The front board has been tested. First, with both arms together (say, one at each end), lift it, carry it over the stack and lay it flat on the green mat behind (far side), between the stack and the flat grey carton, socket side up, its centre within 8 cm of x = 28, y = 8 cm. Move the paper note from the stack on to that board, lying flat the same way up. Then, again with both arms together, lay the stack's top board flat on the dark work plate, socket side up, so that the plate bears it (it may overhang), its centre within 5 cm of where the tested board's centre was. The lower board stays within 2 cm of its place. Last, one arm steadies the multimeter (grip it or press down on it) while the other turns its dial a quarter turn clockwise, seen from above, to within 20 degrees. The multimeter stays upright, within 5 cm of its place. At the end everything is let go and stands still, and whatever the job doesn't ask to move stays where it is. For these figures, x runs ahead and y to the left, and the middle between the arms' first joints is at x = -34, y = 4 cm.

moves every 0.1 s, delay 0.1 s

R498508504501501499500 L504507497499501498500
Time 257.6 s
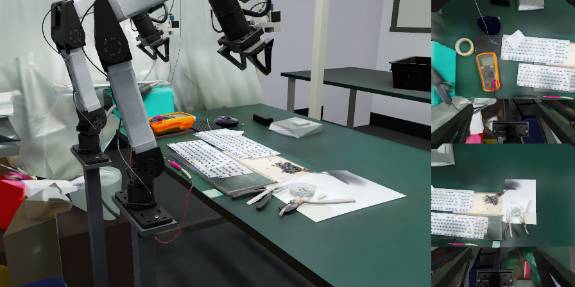C517 R523530497543587525550500413092 L453536617538590521552498415092

R496516508503502498500 L508514495499502496500
R492527512503504498488 L513523490499503495492
R488531516504504498488 L515524484499504493492
R489527513503504498494 L514519483499504493500
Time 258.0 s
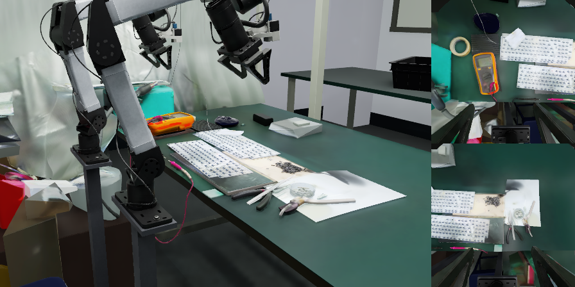C517 R523537500545585528549502413084 L456544617539590519551496414087

R490529512502505499487 L514521484498503493492
R491532513502505498487 L516523484498502493492
R490535513502506498493 L516526483498502494500
R490536512502506499487 L516527483498502494491
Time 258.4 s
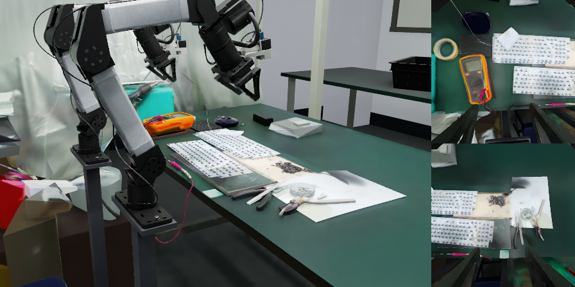C517 R520549506547583530548504412069 L461555613544588517547493412078

R491535512502506498487 L516527484498502494491
R491534512502506498494 L514526484498502494500
R491535511502506498490 L514527484497502494493
R492536511502506498490 L515527484498502494494
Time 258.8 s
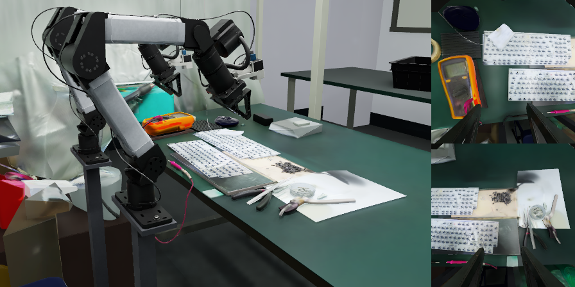C517 R516561512549582531546506411054 L466567610548586515544491411068

R493536510501506498495 L515526485498502495500
R493537509501506498495 L514528485498501495500
R494537509501506498495 L514531487497501495500
R494536508501506498500 L512534487497501497500
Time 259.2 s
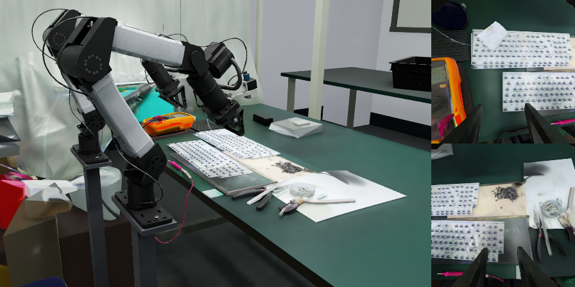C517 R514574517551580532544508411044 L472577606554583513541488410064

R495534506500505499500 L510533489497501499500
R496532503499505500500 L508528490
R497527501499504500500 L506522492
R497522501499503499500 L505518494
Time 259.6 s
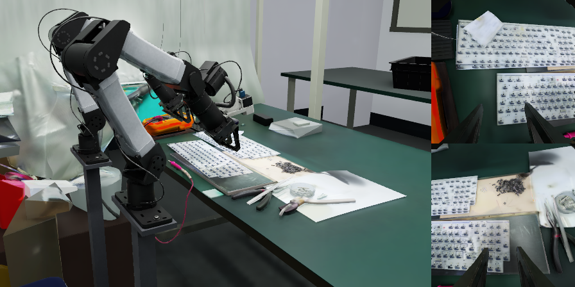C517 R512585520553579532541509409043 L475588603555583511540485410064

R498517501499503499500 L505514496
R499514500 L504512498
R500512500 L503510498
R499511499 L502509499
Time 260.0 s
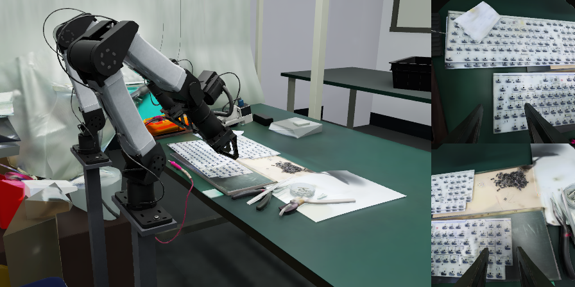C517 R512590521553578532540510409043 L476593601555583510540484410064

R499511499 L502508499
R499511499 L502508499
R499510500 L502508499
R499507499 L502505500
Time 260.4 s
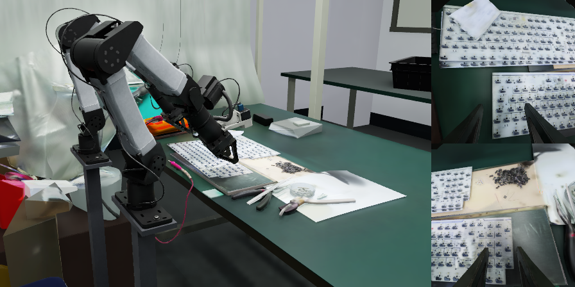C517 R511593522553578532539510409043 L476596601555583510540484410064

R500504499 L501502500
R500502499
hold
L502500500
L502500500
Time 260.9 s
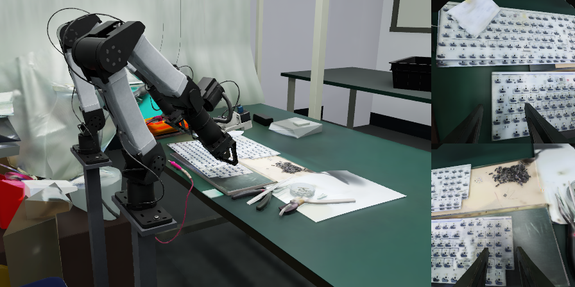C517 R511594522553579531539510409043 L476597601555583509540484410064

R500502499
hold
hold
hold
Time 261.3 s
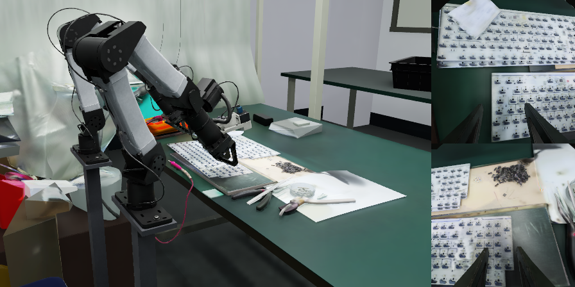C517 R511595521554579530539508408043 L477596601555583510540484410064

hold
hold
R501504500499499501500 L500503499
R502509501499498502500 L500507497
R502512501499498504500 L500510495
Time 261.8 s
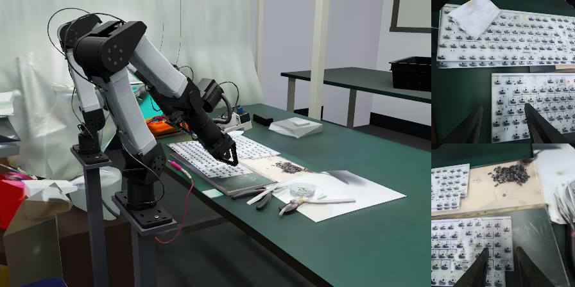C517 R512595522554578530539508408043 L477597601556582510540484410064

R501514500498497505500 L499511495499500502500
R501513500499497504500 L499511497
R501511500500498502500 L500510499
R500510500 L500509500
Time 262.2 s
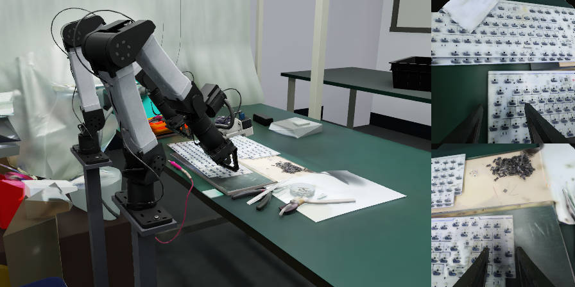C517 R512600522552580529539508408043 L477601599555583510540484410064

R500509499 L499506500
R500508499 L499505500
R500508499 L500506500
R500509499 L500507500
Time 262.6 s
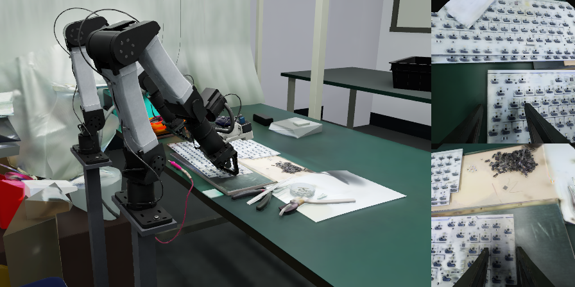C517 R512602522552580529539508408043 L477603599555583510540484410064

R499507498 L499505500
R498506497
R498506497499498502500
R498506497499498502500
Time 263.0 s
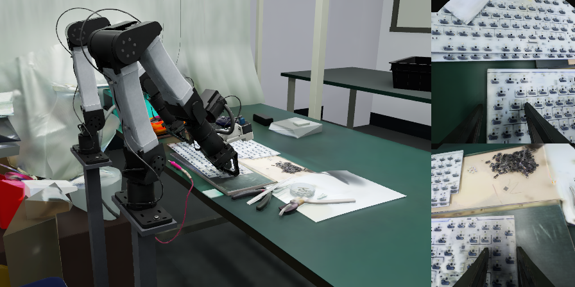C517 R512603523553580530540509409043 L477605599554583510540484410064

R498506497499498503500
R498506497498498503500
R498506497498498503500
R498506497499499503500
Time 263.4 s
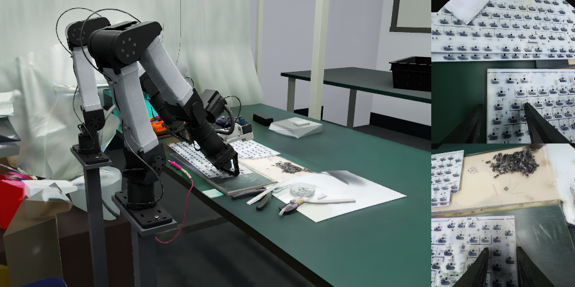C517 R512603523553579531540509409043 L477605599554583510540484410064

R498505497499499503500
R498505497
R498505497
R498505497
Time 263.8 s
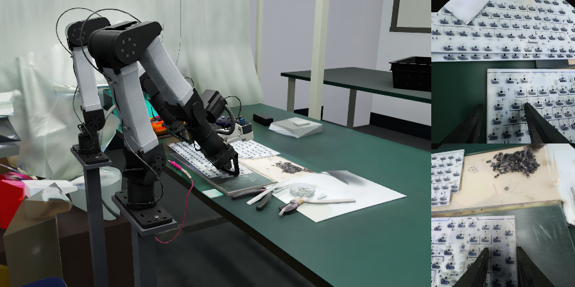C517 R512603523552580531541509409043 L477605599554583510540484410064

R498505497
R499505496499500502491 L501499498
R499505495499500502491 L502499496
R497505497499499502495 L503499494
R496505500500499503500 L503499495
R496505500502499504500 L502499497
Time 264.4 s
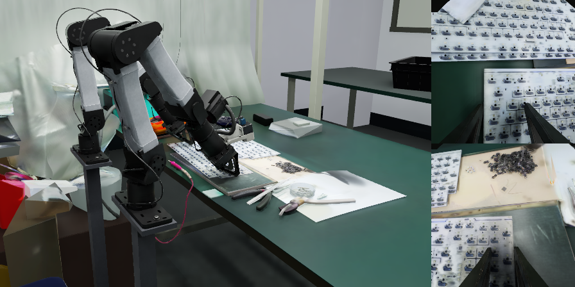C517 R513603522553580530540508409035 L477605598554583509540484409064

R496505499503499504500 L502499499
R495505502505499505500 L503499496498499499500
R493505505505499505500 L504498493497500498500
R493505505504499505500 L504499493497500498500
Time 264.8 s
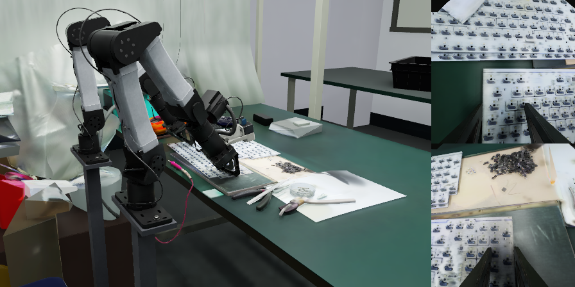C517 R513603522552579532540510409034 L477604598554583510541484410064

R491505507504498505500 L504499492497500498500
R490505510505498506500 L505499489496501498500
R490505510505498506500 L505499488496502498500
R491505509505498506500 L504499488496502498500
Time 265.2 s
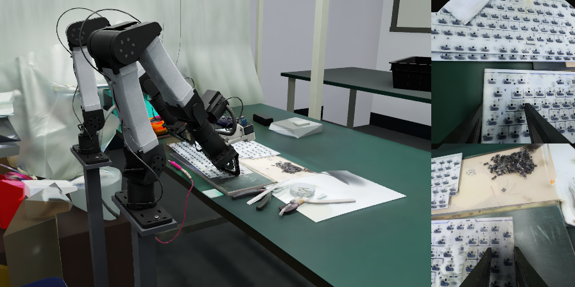C517 R513603522552579532539511409034 L478604598555583512543484411064

R491505509504498505500 L504499488496503498500
R490505509504497505500 L504498488495503499500
R490505508504497505500 L504498488495504499500
R490505508503497505500 L504498488495504498500
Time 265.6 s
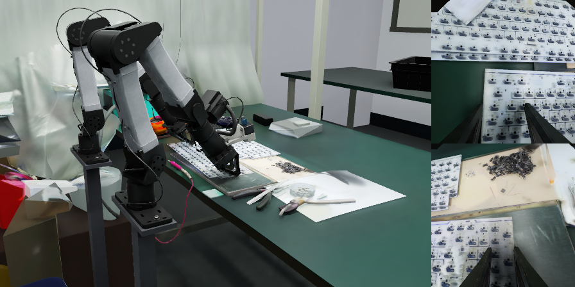C517 R514603522553579532538512408034 L478604598554583512544484411064

R490505508503497506500 L504498488496504498500
R490505508503497505500 L504498488496504498500
R490505509503497505500 L504498488496504499500
R490505508503497505500 L504498489496504499500
R490505508503497505500 L504498489495504498500
R490505509503497506500 L505498489495504498500
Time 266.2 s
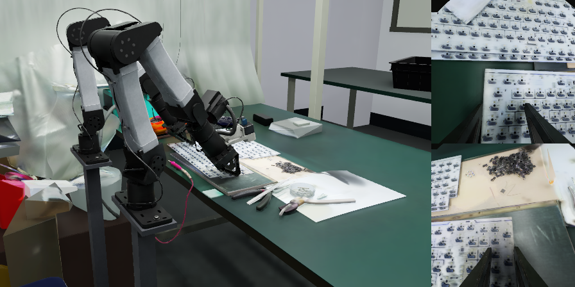C517 R514603522553579532537512408034 L478605598554583513544485411064

R490505508503497506500 L504498489496504498500
R490505508503497506500 L504498489496504498500
R490505509503497506500 L504498490496504498500
R490505509503497505500 L504498490496504498500
R490505509503497505500 L504498490496504498500
R490505508503497506500 L504498490496504498500
R492500511506496505500 L508493491496504496500
R495495514509496504500 L511487492497504494500
R496491515511496503500 L513483493497504493500
R496487518513495503500 L515479495497503492500
R493486519513494504500 L514478498498502492500
R492484520514493505500 L514476500498502491500
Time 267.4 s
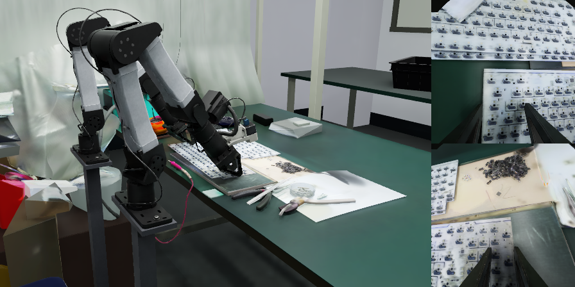C517 R515602521554578532535513407034 L478604596555583509542482411064

R491482521514493505500 L513474501498502491500
R490480523515492505500 L513474503498501492500
R490477524515491505500 L513471505498501492500
R491474525515491504500 L514468506499501492500
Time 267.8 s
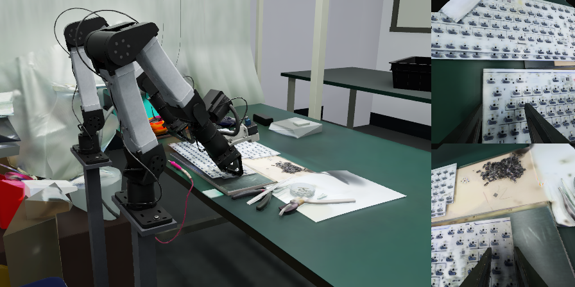C517 R516602520553578533534516407034 L478603595556582506541478411064

R498468529514491503500 L519463509500501492500
R505462533513491502500 L525460513501500492500
R518456541513491501500 L534459518502500492500
R527454546513490500500 L538462521502499493500
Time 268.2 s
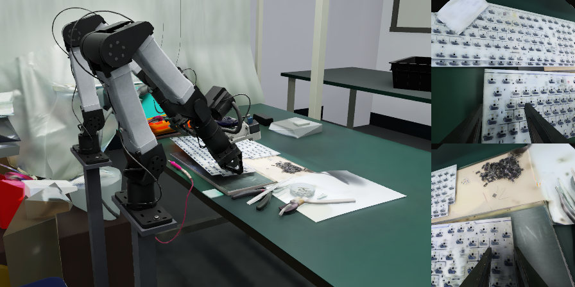C517 R517599520551579533532519407034 L482596596558582504540476412064

R531461547512489500500 L539471521502499495500
R530467547511487501500 L538479521501498497500
R525471545511487501500 L534483519501498497500
R526472546511486501500 L534486521500497498500
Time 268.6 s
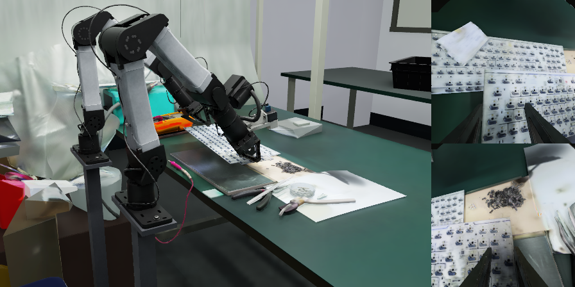C517 R529593525552579534532519407034 L493589601560580505541475412064

R528474547511486501500 L535487522500497498500
R527475547510486501500 L534488522501497498500
R527478547510486501500 L534490522501497498500
R528479548510486501500 L535492522501496499500
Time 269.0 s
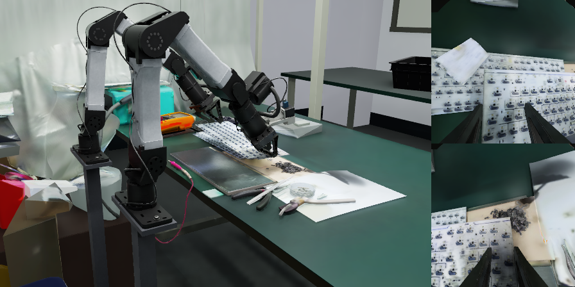C517 R541591531550579535534520408034 L503588606559580505542475413064

R526481546510486502500 L534493522501496499500
R526482547509486502500 L534495523501496499500
R527482548510486501500 L535496524502496499500
R525483548510486501500 L534496524502496499500
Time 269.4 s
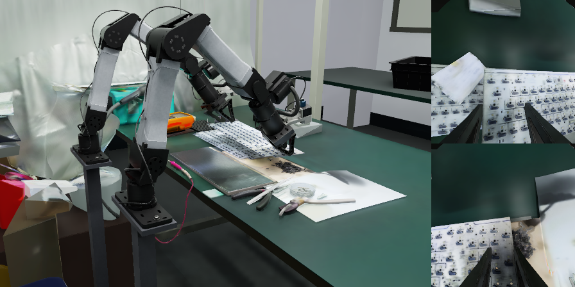C517 R553592537547580536536520409034 L513589610558581505545474415064

R524485547509486502500 L533498524502496499500
R526486548509486502500 L534498525503495499500
R524485548510487501500 L533498525503495499500
R524487548510487501500 L533500525503495499500
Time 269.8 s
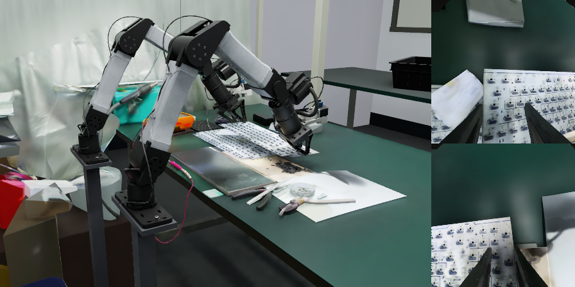C517 R566594542545582537539520410034 L523591615557582506547473416064

R524488549510487501500 L534501526503496499500
R523487548510487501500 L532501525504496499500
R521489548510487501500 L531502525504496499500
R519487547510487500500 L530501525504496499500
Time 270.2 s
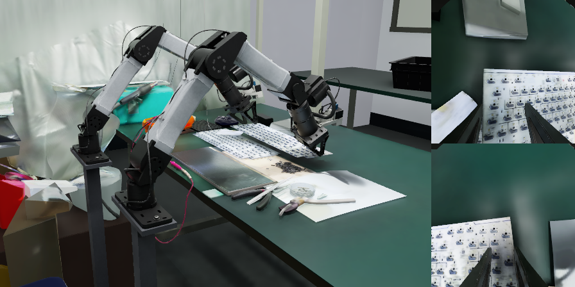C517 R577597548542582538541520411034 L533593619556583506549473418064

R516487545510488500500 L528501524504496499500
R509487543509488500500 L523502522504496499500
R505487541509489500500 L518501520504496499500
R502487539509489500500 L515501519505496499500
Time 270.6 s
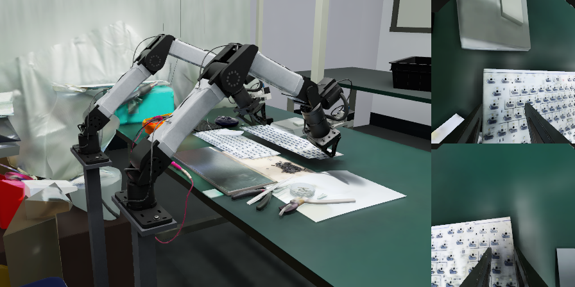C517 R586599552542582539543521412034 L541596623556583507551472419064

R499487537509489501500 L513500518505497499500
R496486535509489501500 L511499516505497499500
R494487535509490501500 L509500515505497499500
R493487534509490501500 L508500515505497499500
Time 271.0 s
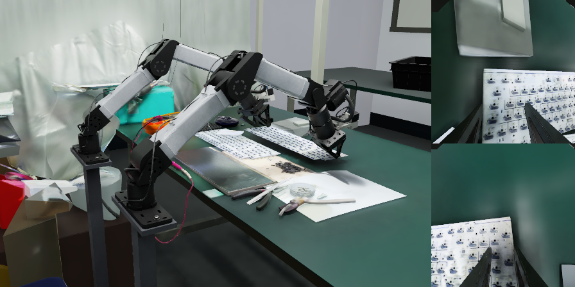C517 R590601554541582540544521412034 L544597625556583507551472419064

R493489534509490501500 L508502515505498499500
R492489534509490501500 L508503515504498499500
R490488533509490501500 L507502515504498499500
R489486532509490501500 L505499514504498499500
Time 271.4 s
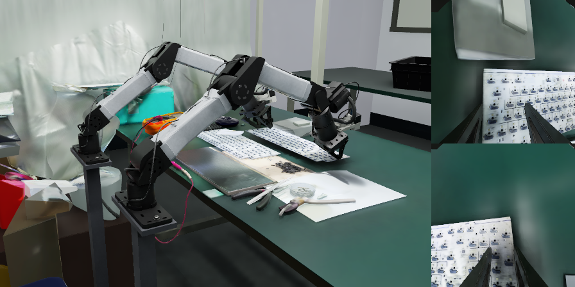C517 R592602555541582540544521413034 L546599626556582507552472419064

R488484531509491501500 L503497513504498499500
R488483531509491501500 L503495512504498499500
R488483531509491501500 L503495512504498499500
R488483531509491501500 L503495512504498499500
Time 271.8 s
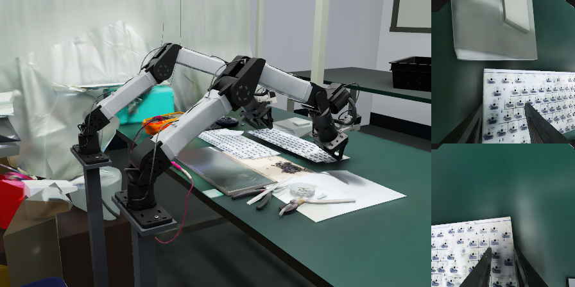C517 R592603556541582541544521413034 L546599626556582508552472419064

R487485529508491501500 L502497510504498500500
R486491525506492502500 L501500507503498500500
R486496520504493502500 L500502502
R489498516503495502500 L501501498
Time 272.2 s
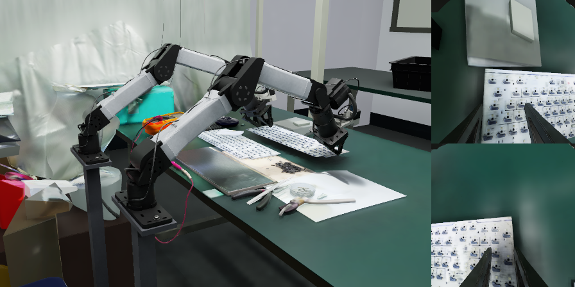C517 R592599560540579546547525415034 L546598630556582512554475420064

R491499512502496501500 L503501493
R493500509502497501500 L504500491499503499500
R494500507502497501500 L504500490498503499500
R494500507502497501500 L504500490498503499500
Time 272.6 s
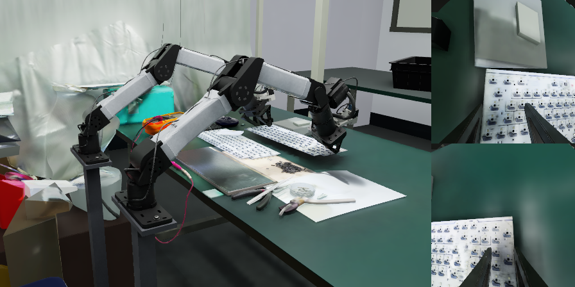C517 R591599561539579547549526417034 L546598632555582515556477420064

R494500507 L504500489498503499500
R494500507 L504500489498503499500
R495500507 L504500489498504499500
R495500507 L504500489498504499500
R495500507 L504500489498504499500
R495500507 L504500489498503499500
R495500506 L504500489498503499500
R495500507 L504501489498503499500
R495500506 L504500489497503499500
R495500506 L504500489497503499500
R494509506501498501500 L504510488497504500500
R494519506500498502500 L504519488497503501500
R493523505500498503500 L504522488497503501500
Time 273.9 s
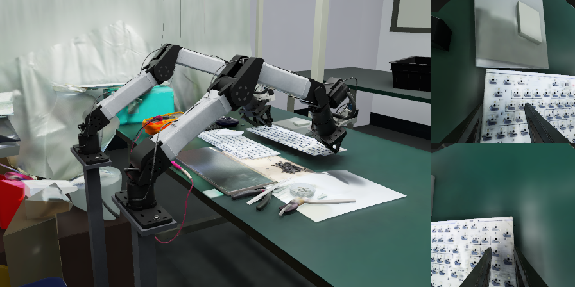C517 R592598562539578548549526417034 L546599632555582515556477420064

R490529503499498504500 L502522488497503501500
R490525503499498504500 L501517487497503500500
R489522503499498504500 L500514487497504500500
R490520503499498504500 L499513486496504501500
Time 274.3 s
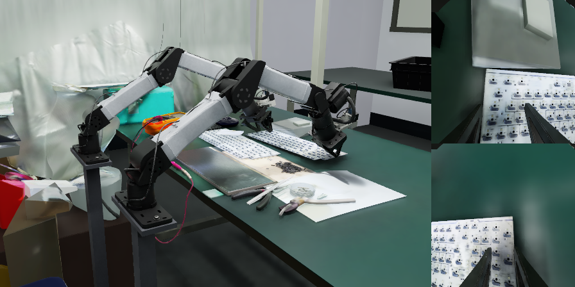C517 R592602562539578548549526417034 L547604633555582516556478420064

R490519503500498503500 L499513485496504502500
R495518496496498501526 L494513492498503503526
R498516490493498499526 L490513499499503504526
R502514485491500498512 L486515503500502505513
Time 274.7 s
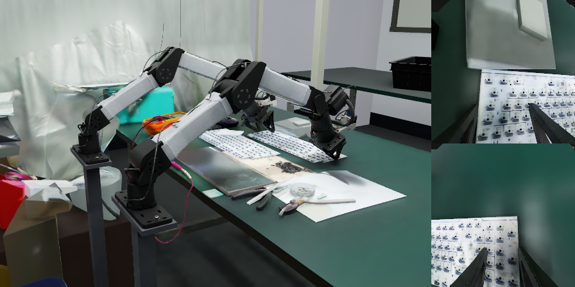C517 R591604564537578550552527419054 L548603631557581514554477419083

R507515477491503498500 L482516511500500506500
R510515473491504498500 L480517514500499507500
R511504474492505498500 L481506514500498505500
R512493475493506497500 L482494515501498504500
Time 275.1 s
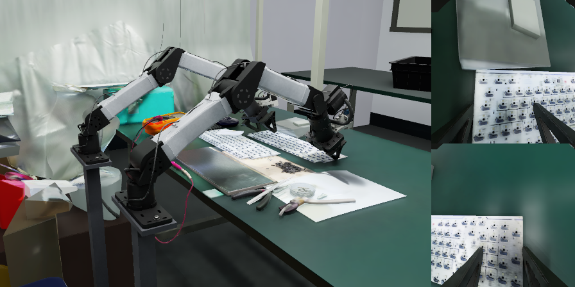C517 R590604565537578550556525421060 L549603630557581513551478417089

R512493475493507497500 L482495515501497504500
R514493476494507497500 L483495515501497504500
R514493476494507497500 L484495515501496503500
R515493476495507496500 L484495516501496503500
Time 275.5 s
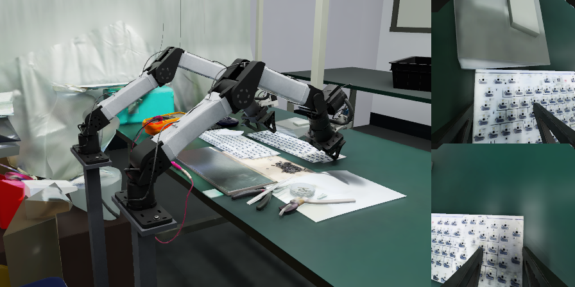C517 R589604564535580549556524421060 L548603630557581513550478416089

R516493477495507495500 L484495516500496503500
R516493477495507496500 L484495516500495503500
R516493478495507496500 L486495516501495503500
R516494478495507495500 L490496514502496502500
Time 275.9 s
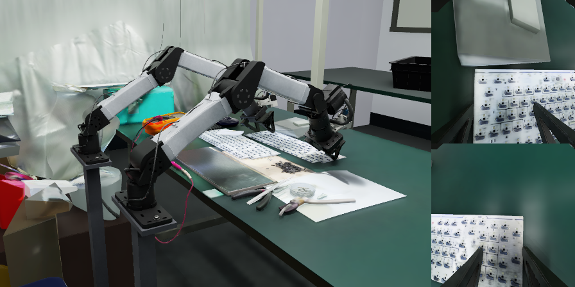C517 R589604564535580549556524421060 L547603630556582511550477416089

R515493479496507496500 L492496514503496501500
R514494480496507496500 L494495513503496500500
R511494484496506497500 L496496511503497500500
R509497486497505498500 L499496508503498500500
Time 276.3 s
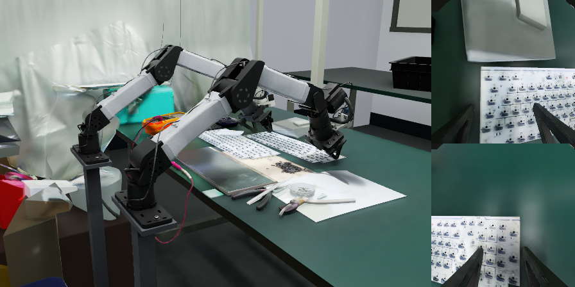C517 R590603563537580547555522420060 L544603631554583511551477417089

R506501490498503499500 L501496505503498499500
R502502495 L502495503
R499502499 L502496501
R499501501 L502496500
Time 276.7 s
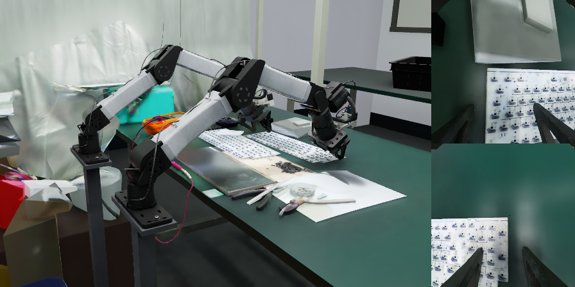C517 R592602559540580544553519417060 L544603633554583514553479418089

R499500502 L502497499
R499500502 L501499499
R499500502 L501499498
R499500502 L501500498
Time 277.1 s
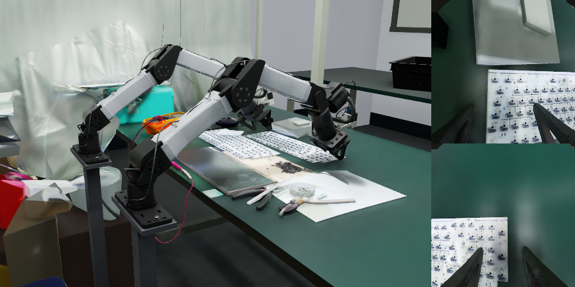C517 R592602559540581544552519417060 L544602633554583515553480418089

R499500502
R499500502
hold
R504481504503500496500 L505482502501500496500
R509463506505500492500 L510464504503500492500
R503457505504500493500 L506458503504500493500
R495460503502500496500 L500457502503499494500
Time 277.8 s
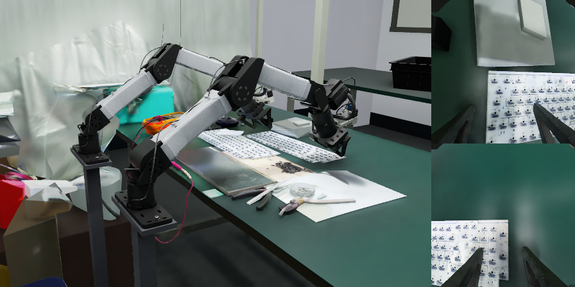C517 R593598560543578545553519417060 L545599634556581515553479418089

R480470501498501503500 L488465502504494497500
R467483500494501509500 L476477501503489500500
R472493504495501508500 L479492502502490502500
R470494509495501507500 L477500504502488503500
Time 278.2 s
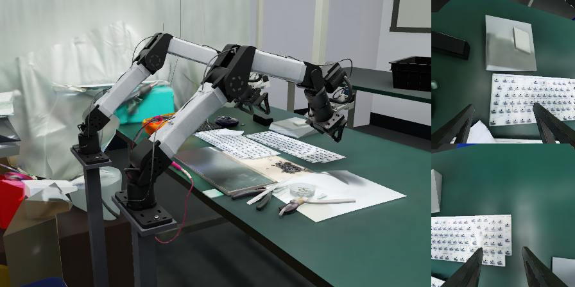C517 R587588558540581543552518417060 L541586634559578522556480420089

R465494507494502508500 L473504503503487503500
R463492506493502508500 L470505502503487504500
R461492507493502508494 L470501502504486503484
R459497506492502509494 L470500503504485502484
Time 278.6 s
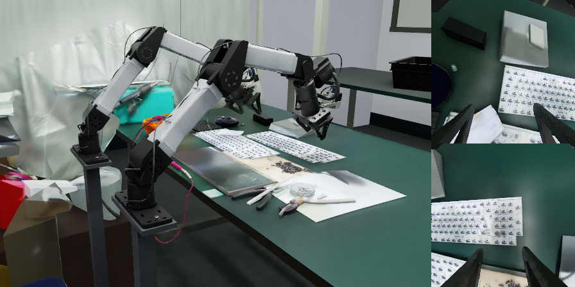C517 R575586559530588537551518416059 L532586635554579531566483427086

R462502505493503509500 L470503503504486503492
R461505505492503509493 L470506504504485503484
R459507503491504510493 L469509504504485503484
R460507503492503510500 L469510504504485503492
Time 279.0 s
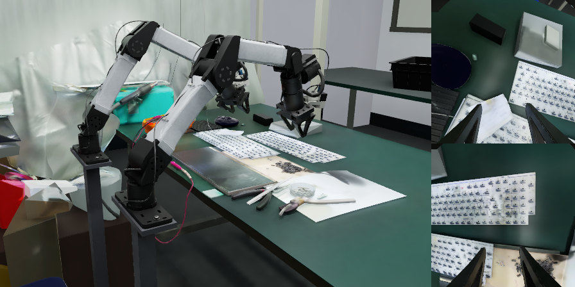C517 R561586561520594529549516414050 L522586635547578541576487436063

R460509504492503510495 L469511504504484503486
R461510503491503510495 L470512505504484503486
R464511503491503510500 L473512504504485503493
R475508504494503506500 L480510503503489502500
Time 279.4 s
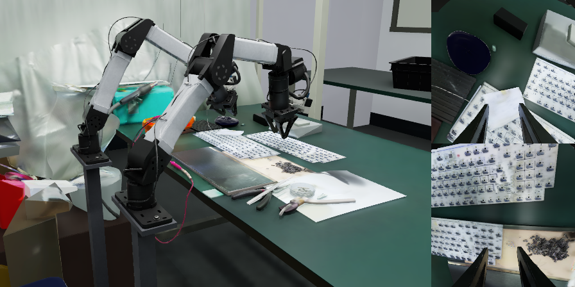C517 R548588561508598519546514412044 L513589636539578550585491448046

R482510504495503505500 L484510503503490502500
R484512503495503505500 L486510502503491502500
R484514502494502506500 L487511502503492502500
R485515504495502506500 L489511501503493502500
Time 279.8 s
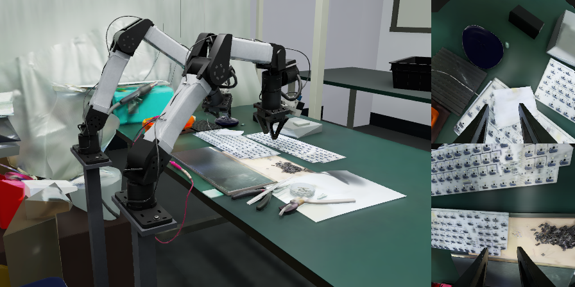C517 R541588561502599515544512411044 L508591637533577555590493456046

R488515505495502505500 L491509501502494502500
R492517506496501504500 L492509501502495502500
R494520507496501504500 L494510500502495502500
R494524506496501505500 L494512500502496502500
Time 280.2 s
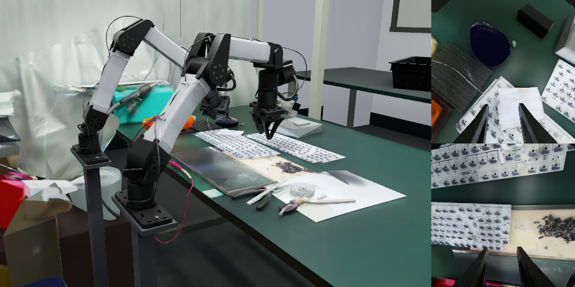C517 R538588561499599512543511410044 L505593637529576558592494461046

R493527505496501505500 L495513500502496502500
R494525505496501505500 L495513500501497503500
R494523505496500504500 L496512499500498503500
R494522505496500504500 L497511499500499504500
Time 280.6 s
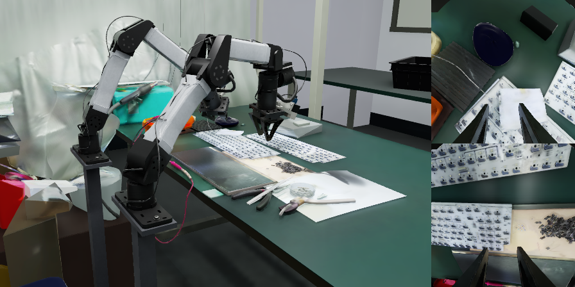C517 R538590561498599511542511410044 L505594638528575560593494464046

R495521504497500504500 L497512499500499504500
R495520504497500504500 L497511499500499504500
R495520504497500504500 L497511499500500504500
R496517504497500503500 L497511499500500504500
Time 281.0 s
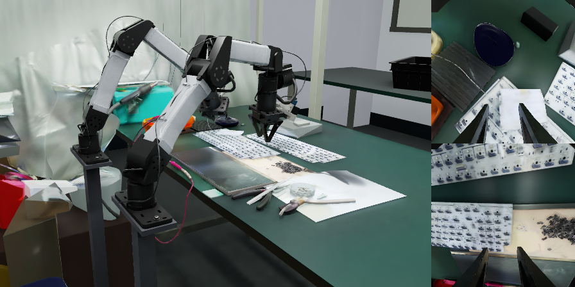C517 R537592561497599510542510410044 L505594638528574561593494465046

R498510503 L497511499500500504500
R500501502 L498511499499500503500
R501497501 L498510499
R501498500 L499507499
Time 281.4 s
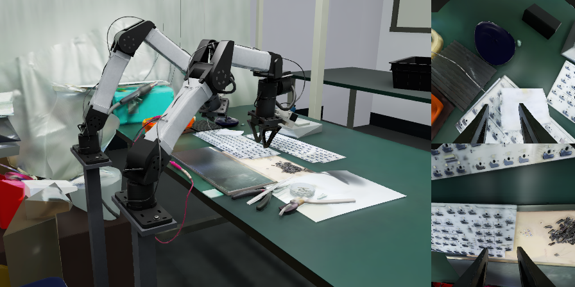C517 R536596562495600508542509410044 L504595637526575561594496465046

R501498500 L499503500
hold
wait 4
L499507499
L499511499
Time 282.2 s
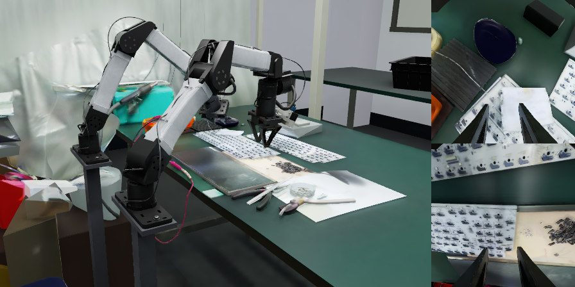C517 R536595563495600508542509410044 L504596637525575561594496465046

L500513500
L501511500
L502505500
L502504500
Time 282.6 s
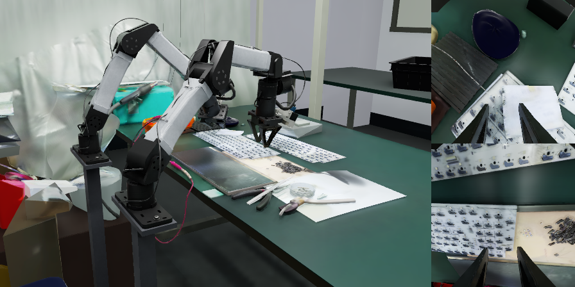C517 R536595563495600508542509410044 L503601637524576560594498465046

L502504501
L502506501
L502508501
L502505500
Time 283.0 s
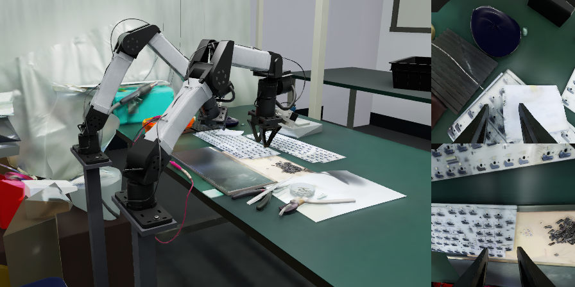C517 R536595563495600508542509410044 L503603637525576560594497465046

L502502500
L502499500
L502499500
L502499500
L502499500
L502499501
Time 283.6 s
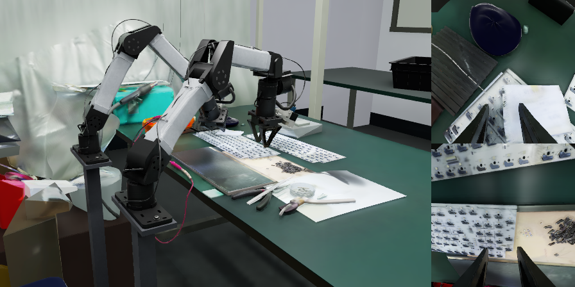C517 R536595563495600508542509410044 L503604637525576560594497465046

hold
hold
hold
L501500499500500500460
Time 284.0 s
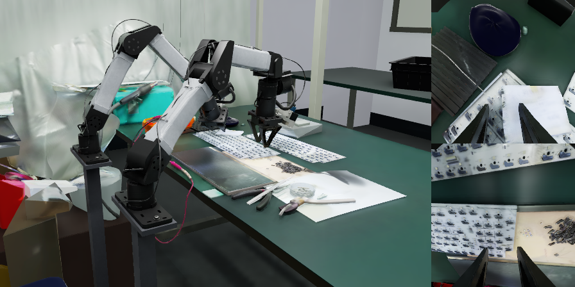C517 R536595563495600508542509410044 L503604637525576560594497465046

L501500500500500500460
L500500500500500500478
L500500500500500500492
L500500500500500500493
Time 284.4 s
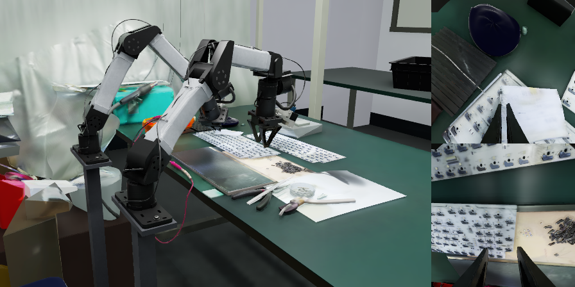C517 R536595563495600508542509410044 L503604637526575560594496465008

L500500500500500500493
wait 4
L504493501501500498493
L507487503502500496493
L509479504503500494493
L511472505503500492493
L511459504503500493493
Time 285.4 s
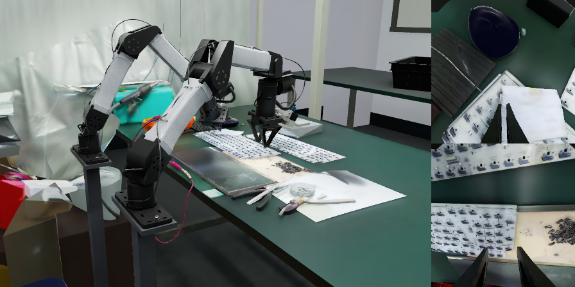C517 R536595563495600508542509410044 L504603637526575561594495465008

L512445503503500493493
L519427500503500492493
L521430502504500490493
L526424499505500489493
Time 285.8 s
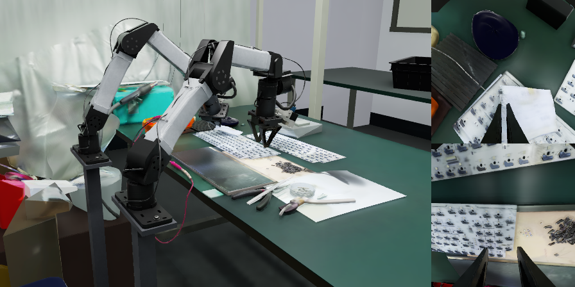C517 R536595563495600508542509410044 L504597637524576560594498465008

L530426491504503492493
L540422486505506492493
L534436490505505491493
L532454490505508494493
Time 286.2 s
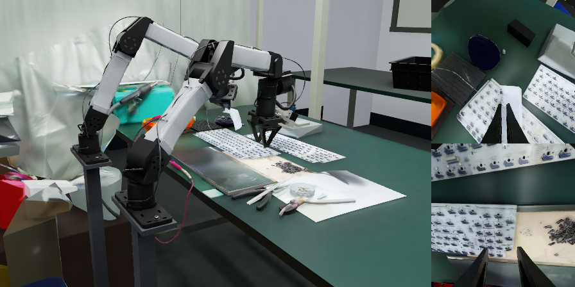C517 R536595563495600508542509410044 L514579633531574559592494460008

L529471488504510499493
L535472487504513500493
L540479481503517501493
L543484479503520501493
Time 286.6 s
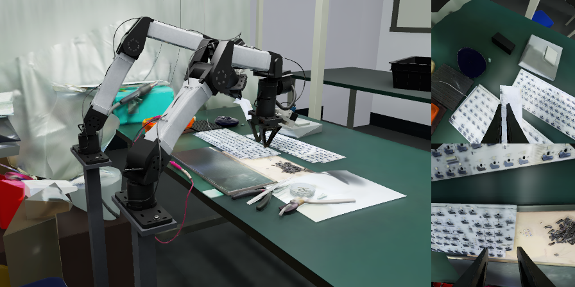C517 R536595563495600508542509410044 L523571630538572558587493452008

L536488483503518501493
L535496483503519502493
L537500483503521502493
L531499486503518501493
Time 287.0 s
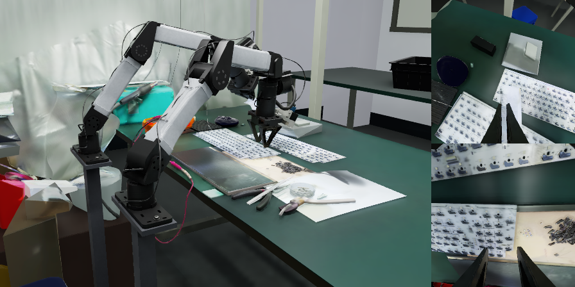C517 R536595563495600508542509410044 L534572625545572552578496437008

L531506486503519501493
L533509488503519500493
L532510489503518499493
L527518491502515500493
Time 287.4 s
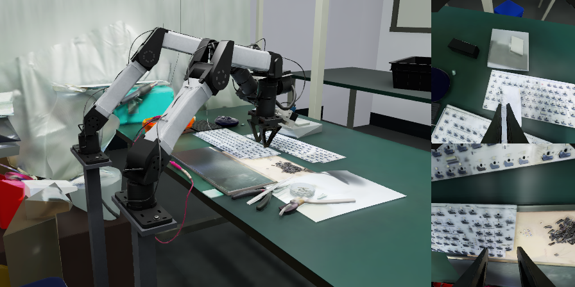C517 R536595563495600508542509410044 L543579622551573545566499425008

L523522494502511499493
L521523496502508498493
L514527501501506499493
L507533504501504500493
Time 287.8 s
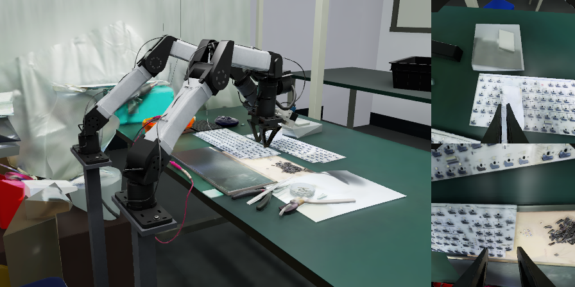C517 R536595563495600508542509410044 L550588621556572541559499419008

L502527504501503501493
L496529505500503502493
L494527509
L493522512
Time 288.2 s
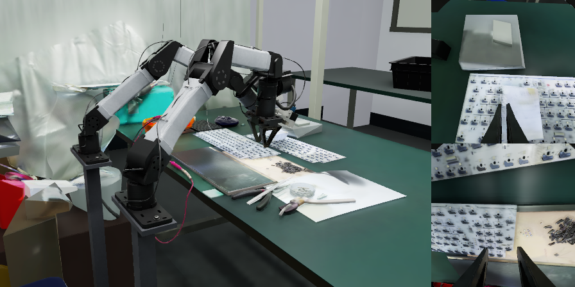C517 R536595563495600508542509410044 L551597621558571539557499418008

L492520513
L494516508500501503493
L496513504
L498509501500501502535
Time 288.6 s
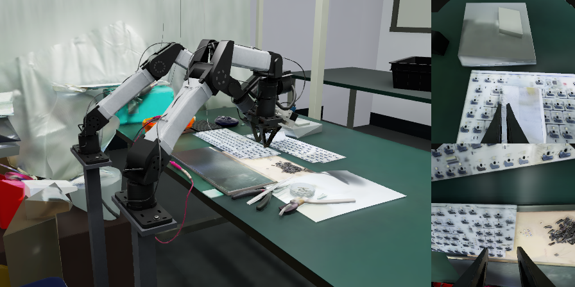C517 R536595563495600508542509410044 L549603624557572539557499418008

L498506501500501501535
L498504502500501501522
L499503502
L499502502
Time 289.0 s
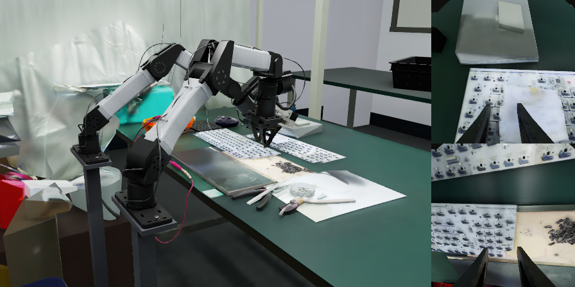C517 R536595563495600508542509410044 L549604624557573539557500418041

L499501502
L502493503501501498500
L505484504502501496500
L507475504502500494500
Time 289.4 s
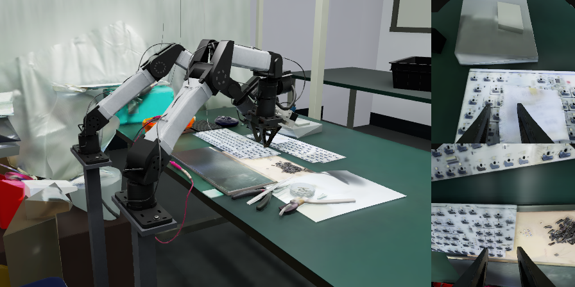C517 R536595563495600508542509410044 L549604624557572539556500417041

L508467503502500493500
L502460506500501496500
L496453508498501499500
L485447513495502502500
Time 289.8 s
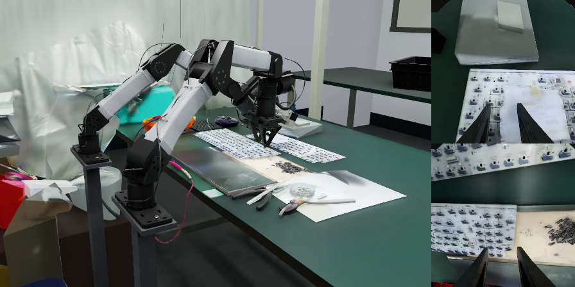C517 R536595563495600508542509410044 L548604624556574537556500417041

L478441517494504504500
L488441515496503498500
L489441514496504497500
L482446510495506500500
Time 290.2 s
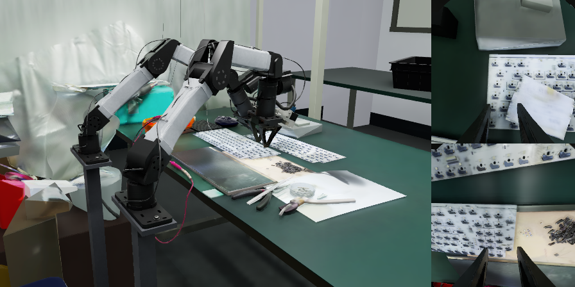C517 R536595563495600508542509410044 L538602629544585530555500417041

L482450509495506500500
L481451513495506500500
L477453514494506501500
L480455512495506500500
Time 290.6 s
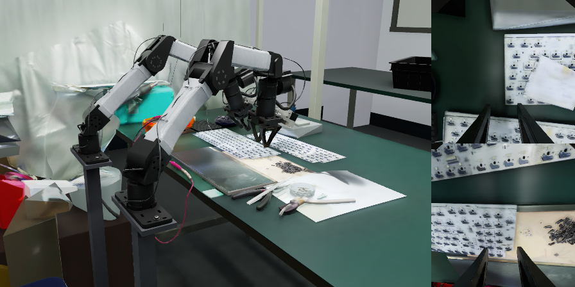C517 R536595563495600508542509410044 L526601631533593518552499415041

L479458513495506500500
L476461512495506502500
L479464512496506501500
L479471514495506502500
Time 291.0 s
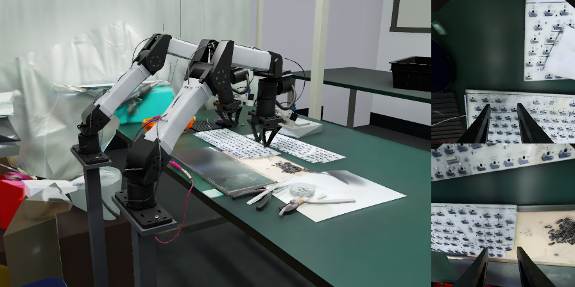C517 R536595563495600508542509410044 L514598635521598507550495413041

L478478512495507503500
L481486512495506504500
L489494508496505502500
L493500506497505502500
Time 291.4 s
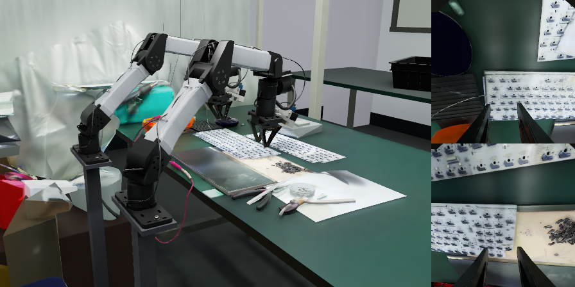C517 R536595563495600508542509410044 L504594639513599499547493412041

L493499504497504503500
L493498504497504503500
L495497506497503501500
L497495506498502500500
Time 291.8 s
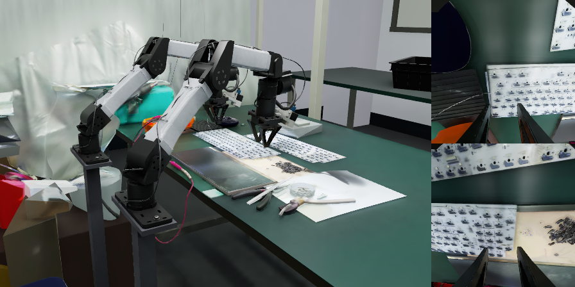C517 R536595563495600508542509410044 L500597639507600493544491411041

L499496505
L501496504500502499500
L499498501499502500500
L500501502
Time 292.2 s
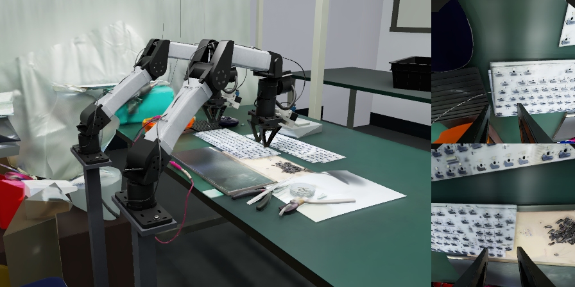C517 R536595563495600508542509410044 L499598640504600491543490410041

L500500503499501500500
L499497502
L501497502
L503493502
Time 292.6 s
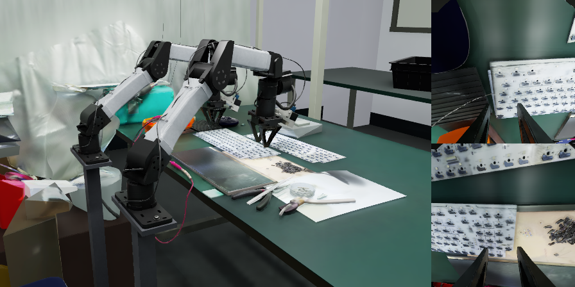C517 R536595563495600508542509410044 L497601640502599490542490410041

L504491502501500497500
L504491502501500497500
L503491502
L503491502
L503491502
L502493501
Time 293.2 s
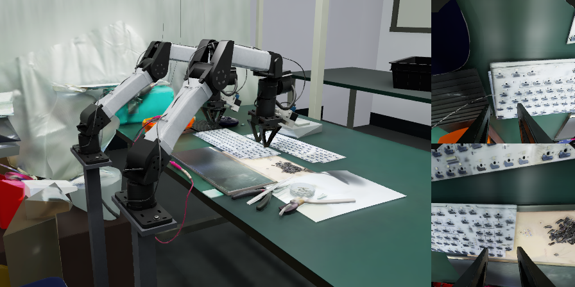C517 R536595563495600508542509410044 L498600641503599490542489410041

L501494501
L501495501
L500496501
L500496500
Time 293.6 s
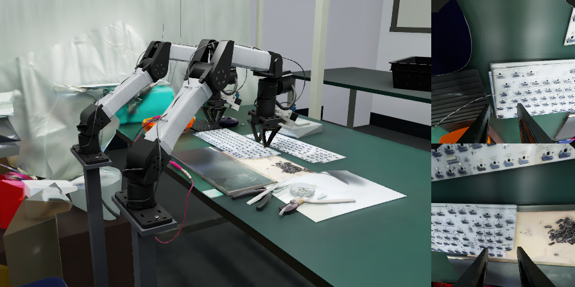C517 R536595563495600508542509410044 L498600641504599490542489410041

L500496500
L500497500
L500497500
L500497500
L500497500
L500497500
L500497500
L500497500
L500497500
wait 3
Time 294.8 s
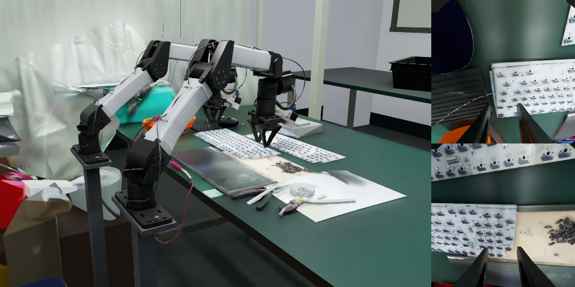C517 R536595563495600508542509410044 L498599641504599490542489410041

R500505499 L499504499
R500510499 L499508499500499500500
R499514498 L497512497
R500515498 L497515497
R500511498 L497513497
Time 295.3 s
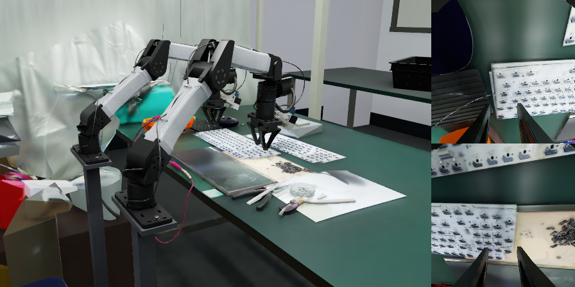C517 R536598562494600507542509410044 L498600641505599491542489410041

R501509500 L498512497
R501508501 L499512498
R501509501 L498513498
R500508501 L498511498
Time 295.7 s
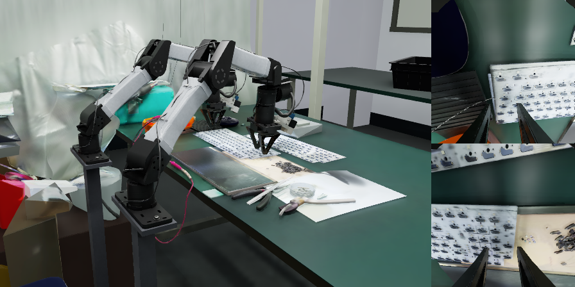C517 R535601562494600507542509410044 L498602641505599490542489410041

R501508501 L498511498
R501509501 L499511498
R501509501 L498510498
R500507500 L498508498
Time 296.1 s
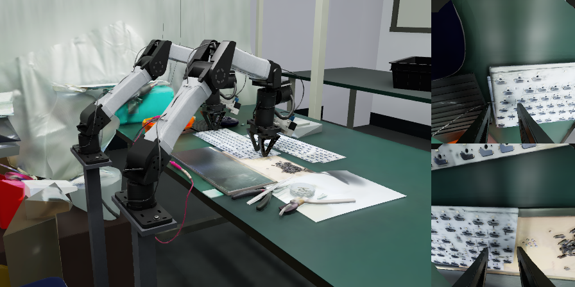C517 R535603562494600507542509410044 L498604641505599490542489410041

R501505501 L498507498
R501504501 L498507498
R501504501 L498507498
R501504501 L498506498
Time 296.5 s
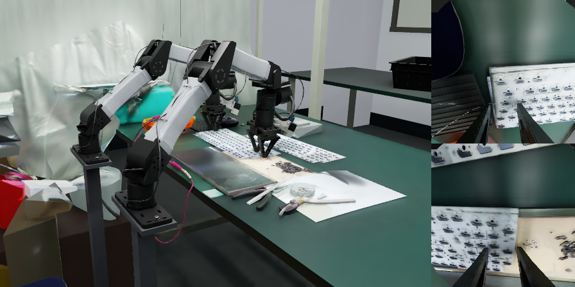C517 R535603562494600507542509410044 L498605641505599490542489410041

R501504501 L499504498
R500503500 L499504499
R500503500 L499504499
R500503500 L499504499
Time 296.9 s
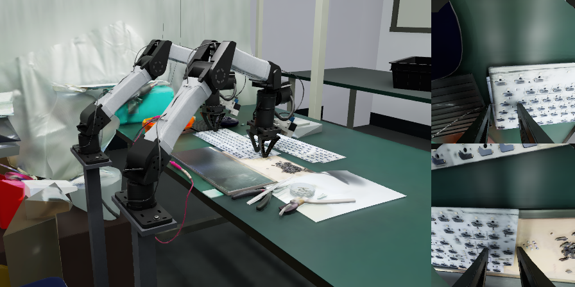C517 R536603562495600508542509410044 L498605641505599490542489410041

R500503500 L499504499
R500503500 L499504499
R500503500 L499503499
R500503500 L499503499
R499503499 L499503499
R499503499 L499503499
R499503499 L499503499
R500502499 L499503499
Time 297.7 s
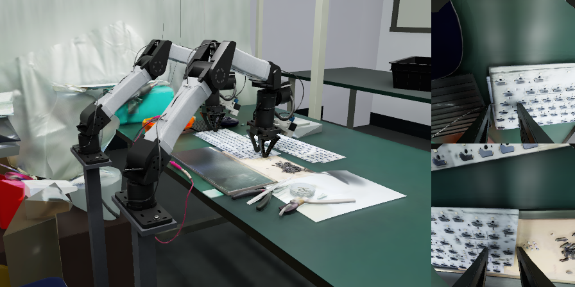C517 R536603562495600508542509410044 L498605641505599490542489410041

R500502499 L499503499
R499502500 L499503499
R499503500500500501491 L500503499499500501491
R500504499500500501491 L500503499499500501491
R499503499500500501495 L500503498499500501494
R499503500 L501503498499500500500
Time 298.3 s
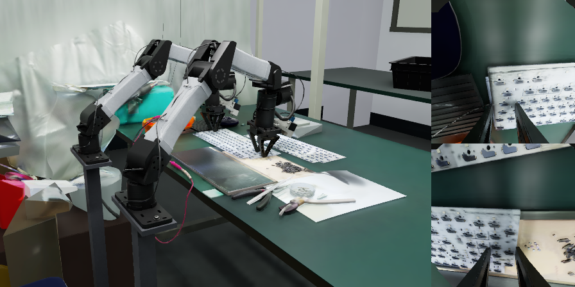C517 R536603562494599510542511410038 L498605640505599490542488410034

R499503500502500501500 L501503498497500499500
R499503499503501502500 L500503497495500499500
R497503502504500503500 L502503494494500498500
R496503505504500504500 L505503492493500497500
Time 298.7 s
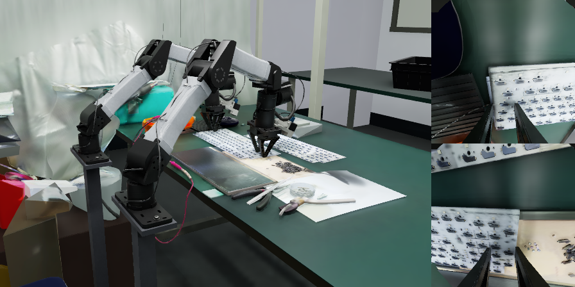C517 R536603562494599511542513410036 L498605641506599489543487411033

R496503505503500503500 L505503492494500498500
R495502507504500503500 L506503489494500498500
R494502510504500503500 L507503487494501498500
R494502509504500503500 L506503488494500498500
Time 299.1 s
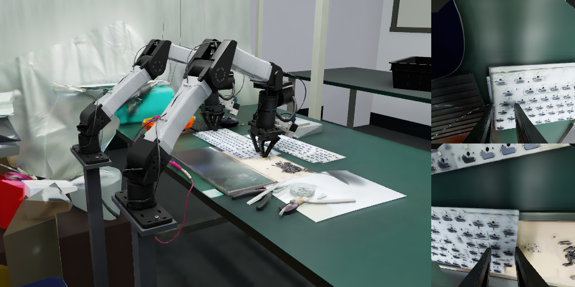C517 R536603562493599513541515410036 L498605641507599487543485411033

R494502509503500503500 L506503488494501498500
R494502509503500503500 L506503488494501498500
R494502509503500503500 L506503488494501498500
R494502509503500503500 L506503488494501498500
R494502509503500503500 L506503488494501498500
R494502509503500503500 L506503488494501498500
R494501509503500503500 L506503489494501499500
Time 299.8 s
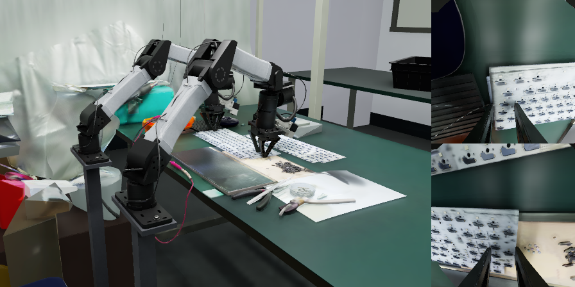C517 R536603562493599513541515410036 L498605641508599487544485411033

R494501508503500503500 L506503489495501499500
R494501508503500502500 L506503489496501499500
R494502508503500502500 L506503490496501499500
R494502508503500502500 L506503489496501499500
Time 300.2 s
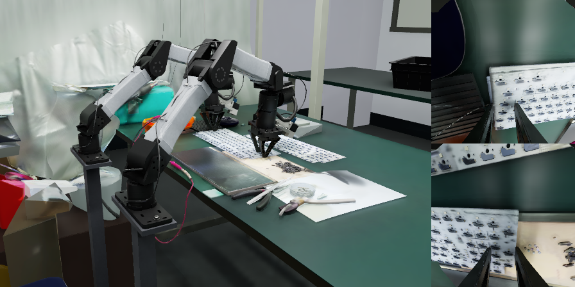C517 R536603562493599514541515410036 L498605641508599485544484412033

R493502507502499503500 L506503489496501499500
R493502507502499503500 L506503489496501498500
R493501507502499503500 L506503489496501498500
R495496509505499502500 L509498491497501497500
R498490511507499501500 L511493493499501495500
R499486513509499501500 L513489495499501494500
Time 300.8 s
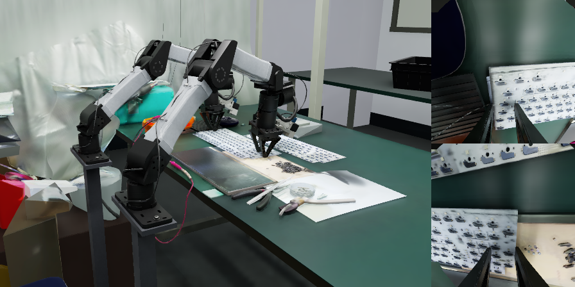C517 R537603563494599515540516410036 L498605641508599485544483412033

R498482513510498500500 L514485495498502492500
R495481511509498502500 L514483496497502492500
R492479510509497502500 L513481496496502491500
R492477510509497502500 L514480496495503491500
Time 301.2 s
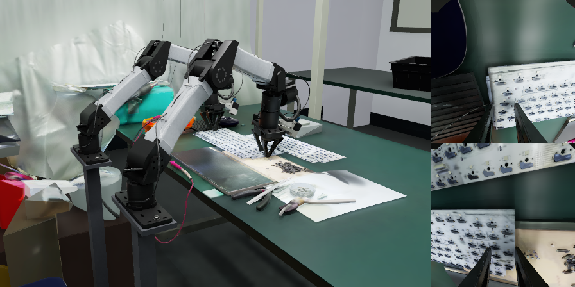C517 R539603564494598519539520410036 L498604641509598483545481413033

R491475510509497502500 L514479496495503491500
R491471509509497502500 L514477496496503490500
R491467508509496501500 L513476495497503490500
R488460504508496501500 L510470490498503491500
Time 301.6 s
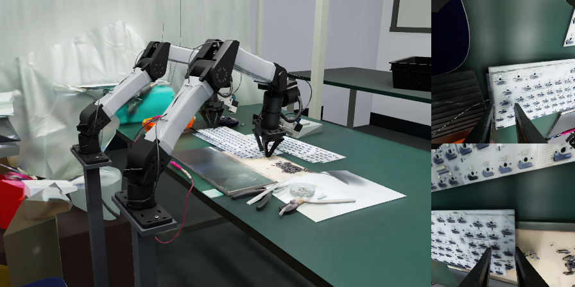C517 R539603563492597521538522410036 L497602640511597478545475414033

R485453500508496500500 L508464487500504492500
R481448491508496499500 L504459478501503492500
R479445484508496498500 L499453470502503492500
R477451477508496498500 L497452462503502491500
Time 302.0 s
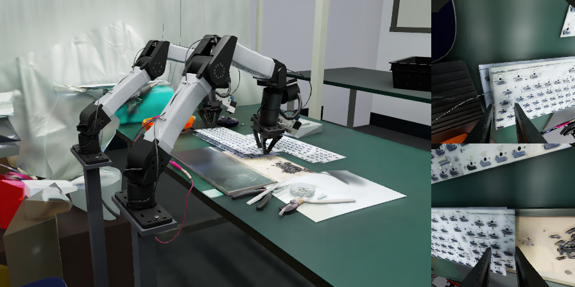C517 R536599560491597521538523410036 L495601637510596473546472416033

R477459473507495499500 L496454458503502491500
R479468478506495499500 L496462462503501492500
R479475478506495500500 L494470461502500493500
R477479476506495500500 L492475460501500493500
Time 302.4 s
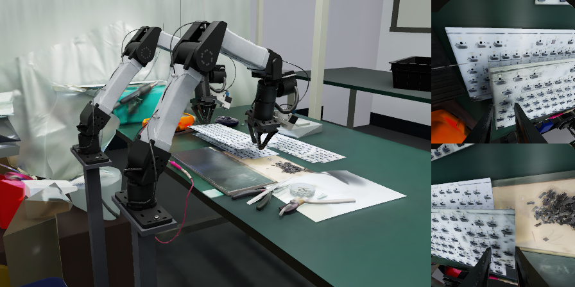C517 R531593549490597521538523410036 L490595625510596474545472415033

R478479478506495500500 L493476462500500494500
R478479478507495500500 L494477462501500493500
R478482478507494500500 L493479461501500493500
R478483479506494500500 L493481462501500493500
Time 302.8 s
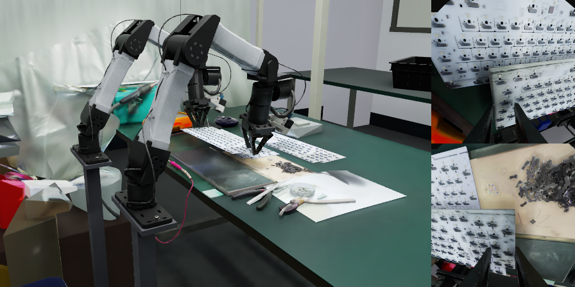C517 R525593538488598519538522410036 L484596614508596473546472416033

R479486479507495500500 L494483462501499493500
R478488478507495500500 L494486461501499493500
R480488484507495500500 L497485468500500493500
R483490487508495499500 L499488471501500492500
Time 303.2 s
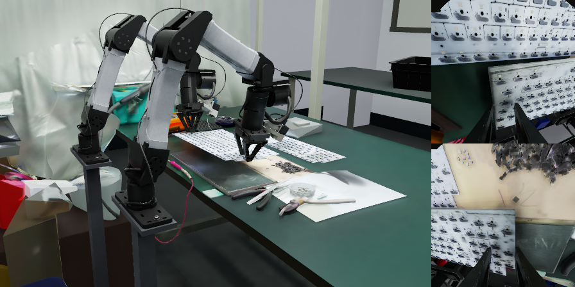C517 R520595527487598517539521410036 L478597603506596473547473416033

R483493488508495499500 L501491472501499491500
R483497489508495500500 L501494473501500491500
R486498494508496500500 L505495479500500491500
R490500502508496500500 L509496487500500491500
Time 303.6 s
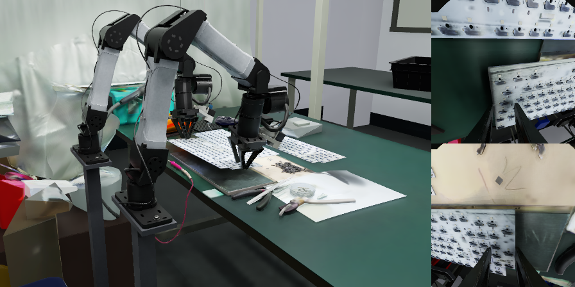C517 R517598520487598517540521411036 L474601595506596473548474416033

R490502506507496501500 L511496492500500491500
R491501508507497501500 L513495494500501490500
R490503508507497502500 L512496495500501491500
R489503507506497503500 L512495494500501491500
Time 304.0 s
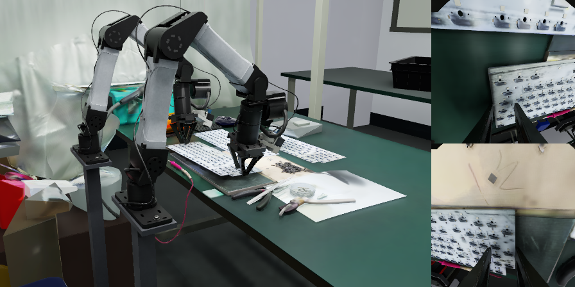C517 R518602519490598519542521412036 L473604594507596474549474417033

R488503507506497504500 L512496494499501492500
R488504507505498504500 L511496494499502492500
R488506506505498504500 L511497495499502493500
R488507506505497505500 L511498494499502493500
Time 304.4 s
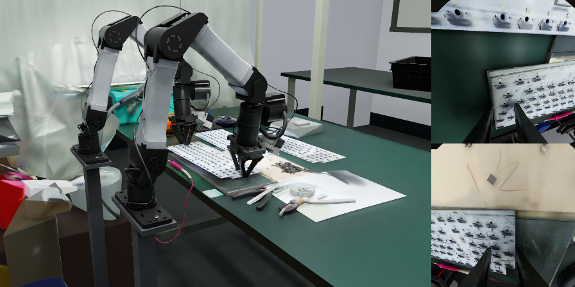C517 R518603519491598519542522412036 L474605594508596474549474417033

R488509506505497505500 L511499494499502493500
R491509500501498503525 L507500501503502495525
R494509494498498502525 L504500507506502497525
R497511489494498500513 L501501512509501499513
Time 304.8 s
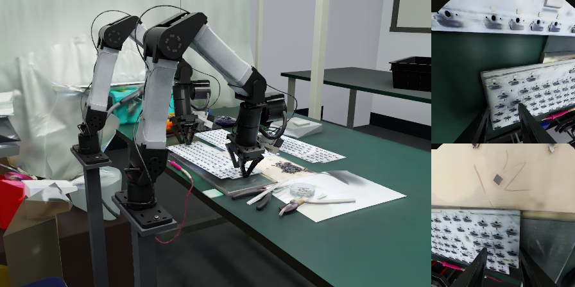C517 R517602521489597523542526413053 L475605592510595472547471417051

R502513480491498498500 L497504520511500501500
R504513477490498498500 L495504524512500501500
R503513477490498498500 L495504524512500501500
R503506478490498498500 L495497523512500501500
R503499478490498498500 L495490523512500501500
R504499478490498498500 L496490524512500501500
R505500479490499497500 L498490525513500500500
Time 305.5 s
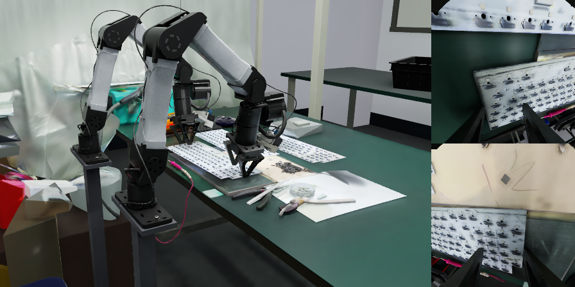C517 R516602522489596525544527414060 L474604591509595471547470417057

R506500479490500497500 L503490527514500498500
R506500479490500497500 L503490527514500498500
R506500479490500497500 L503491527514500498500
R506500479490500497500 L503490527514500498500
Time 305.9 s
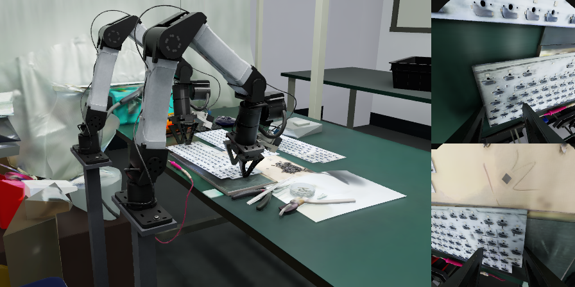C517 R516602521488596524544527414060 L473604591508595470547470417057

R507500483492500496500 L503491526513500498500
R509500486493500495500 L502491522512500498500
R509500488494501495500 L500494518510499499500
R508500490495501496500 L498497514507499500500
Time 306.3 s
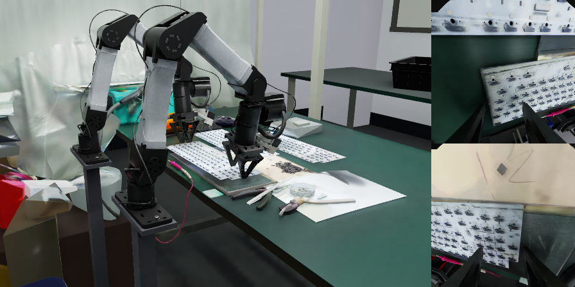C517 R516602519487597520545524414060 L474602594509597476546474415057

R506499492497501497500 L498500510505499501500
R504499496 L499501506
R502498499 L501500502
R500498502
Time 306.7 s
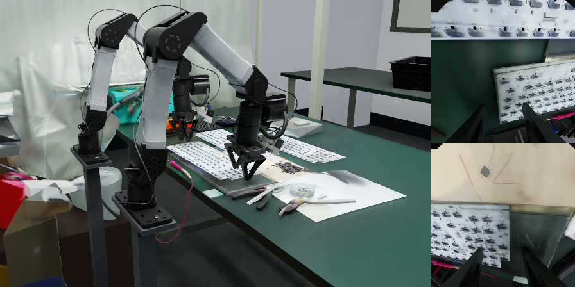C517 R517602517490598516545519413060 L474602597509598481546479414057

R499498502
R499498502
R499498502
R499498502
R499498502
R499498502
R499498502
R499499502
R499499502
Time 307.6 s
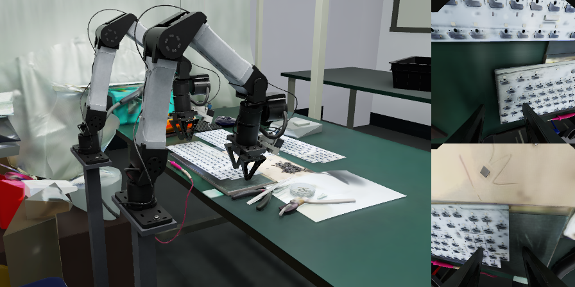C517 R518602517490598516545519413060 L474602597509598482546480414057

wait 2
R505492505502500496500 L507491503502500496500
R512483508504500492500 L513483506503500492500
R511476509505500493500 L511472507503498493500
R508473510505499496500 L506467505502495496500
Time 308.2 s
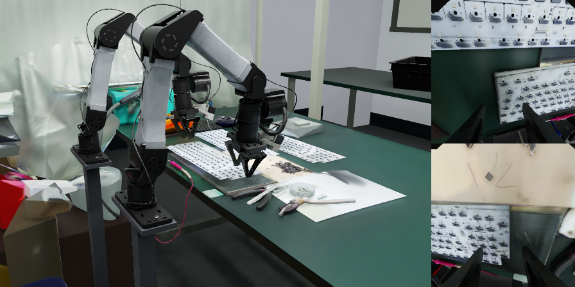C517 R518599517494598518546519413060 L477599598514598484545479413057

R504470517507498499500 L499466504500489500500
R500469523510496500500 L494467506499483502500
R496470534513495501500 L492470510499478503500
R492471543515493501500 L491472514499474503500
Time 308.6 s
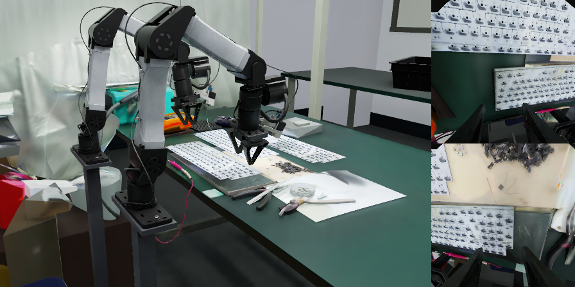C517 R519591520495597523547522414060 L478587599517597486553478418057

R488474548516493502500 L490478516499473504495
R486477549515494503500 L489482516499473505495
R489483538512497503500 L490489512499479504500
R490484540512497503492 L490491512500480504500
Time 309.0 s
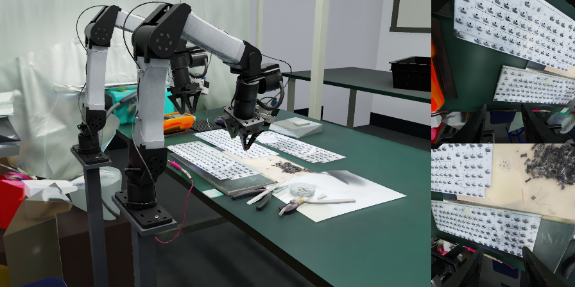C517 R516584532492594534553533422060 L476580603518598489572479434053

R490486543512498503492 L488491513499479504500
R491487540511498503495 L489492513500481504500
R489490542510497504492 L489493514500481504494
R488492544510497505492 L488494514500480504494
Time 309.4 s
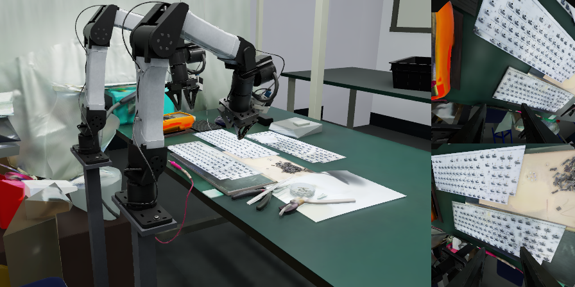C517 R513580542491590543556540428051 L474577607517598491584481449052

R489495542509497505500 L488495513500482504500
R487498542509497506491 L488496513499481504500
R487498545509497506491 L488495513499480504500
R487498543509497506495 L488496513500481504500
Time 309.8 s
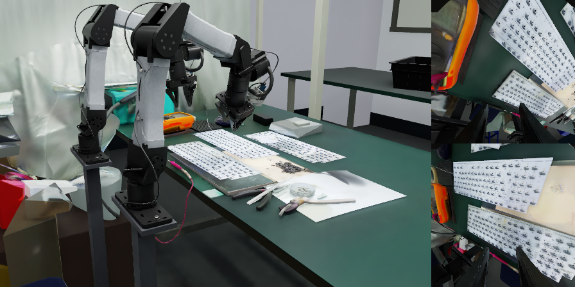C517 R510577553488585551559547434039 L472575610517598493592482465048

R485499544509497507491 L488498513500481504495
R485500545509497507491 L486499514499480505495
R485501543508497507495 L487499514499481505500
R483501544507497507491 L487500514499481505500
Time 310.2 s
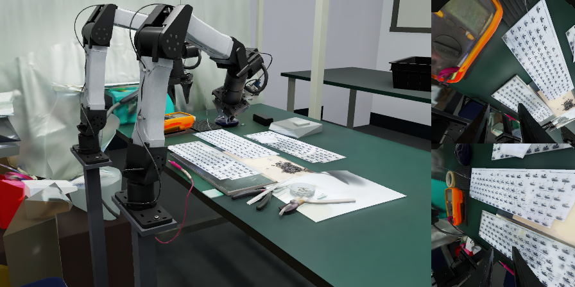C517 R507576566485580559560555442029 L469573614516599496597484483044

R483501546508497507491 L487502514499481505500
R483501545507496506495 L487504513499481506500
R481503544507496507491 L487505513498481506494
R482504546507496506492 L486507514498480506494
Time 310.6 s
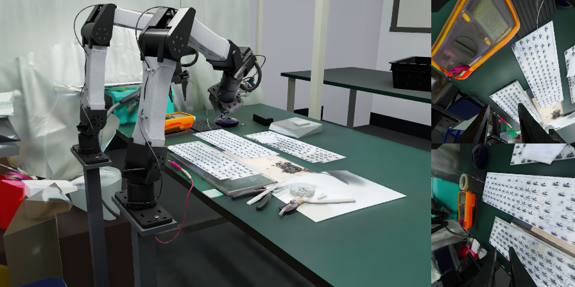C517 R503575578481574565561561449018 L467572618515599498599485501042

R482505545507496506500 L486508514498481506500
R480506545507496507495 L486510514497481507500
R480506546507496507495 L487511514497481507500
R480507545506496507500 L487512514497481507500
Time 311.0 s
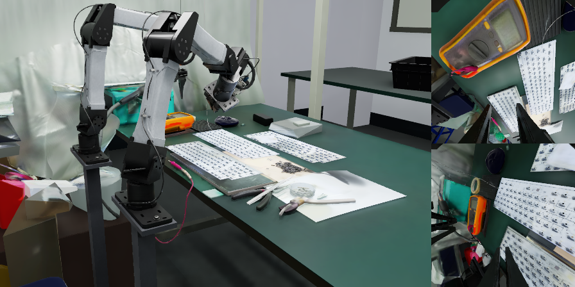C517 R499574592477567571562566458008 L465571622514599501597486520038

R478508545506496506500 L487514513497481508494
R478509546506496506500 L487514513496481508494
R478509546506496506500 L486514513496481508500
R477511546505496506494 L486515513496481507500
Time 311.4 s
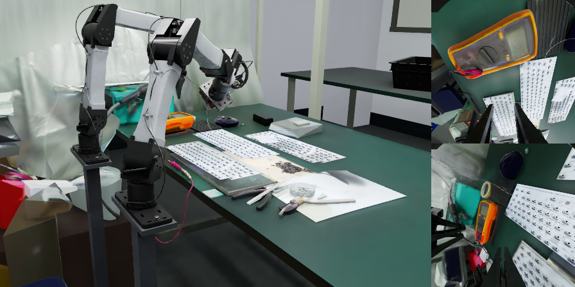C517 R494574605473560575563570466006 L463572626512599502592489537033

R477512545505496506494 L486515513497481507500
R476513546506495506500 L487515513497481507500
R482512532503496505500 L489514509497486507500
R481514531503496505500 L489515509497486507500
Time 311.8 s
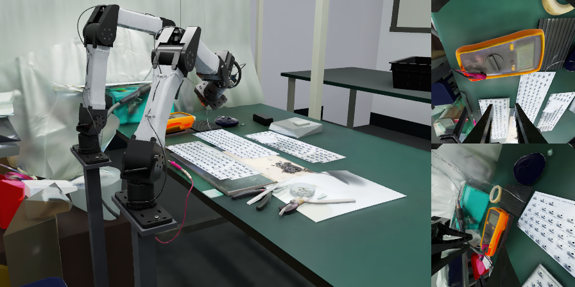C517 R489575619469553579562574474000 L460573630509600502584491553033

R480513536504496505500 L489515510496485507500
R476514544505496505500 L487516512496483507500
R477517533503496505500 L489516509497486507500
R477519529502496505500 L489515507497488507495
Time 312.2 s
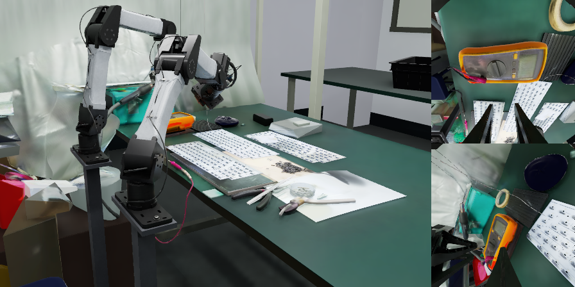C517 R485576629466548581562576481000 L459575633507600502576493564033

R481516527502497504500 L490515506497489506495
R482515528503497504500 L490516507496489506500
R481516525502497503500 L490516506496490506500
R483517519501497503500 L491515504497492506500
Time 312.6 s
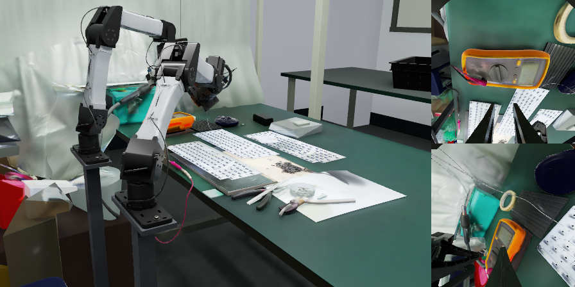C517 R481577637464544582561578485000 L457576634506600502569495572029

R486517516500498503500 L492514503497493506500
R488516515499498503500 L492513503497494506500
R488516514499498503500 L492514503497495505500
R486518513499498502500 L492514504497495505500
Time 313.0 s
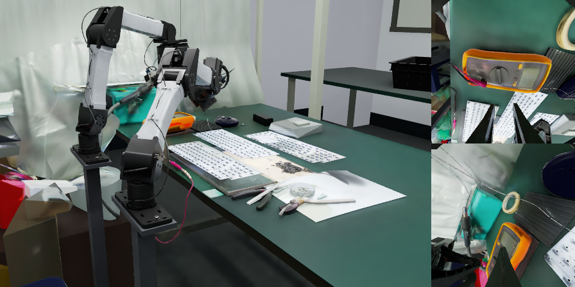C517 R480577641463542583561578488000 L457576635505600502565496576029

R485520512498499502500 L492514503497496505500
R486521512497499502500 L493514503497496505500
R488521511497499502500 L493514503497496506500
R491520508498499502500 L493514502497497505500
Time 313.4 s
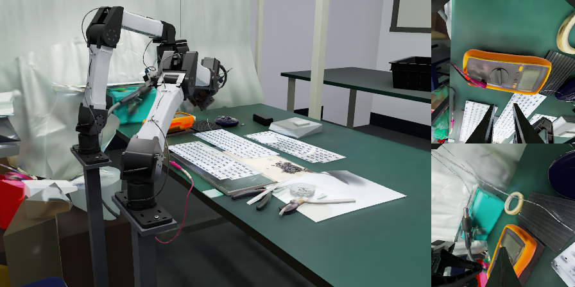C517 R477577644461541583561579489000 L456577635504600502563496578029

R492520506498500502500 L493513502497498505500
R493519505497500502500 L493512502497498505500
R493519505497500502500 L494511501497499504500
R492519505498499502500 L496507500498499503500
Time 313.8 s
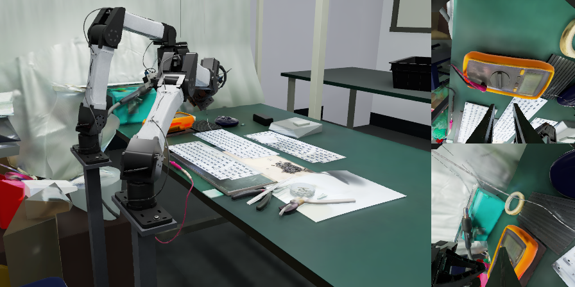C517 R477577645461541583560579489000 L455579636502600500561499579029

R492520504497499502500 L498503500
R493518503497499502500
R496510502
hold
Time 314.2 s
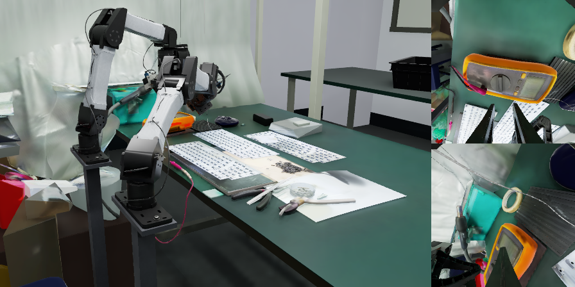C517 R475583645460543581559580487000 L455580637500600500561500579029

R501495501
R501495501
R501498500
hold
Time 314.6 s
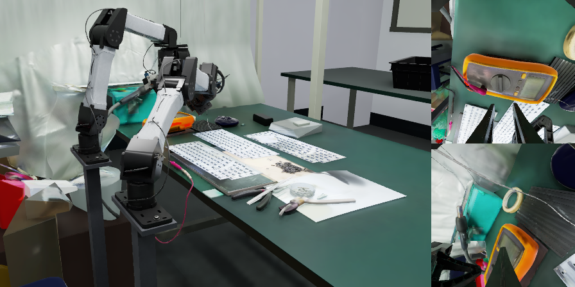C517 R475582646460542581559580488000 L455580636500600499561500579029

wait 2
R498507499 L497508499
R495514499500501500500 L494516499501501500500
R494521498 L492522498
R492528495497501501500 L491522495
R493522496497501500500 L493516496
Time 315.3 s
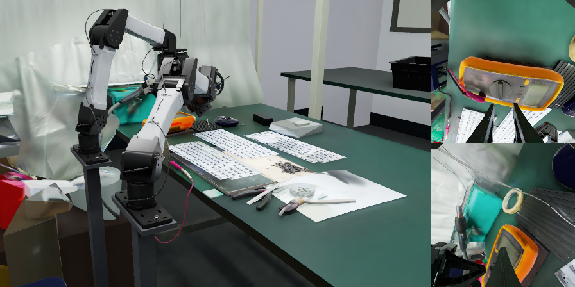C517 R474584646460540583559580490000 L454585637500600500560500580029

R496520496 L494513496
R497518497 L496511496
R498518497 L496510496
R498519496496500501500 L496509496
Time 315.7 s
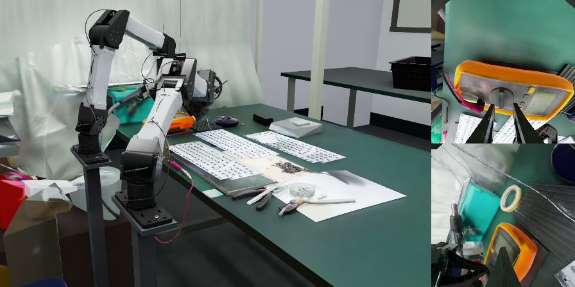C517 R473587646461540583559580489000 L453589637500600500560500580029

R497522495495500501500 L496509496
R497525494495500501500 L496509496
R497526494494500501500 L496509496
R497524494495500501500 L496508496
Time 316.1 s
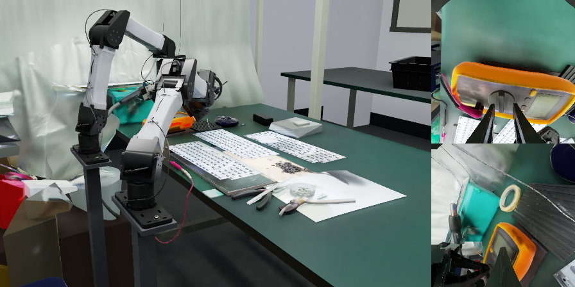C517 R473588646461541583559580489000 L453590637500600500560500580029

R497521495495500501500 L496506496
R497519495496500501500 L496506496
R497518495496500501500 L497505496
R497518495496500501500 L497505496
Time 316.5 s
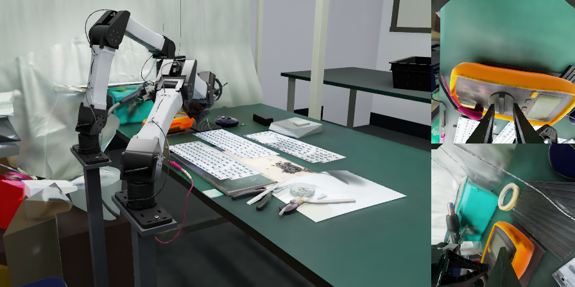C517 R473589646461541582559580488000 L453591637500600500560500580029

R497518495496500501500 L497503497
R498515496497500501500 L497503497
R498510498 L497503497
R498510498 L497503497
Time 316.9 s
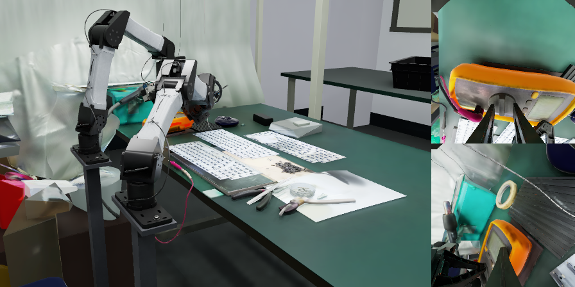C517 R473591645461542582559580487000 L453591637501600501561499579029

R498510498 L497503497
R498510498 L498503498
R499509498 L498503498
R499509498 L498503498
R499509498 L498503498
R499509498 L498503498
R499509498 L498503498
R499508498 L498503498
R499508498 L498503498
R499508498 L498503498
R499508498 L498503498
R499508498 L498503498
R499508498 L498503498
R499508498 L498502498
R499508498 L498503498
R499510497497500500500 L498503498
R498512495495500501500 L498503498
R498512496496500501500 L498503498498500501493
R498510496496500500500 L498502498498500501493
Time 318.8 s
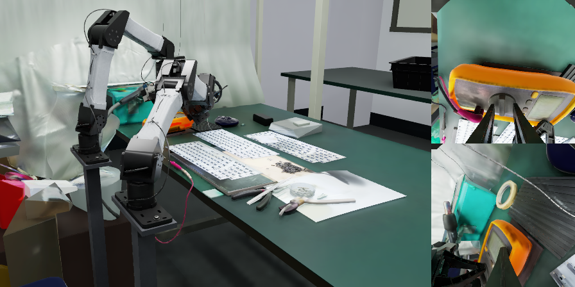C517 R473591645461542582559580487000 L453591637501600501562498579027

R498511496496500500500 L498503497498500501486
R499511496496500500500 L498503497498499501487
R499511496496500500500 L499502497498499501489
R499511496496500500500 L501502499499499500492
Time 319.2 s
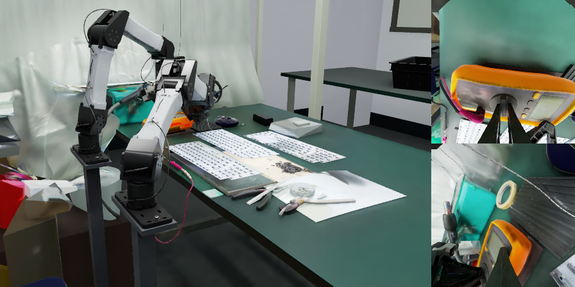C517 R473591645461542582559580487000 L452591636500600501562499579011

R499510496496500500500 L501502500499499500494
R498511496496500500500 L501502500499499500495
R498511497496500500500 L501502500499499500495
R499511496496500500500 L501502500499513500492
R499510497496500500500 L501502500499527500492
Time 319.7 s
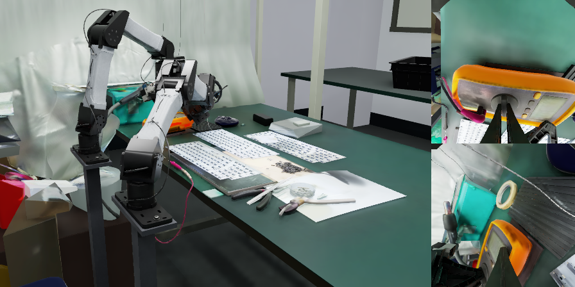C517 R473591645461542582559580487000 L452591636500600501562499578009

R498510496496500500500 L501502500499547500492
R499510497496500500500 L501502500499562500492
R498511496496500500500 L501502500499572500492
R499510497496500500500 L501502500499577500492
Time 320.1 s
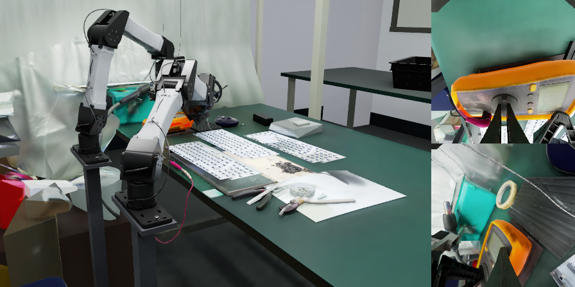C517 R473591645461542582559580487000 L452591636500600500589499546009

R499511496496500500500 L501502500499580500492
R499510497496500500500 L501502500499581500492
R499510497496500500500 L501502500499573500492
R499510497496500500500 L501502500499564500492
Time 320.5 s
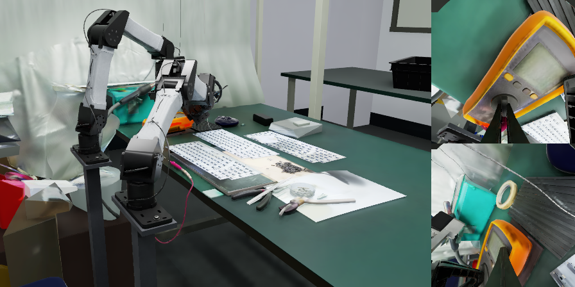C517 R473591645461542582559580487000 L452591636501600500597499474009

R499510497497500500500 L501502500499543500492
R499510497497500500500 L501502500499526500492
R499511496496500500500 L501502500499514500516
R499511496496500500500 L501502500499508500516
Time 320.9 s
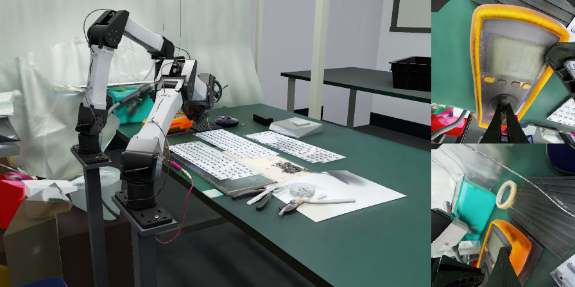C517 R473591645461542582559580487000 L452591636501600499578499437010

R499510497497500500500 L501502500499505500512
R499511497497500500500 L499502502
R499511496496500500500 L498502502
R499511496496500500500 L498502502
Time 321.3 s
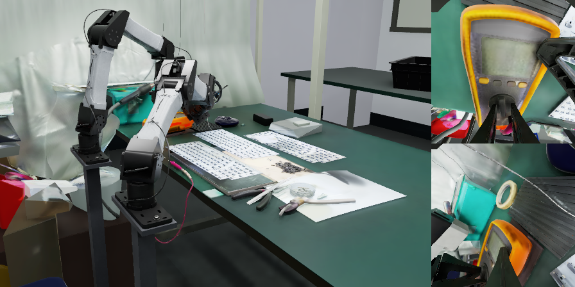C517 R473591645461542582559580487000 L452591636502600498574497433023

R500495502502500499500 L500493505503500500500
R501480507508500498500 L502484507506499497500
R503473501507500498500 L502478507506499497500
R504466494506500498500 L502471506506499498500
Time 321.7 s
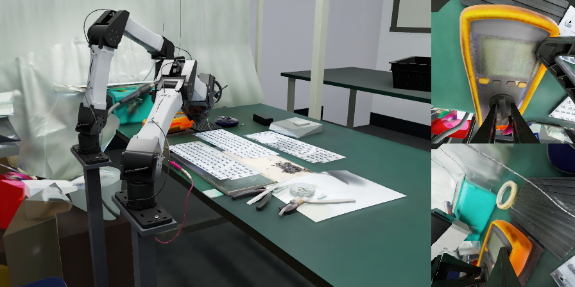C517 R473591645461541582559580488000 L452591636502600498574497433023

R508457480505500498500 L501462504506499497500
R512447468505500498500 L506453508508499495500
R517442464507500498514 L509450510510499493512
R520436465509500497510 L510450509511499492512
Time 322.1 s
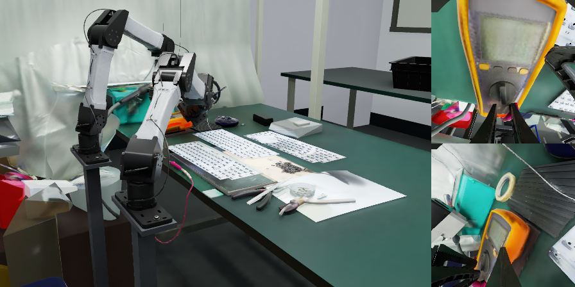C517 R471592637460546579558580483002 L450588633497600494574498433026

R522428481514500496506 L510457509511499492506
R519419498518500495500 L510464509510499492500
R514419507519499495500 L510469509510499492500
R510426508518498495500 L510470509509499493500
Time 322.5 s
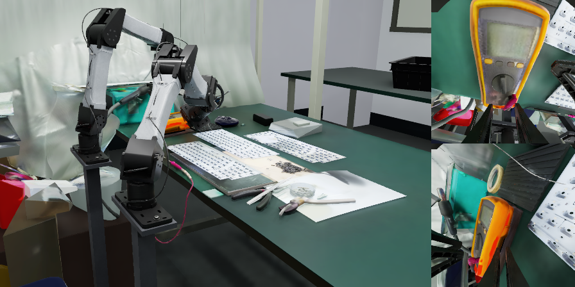C517 R474593628461549578557580478010 L450584633497600495574498433034

R510430507517498495500 L510470509509499493500
R510430507517499495500 L510471509509499492500
R513429494515499496500 L507470505508499494500
R512440491512500497500 L504478502505499496500
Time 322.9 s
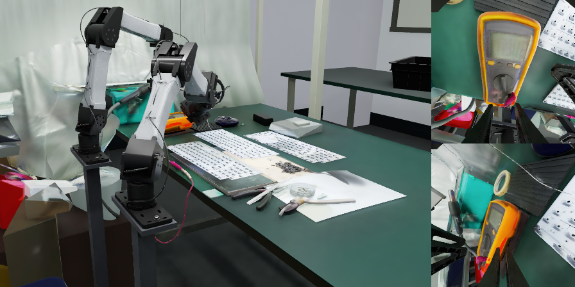C517 R475586629461545580558580484010 L451579635501600499574499433034

R510457482508500498528 L501484499502499498515
R506477478503499499528 L500490497501500500515
R504488476500499500514 L501489497501500499508
R504486479 L502488498
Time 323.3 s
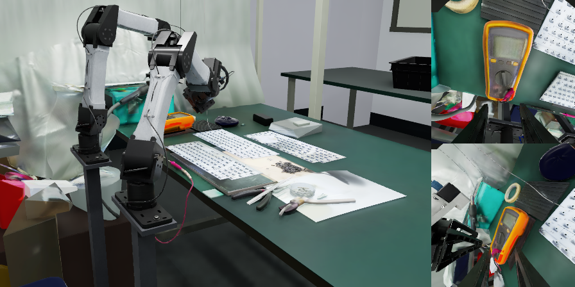C517 R478575624461540583560580490037 L451574635503600502575499433048

R503483484 L502490499
R502482487503500499523 L502492498501500499511
R502484489503500499523 L502493498500500500511
R503485489503500499511 L502493498501500499505
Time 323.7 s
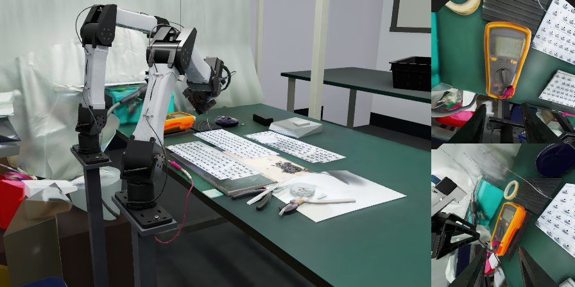C517 R479574618461540583559580489054 L450572634503600502575499433057

R504485490503500499500 L503493499
R504484490503500499500 L502494499
R503484491503500499500 L502494498
R502484493503500499500 L502495499
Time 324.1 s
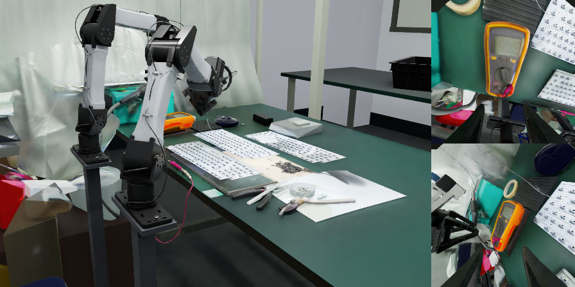C517 R479573615461540583559580489059 L450571634504600503575499434059

R502486495503500499500 L502495499
R501487497503500499500 L502495499
R502488498 L502496499
R502488498 L502496500
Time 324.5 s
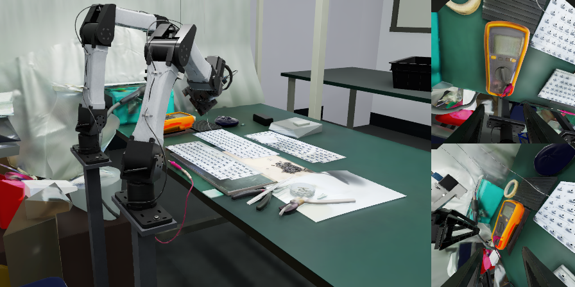C517 R479573614461540583559580489059 L450571634503600502575499434059

R502487499 L502496500
R501489499 L502497500
R500493500 L501498499
R500498500
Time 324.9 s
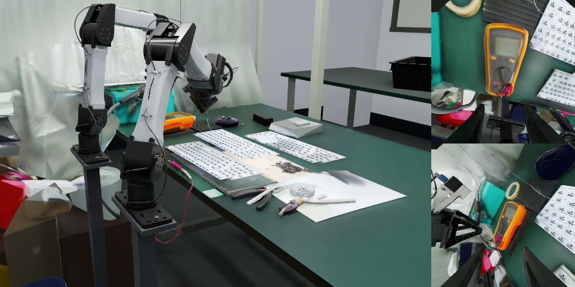C517 R480570614461538584560580491059 L451570634504600503575499433059

hold
hold
hold
hold
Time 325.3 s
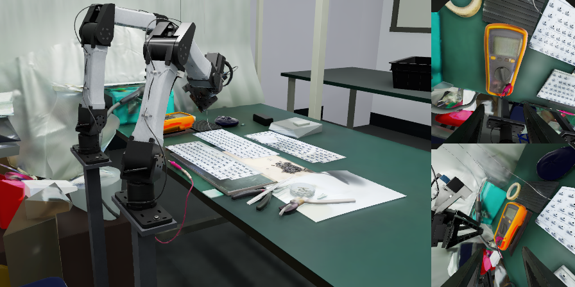C517 R480569614461538584560580492059 L451569634504600503575499434059

hold
hold
hold
hold
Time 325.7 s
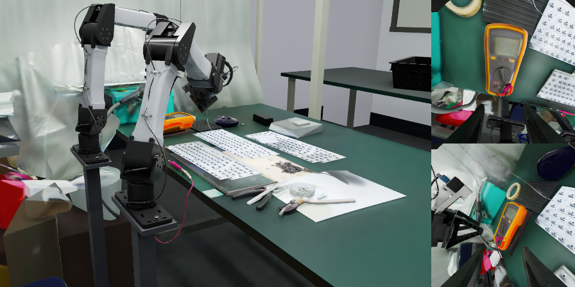C517 R480569614461538584560580492059 L451569634504600503575499434059

hold
hold
hold
hold
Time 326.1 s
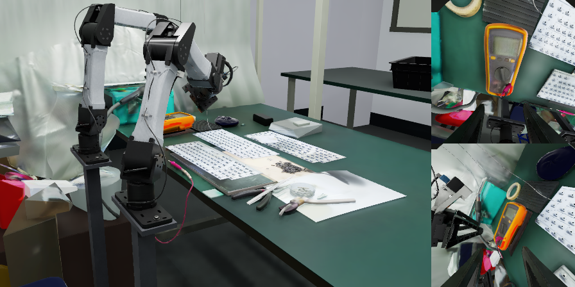C517 R480569614461538584560580492059 L451569634504600503575499434059

done
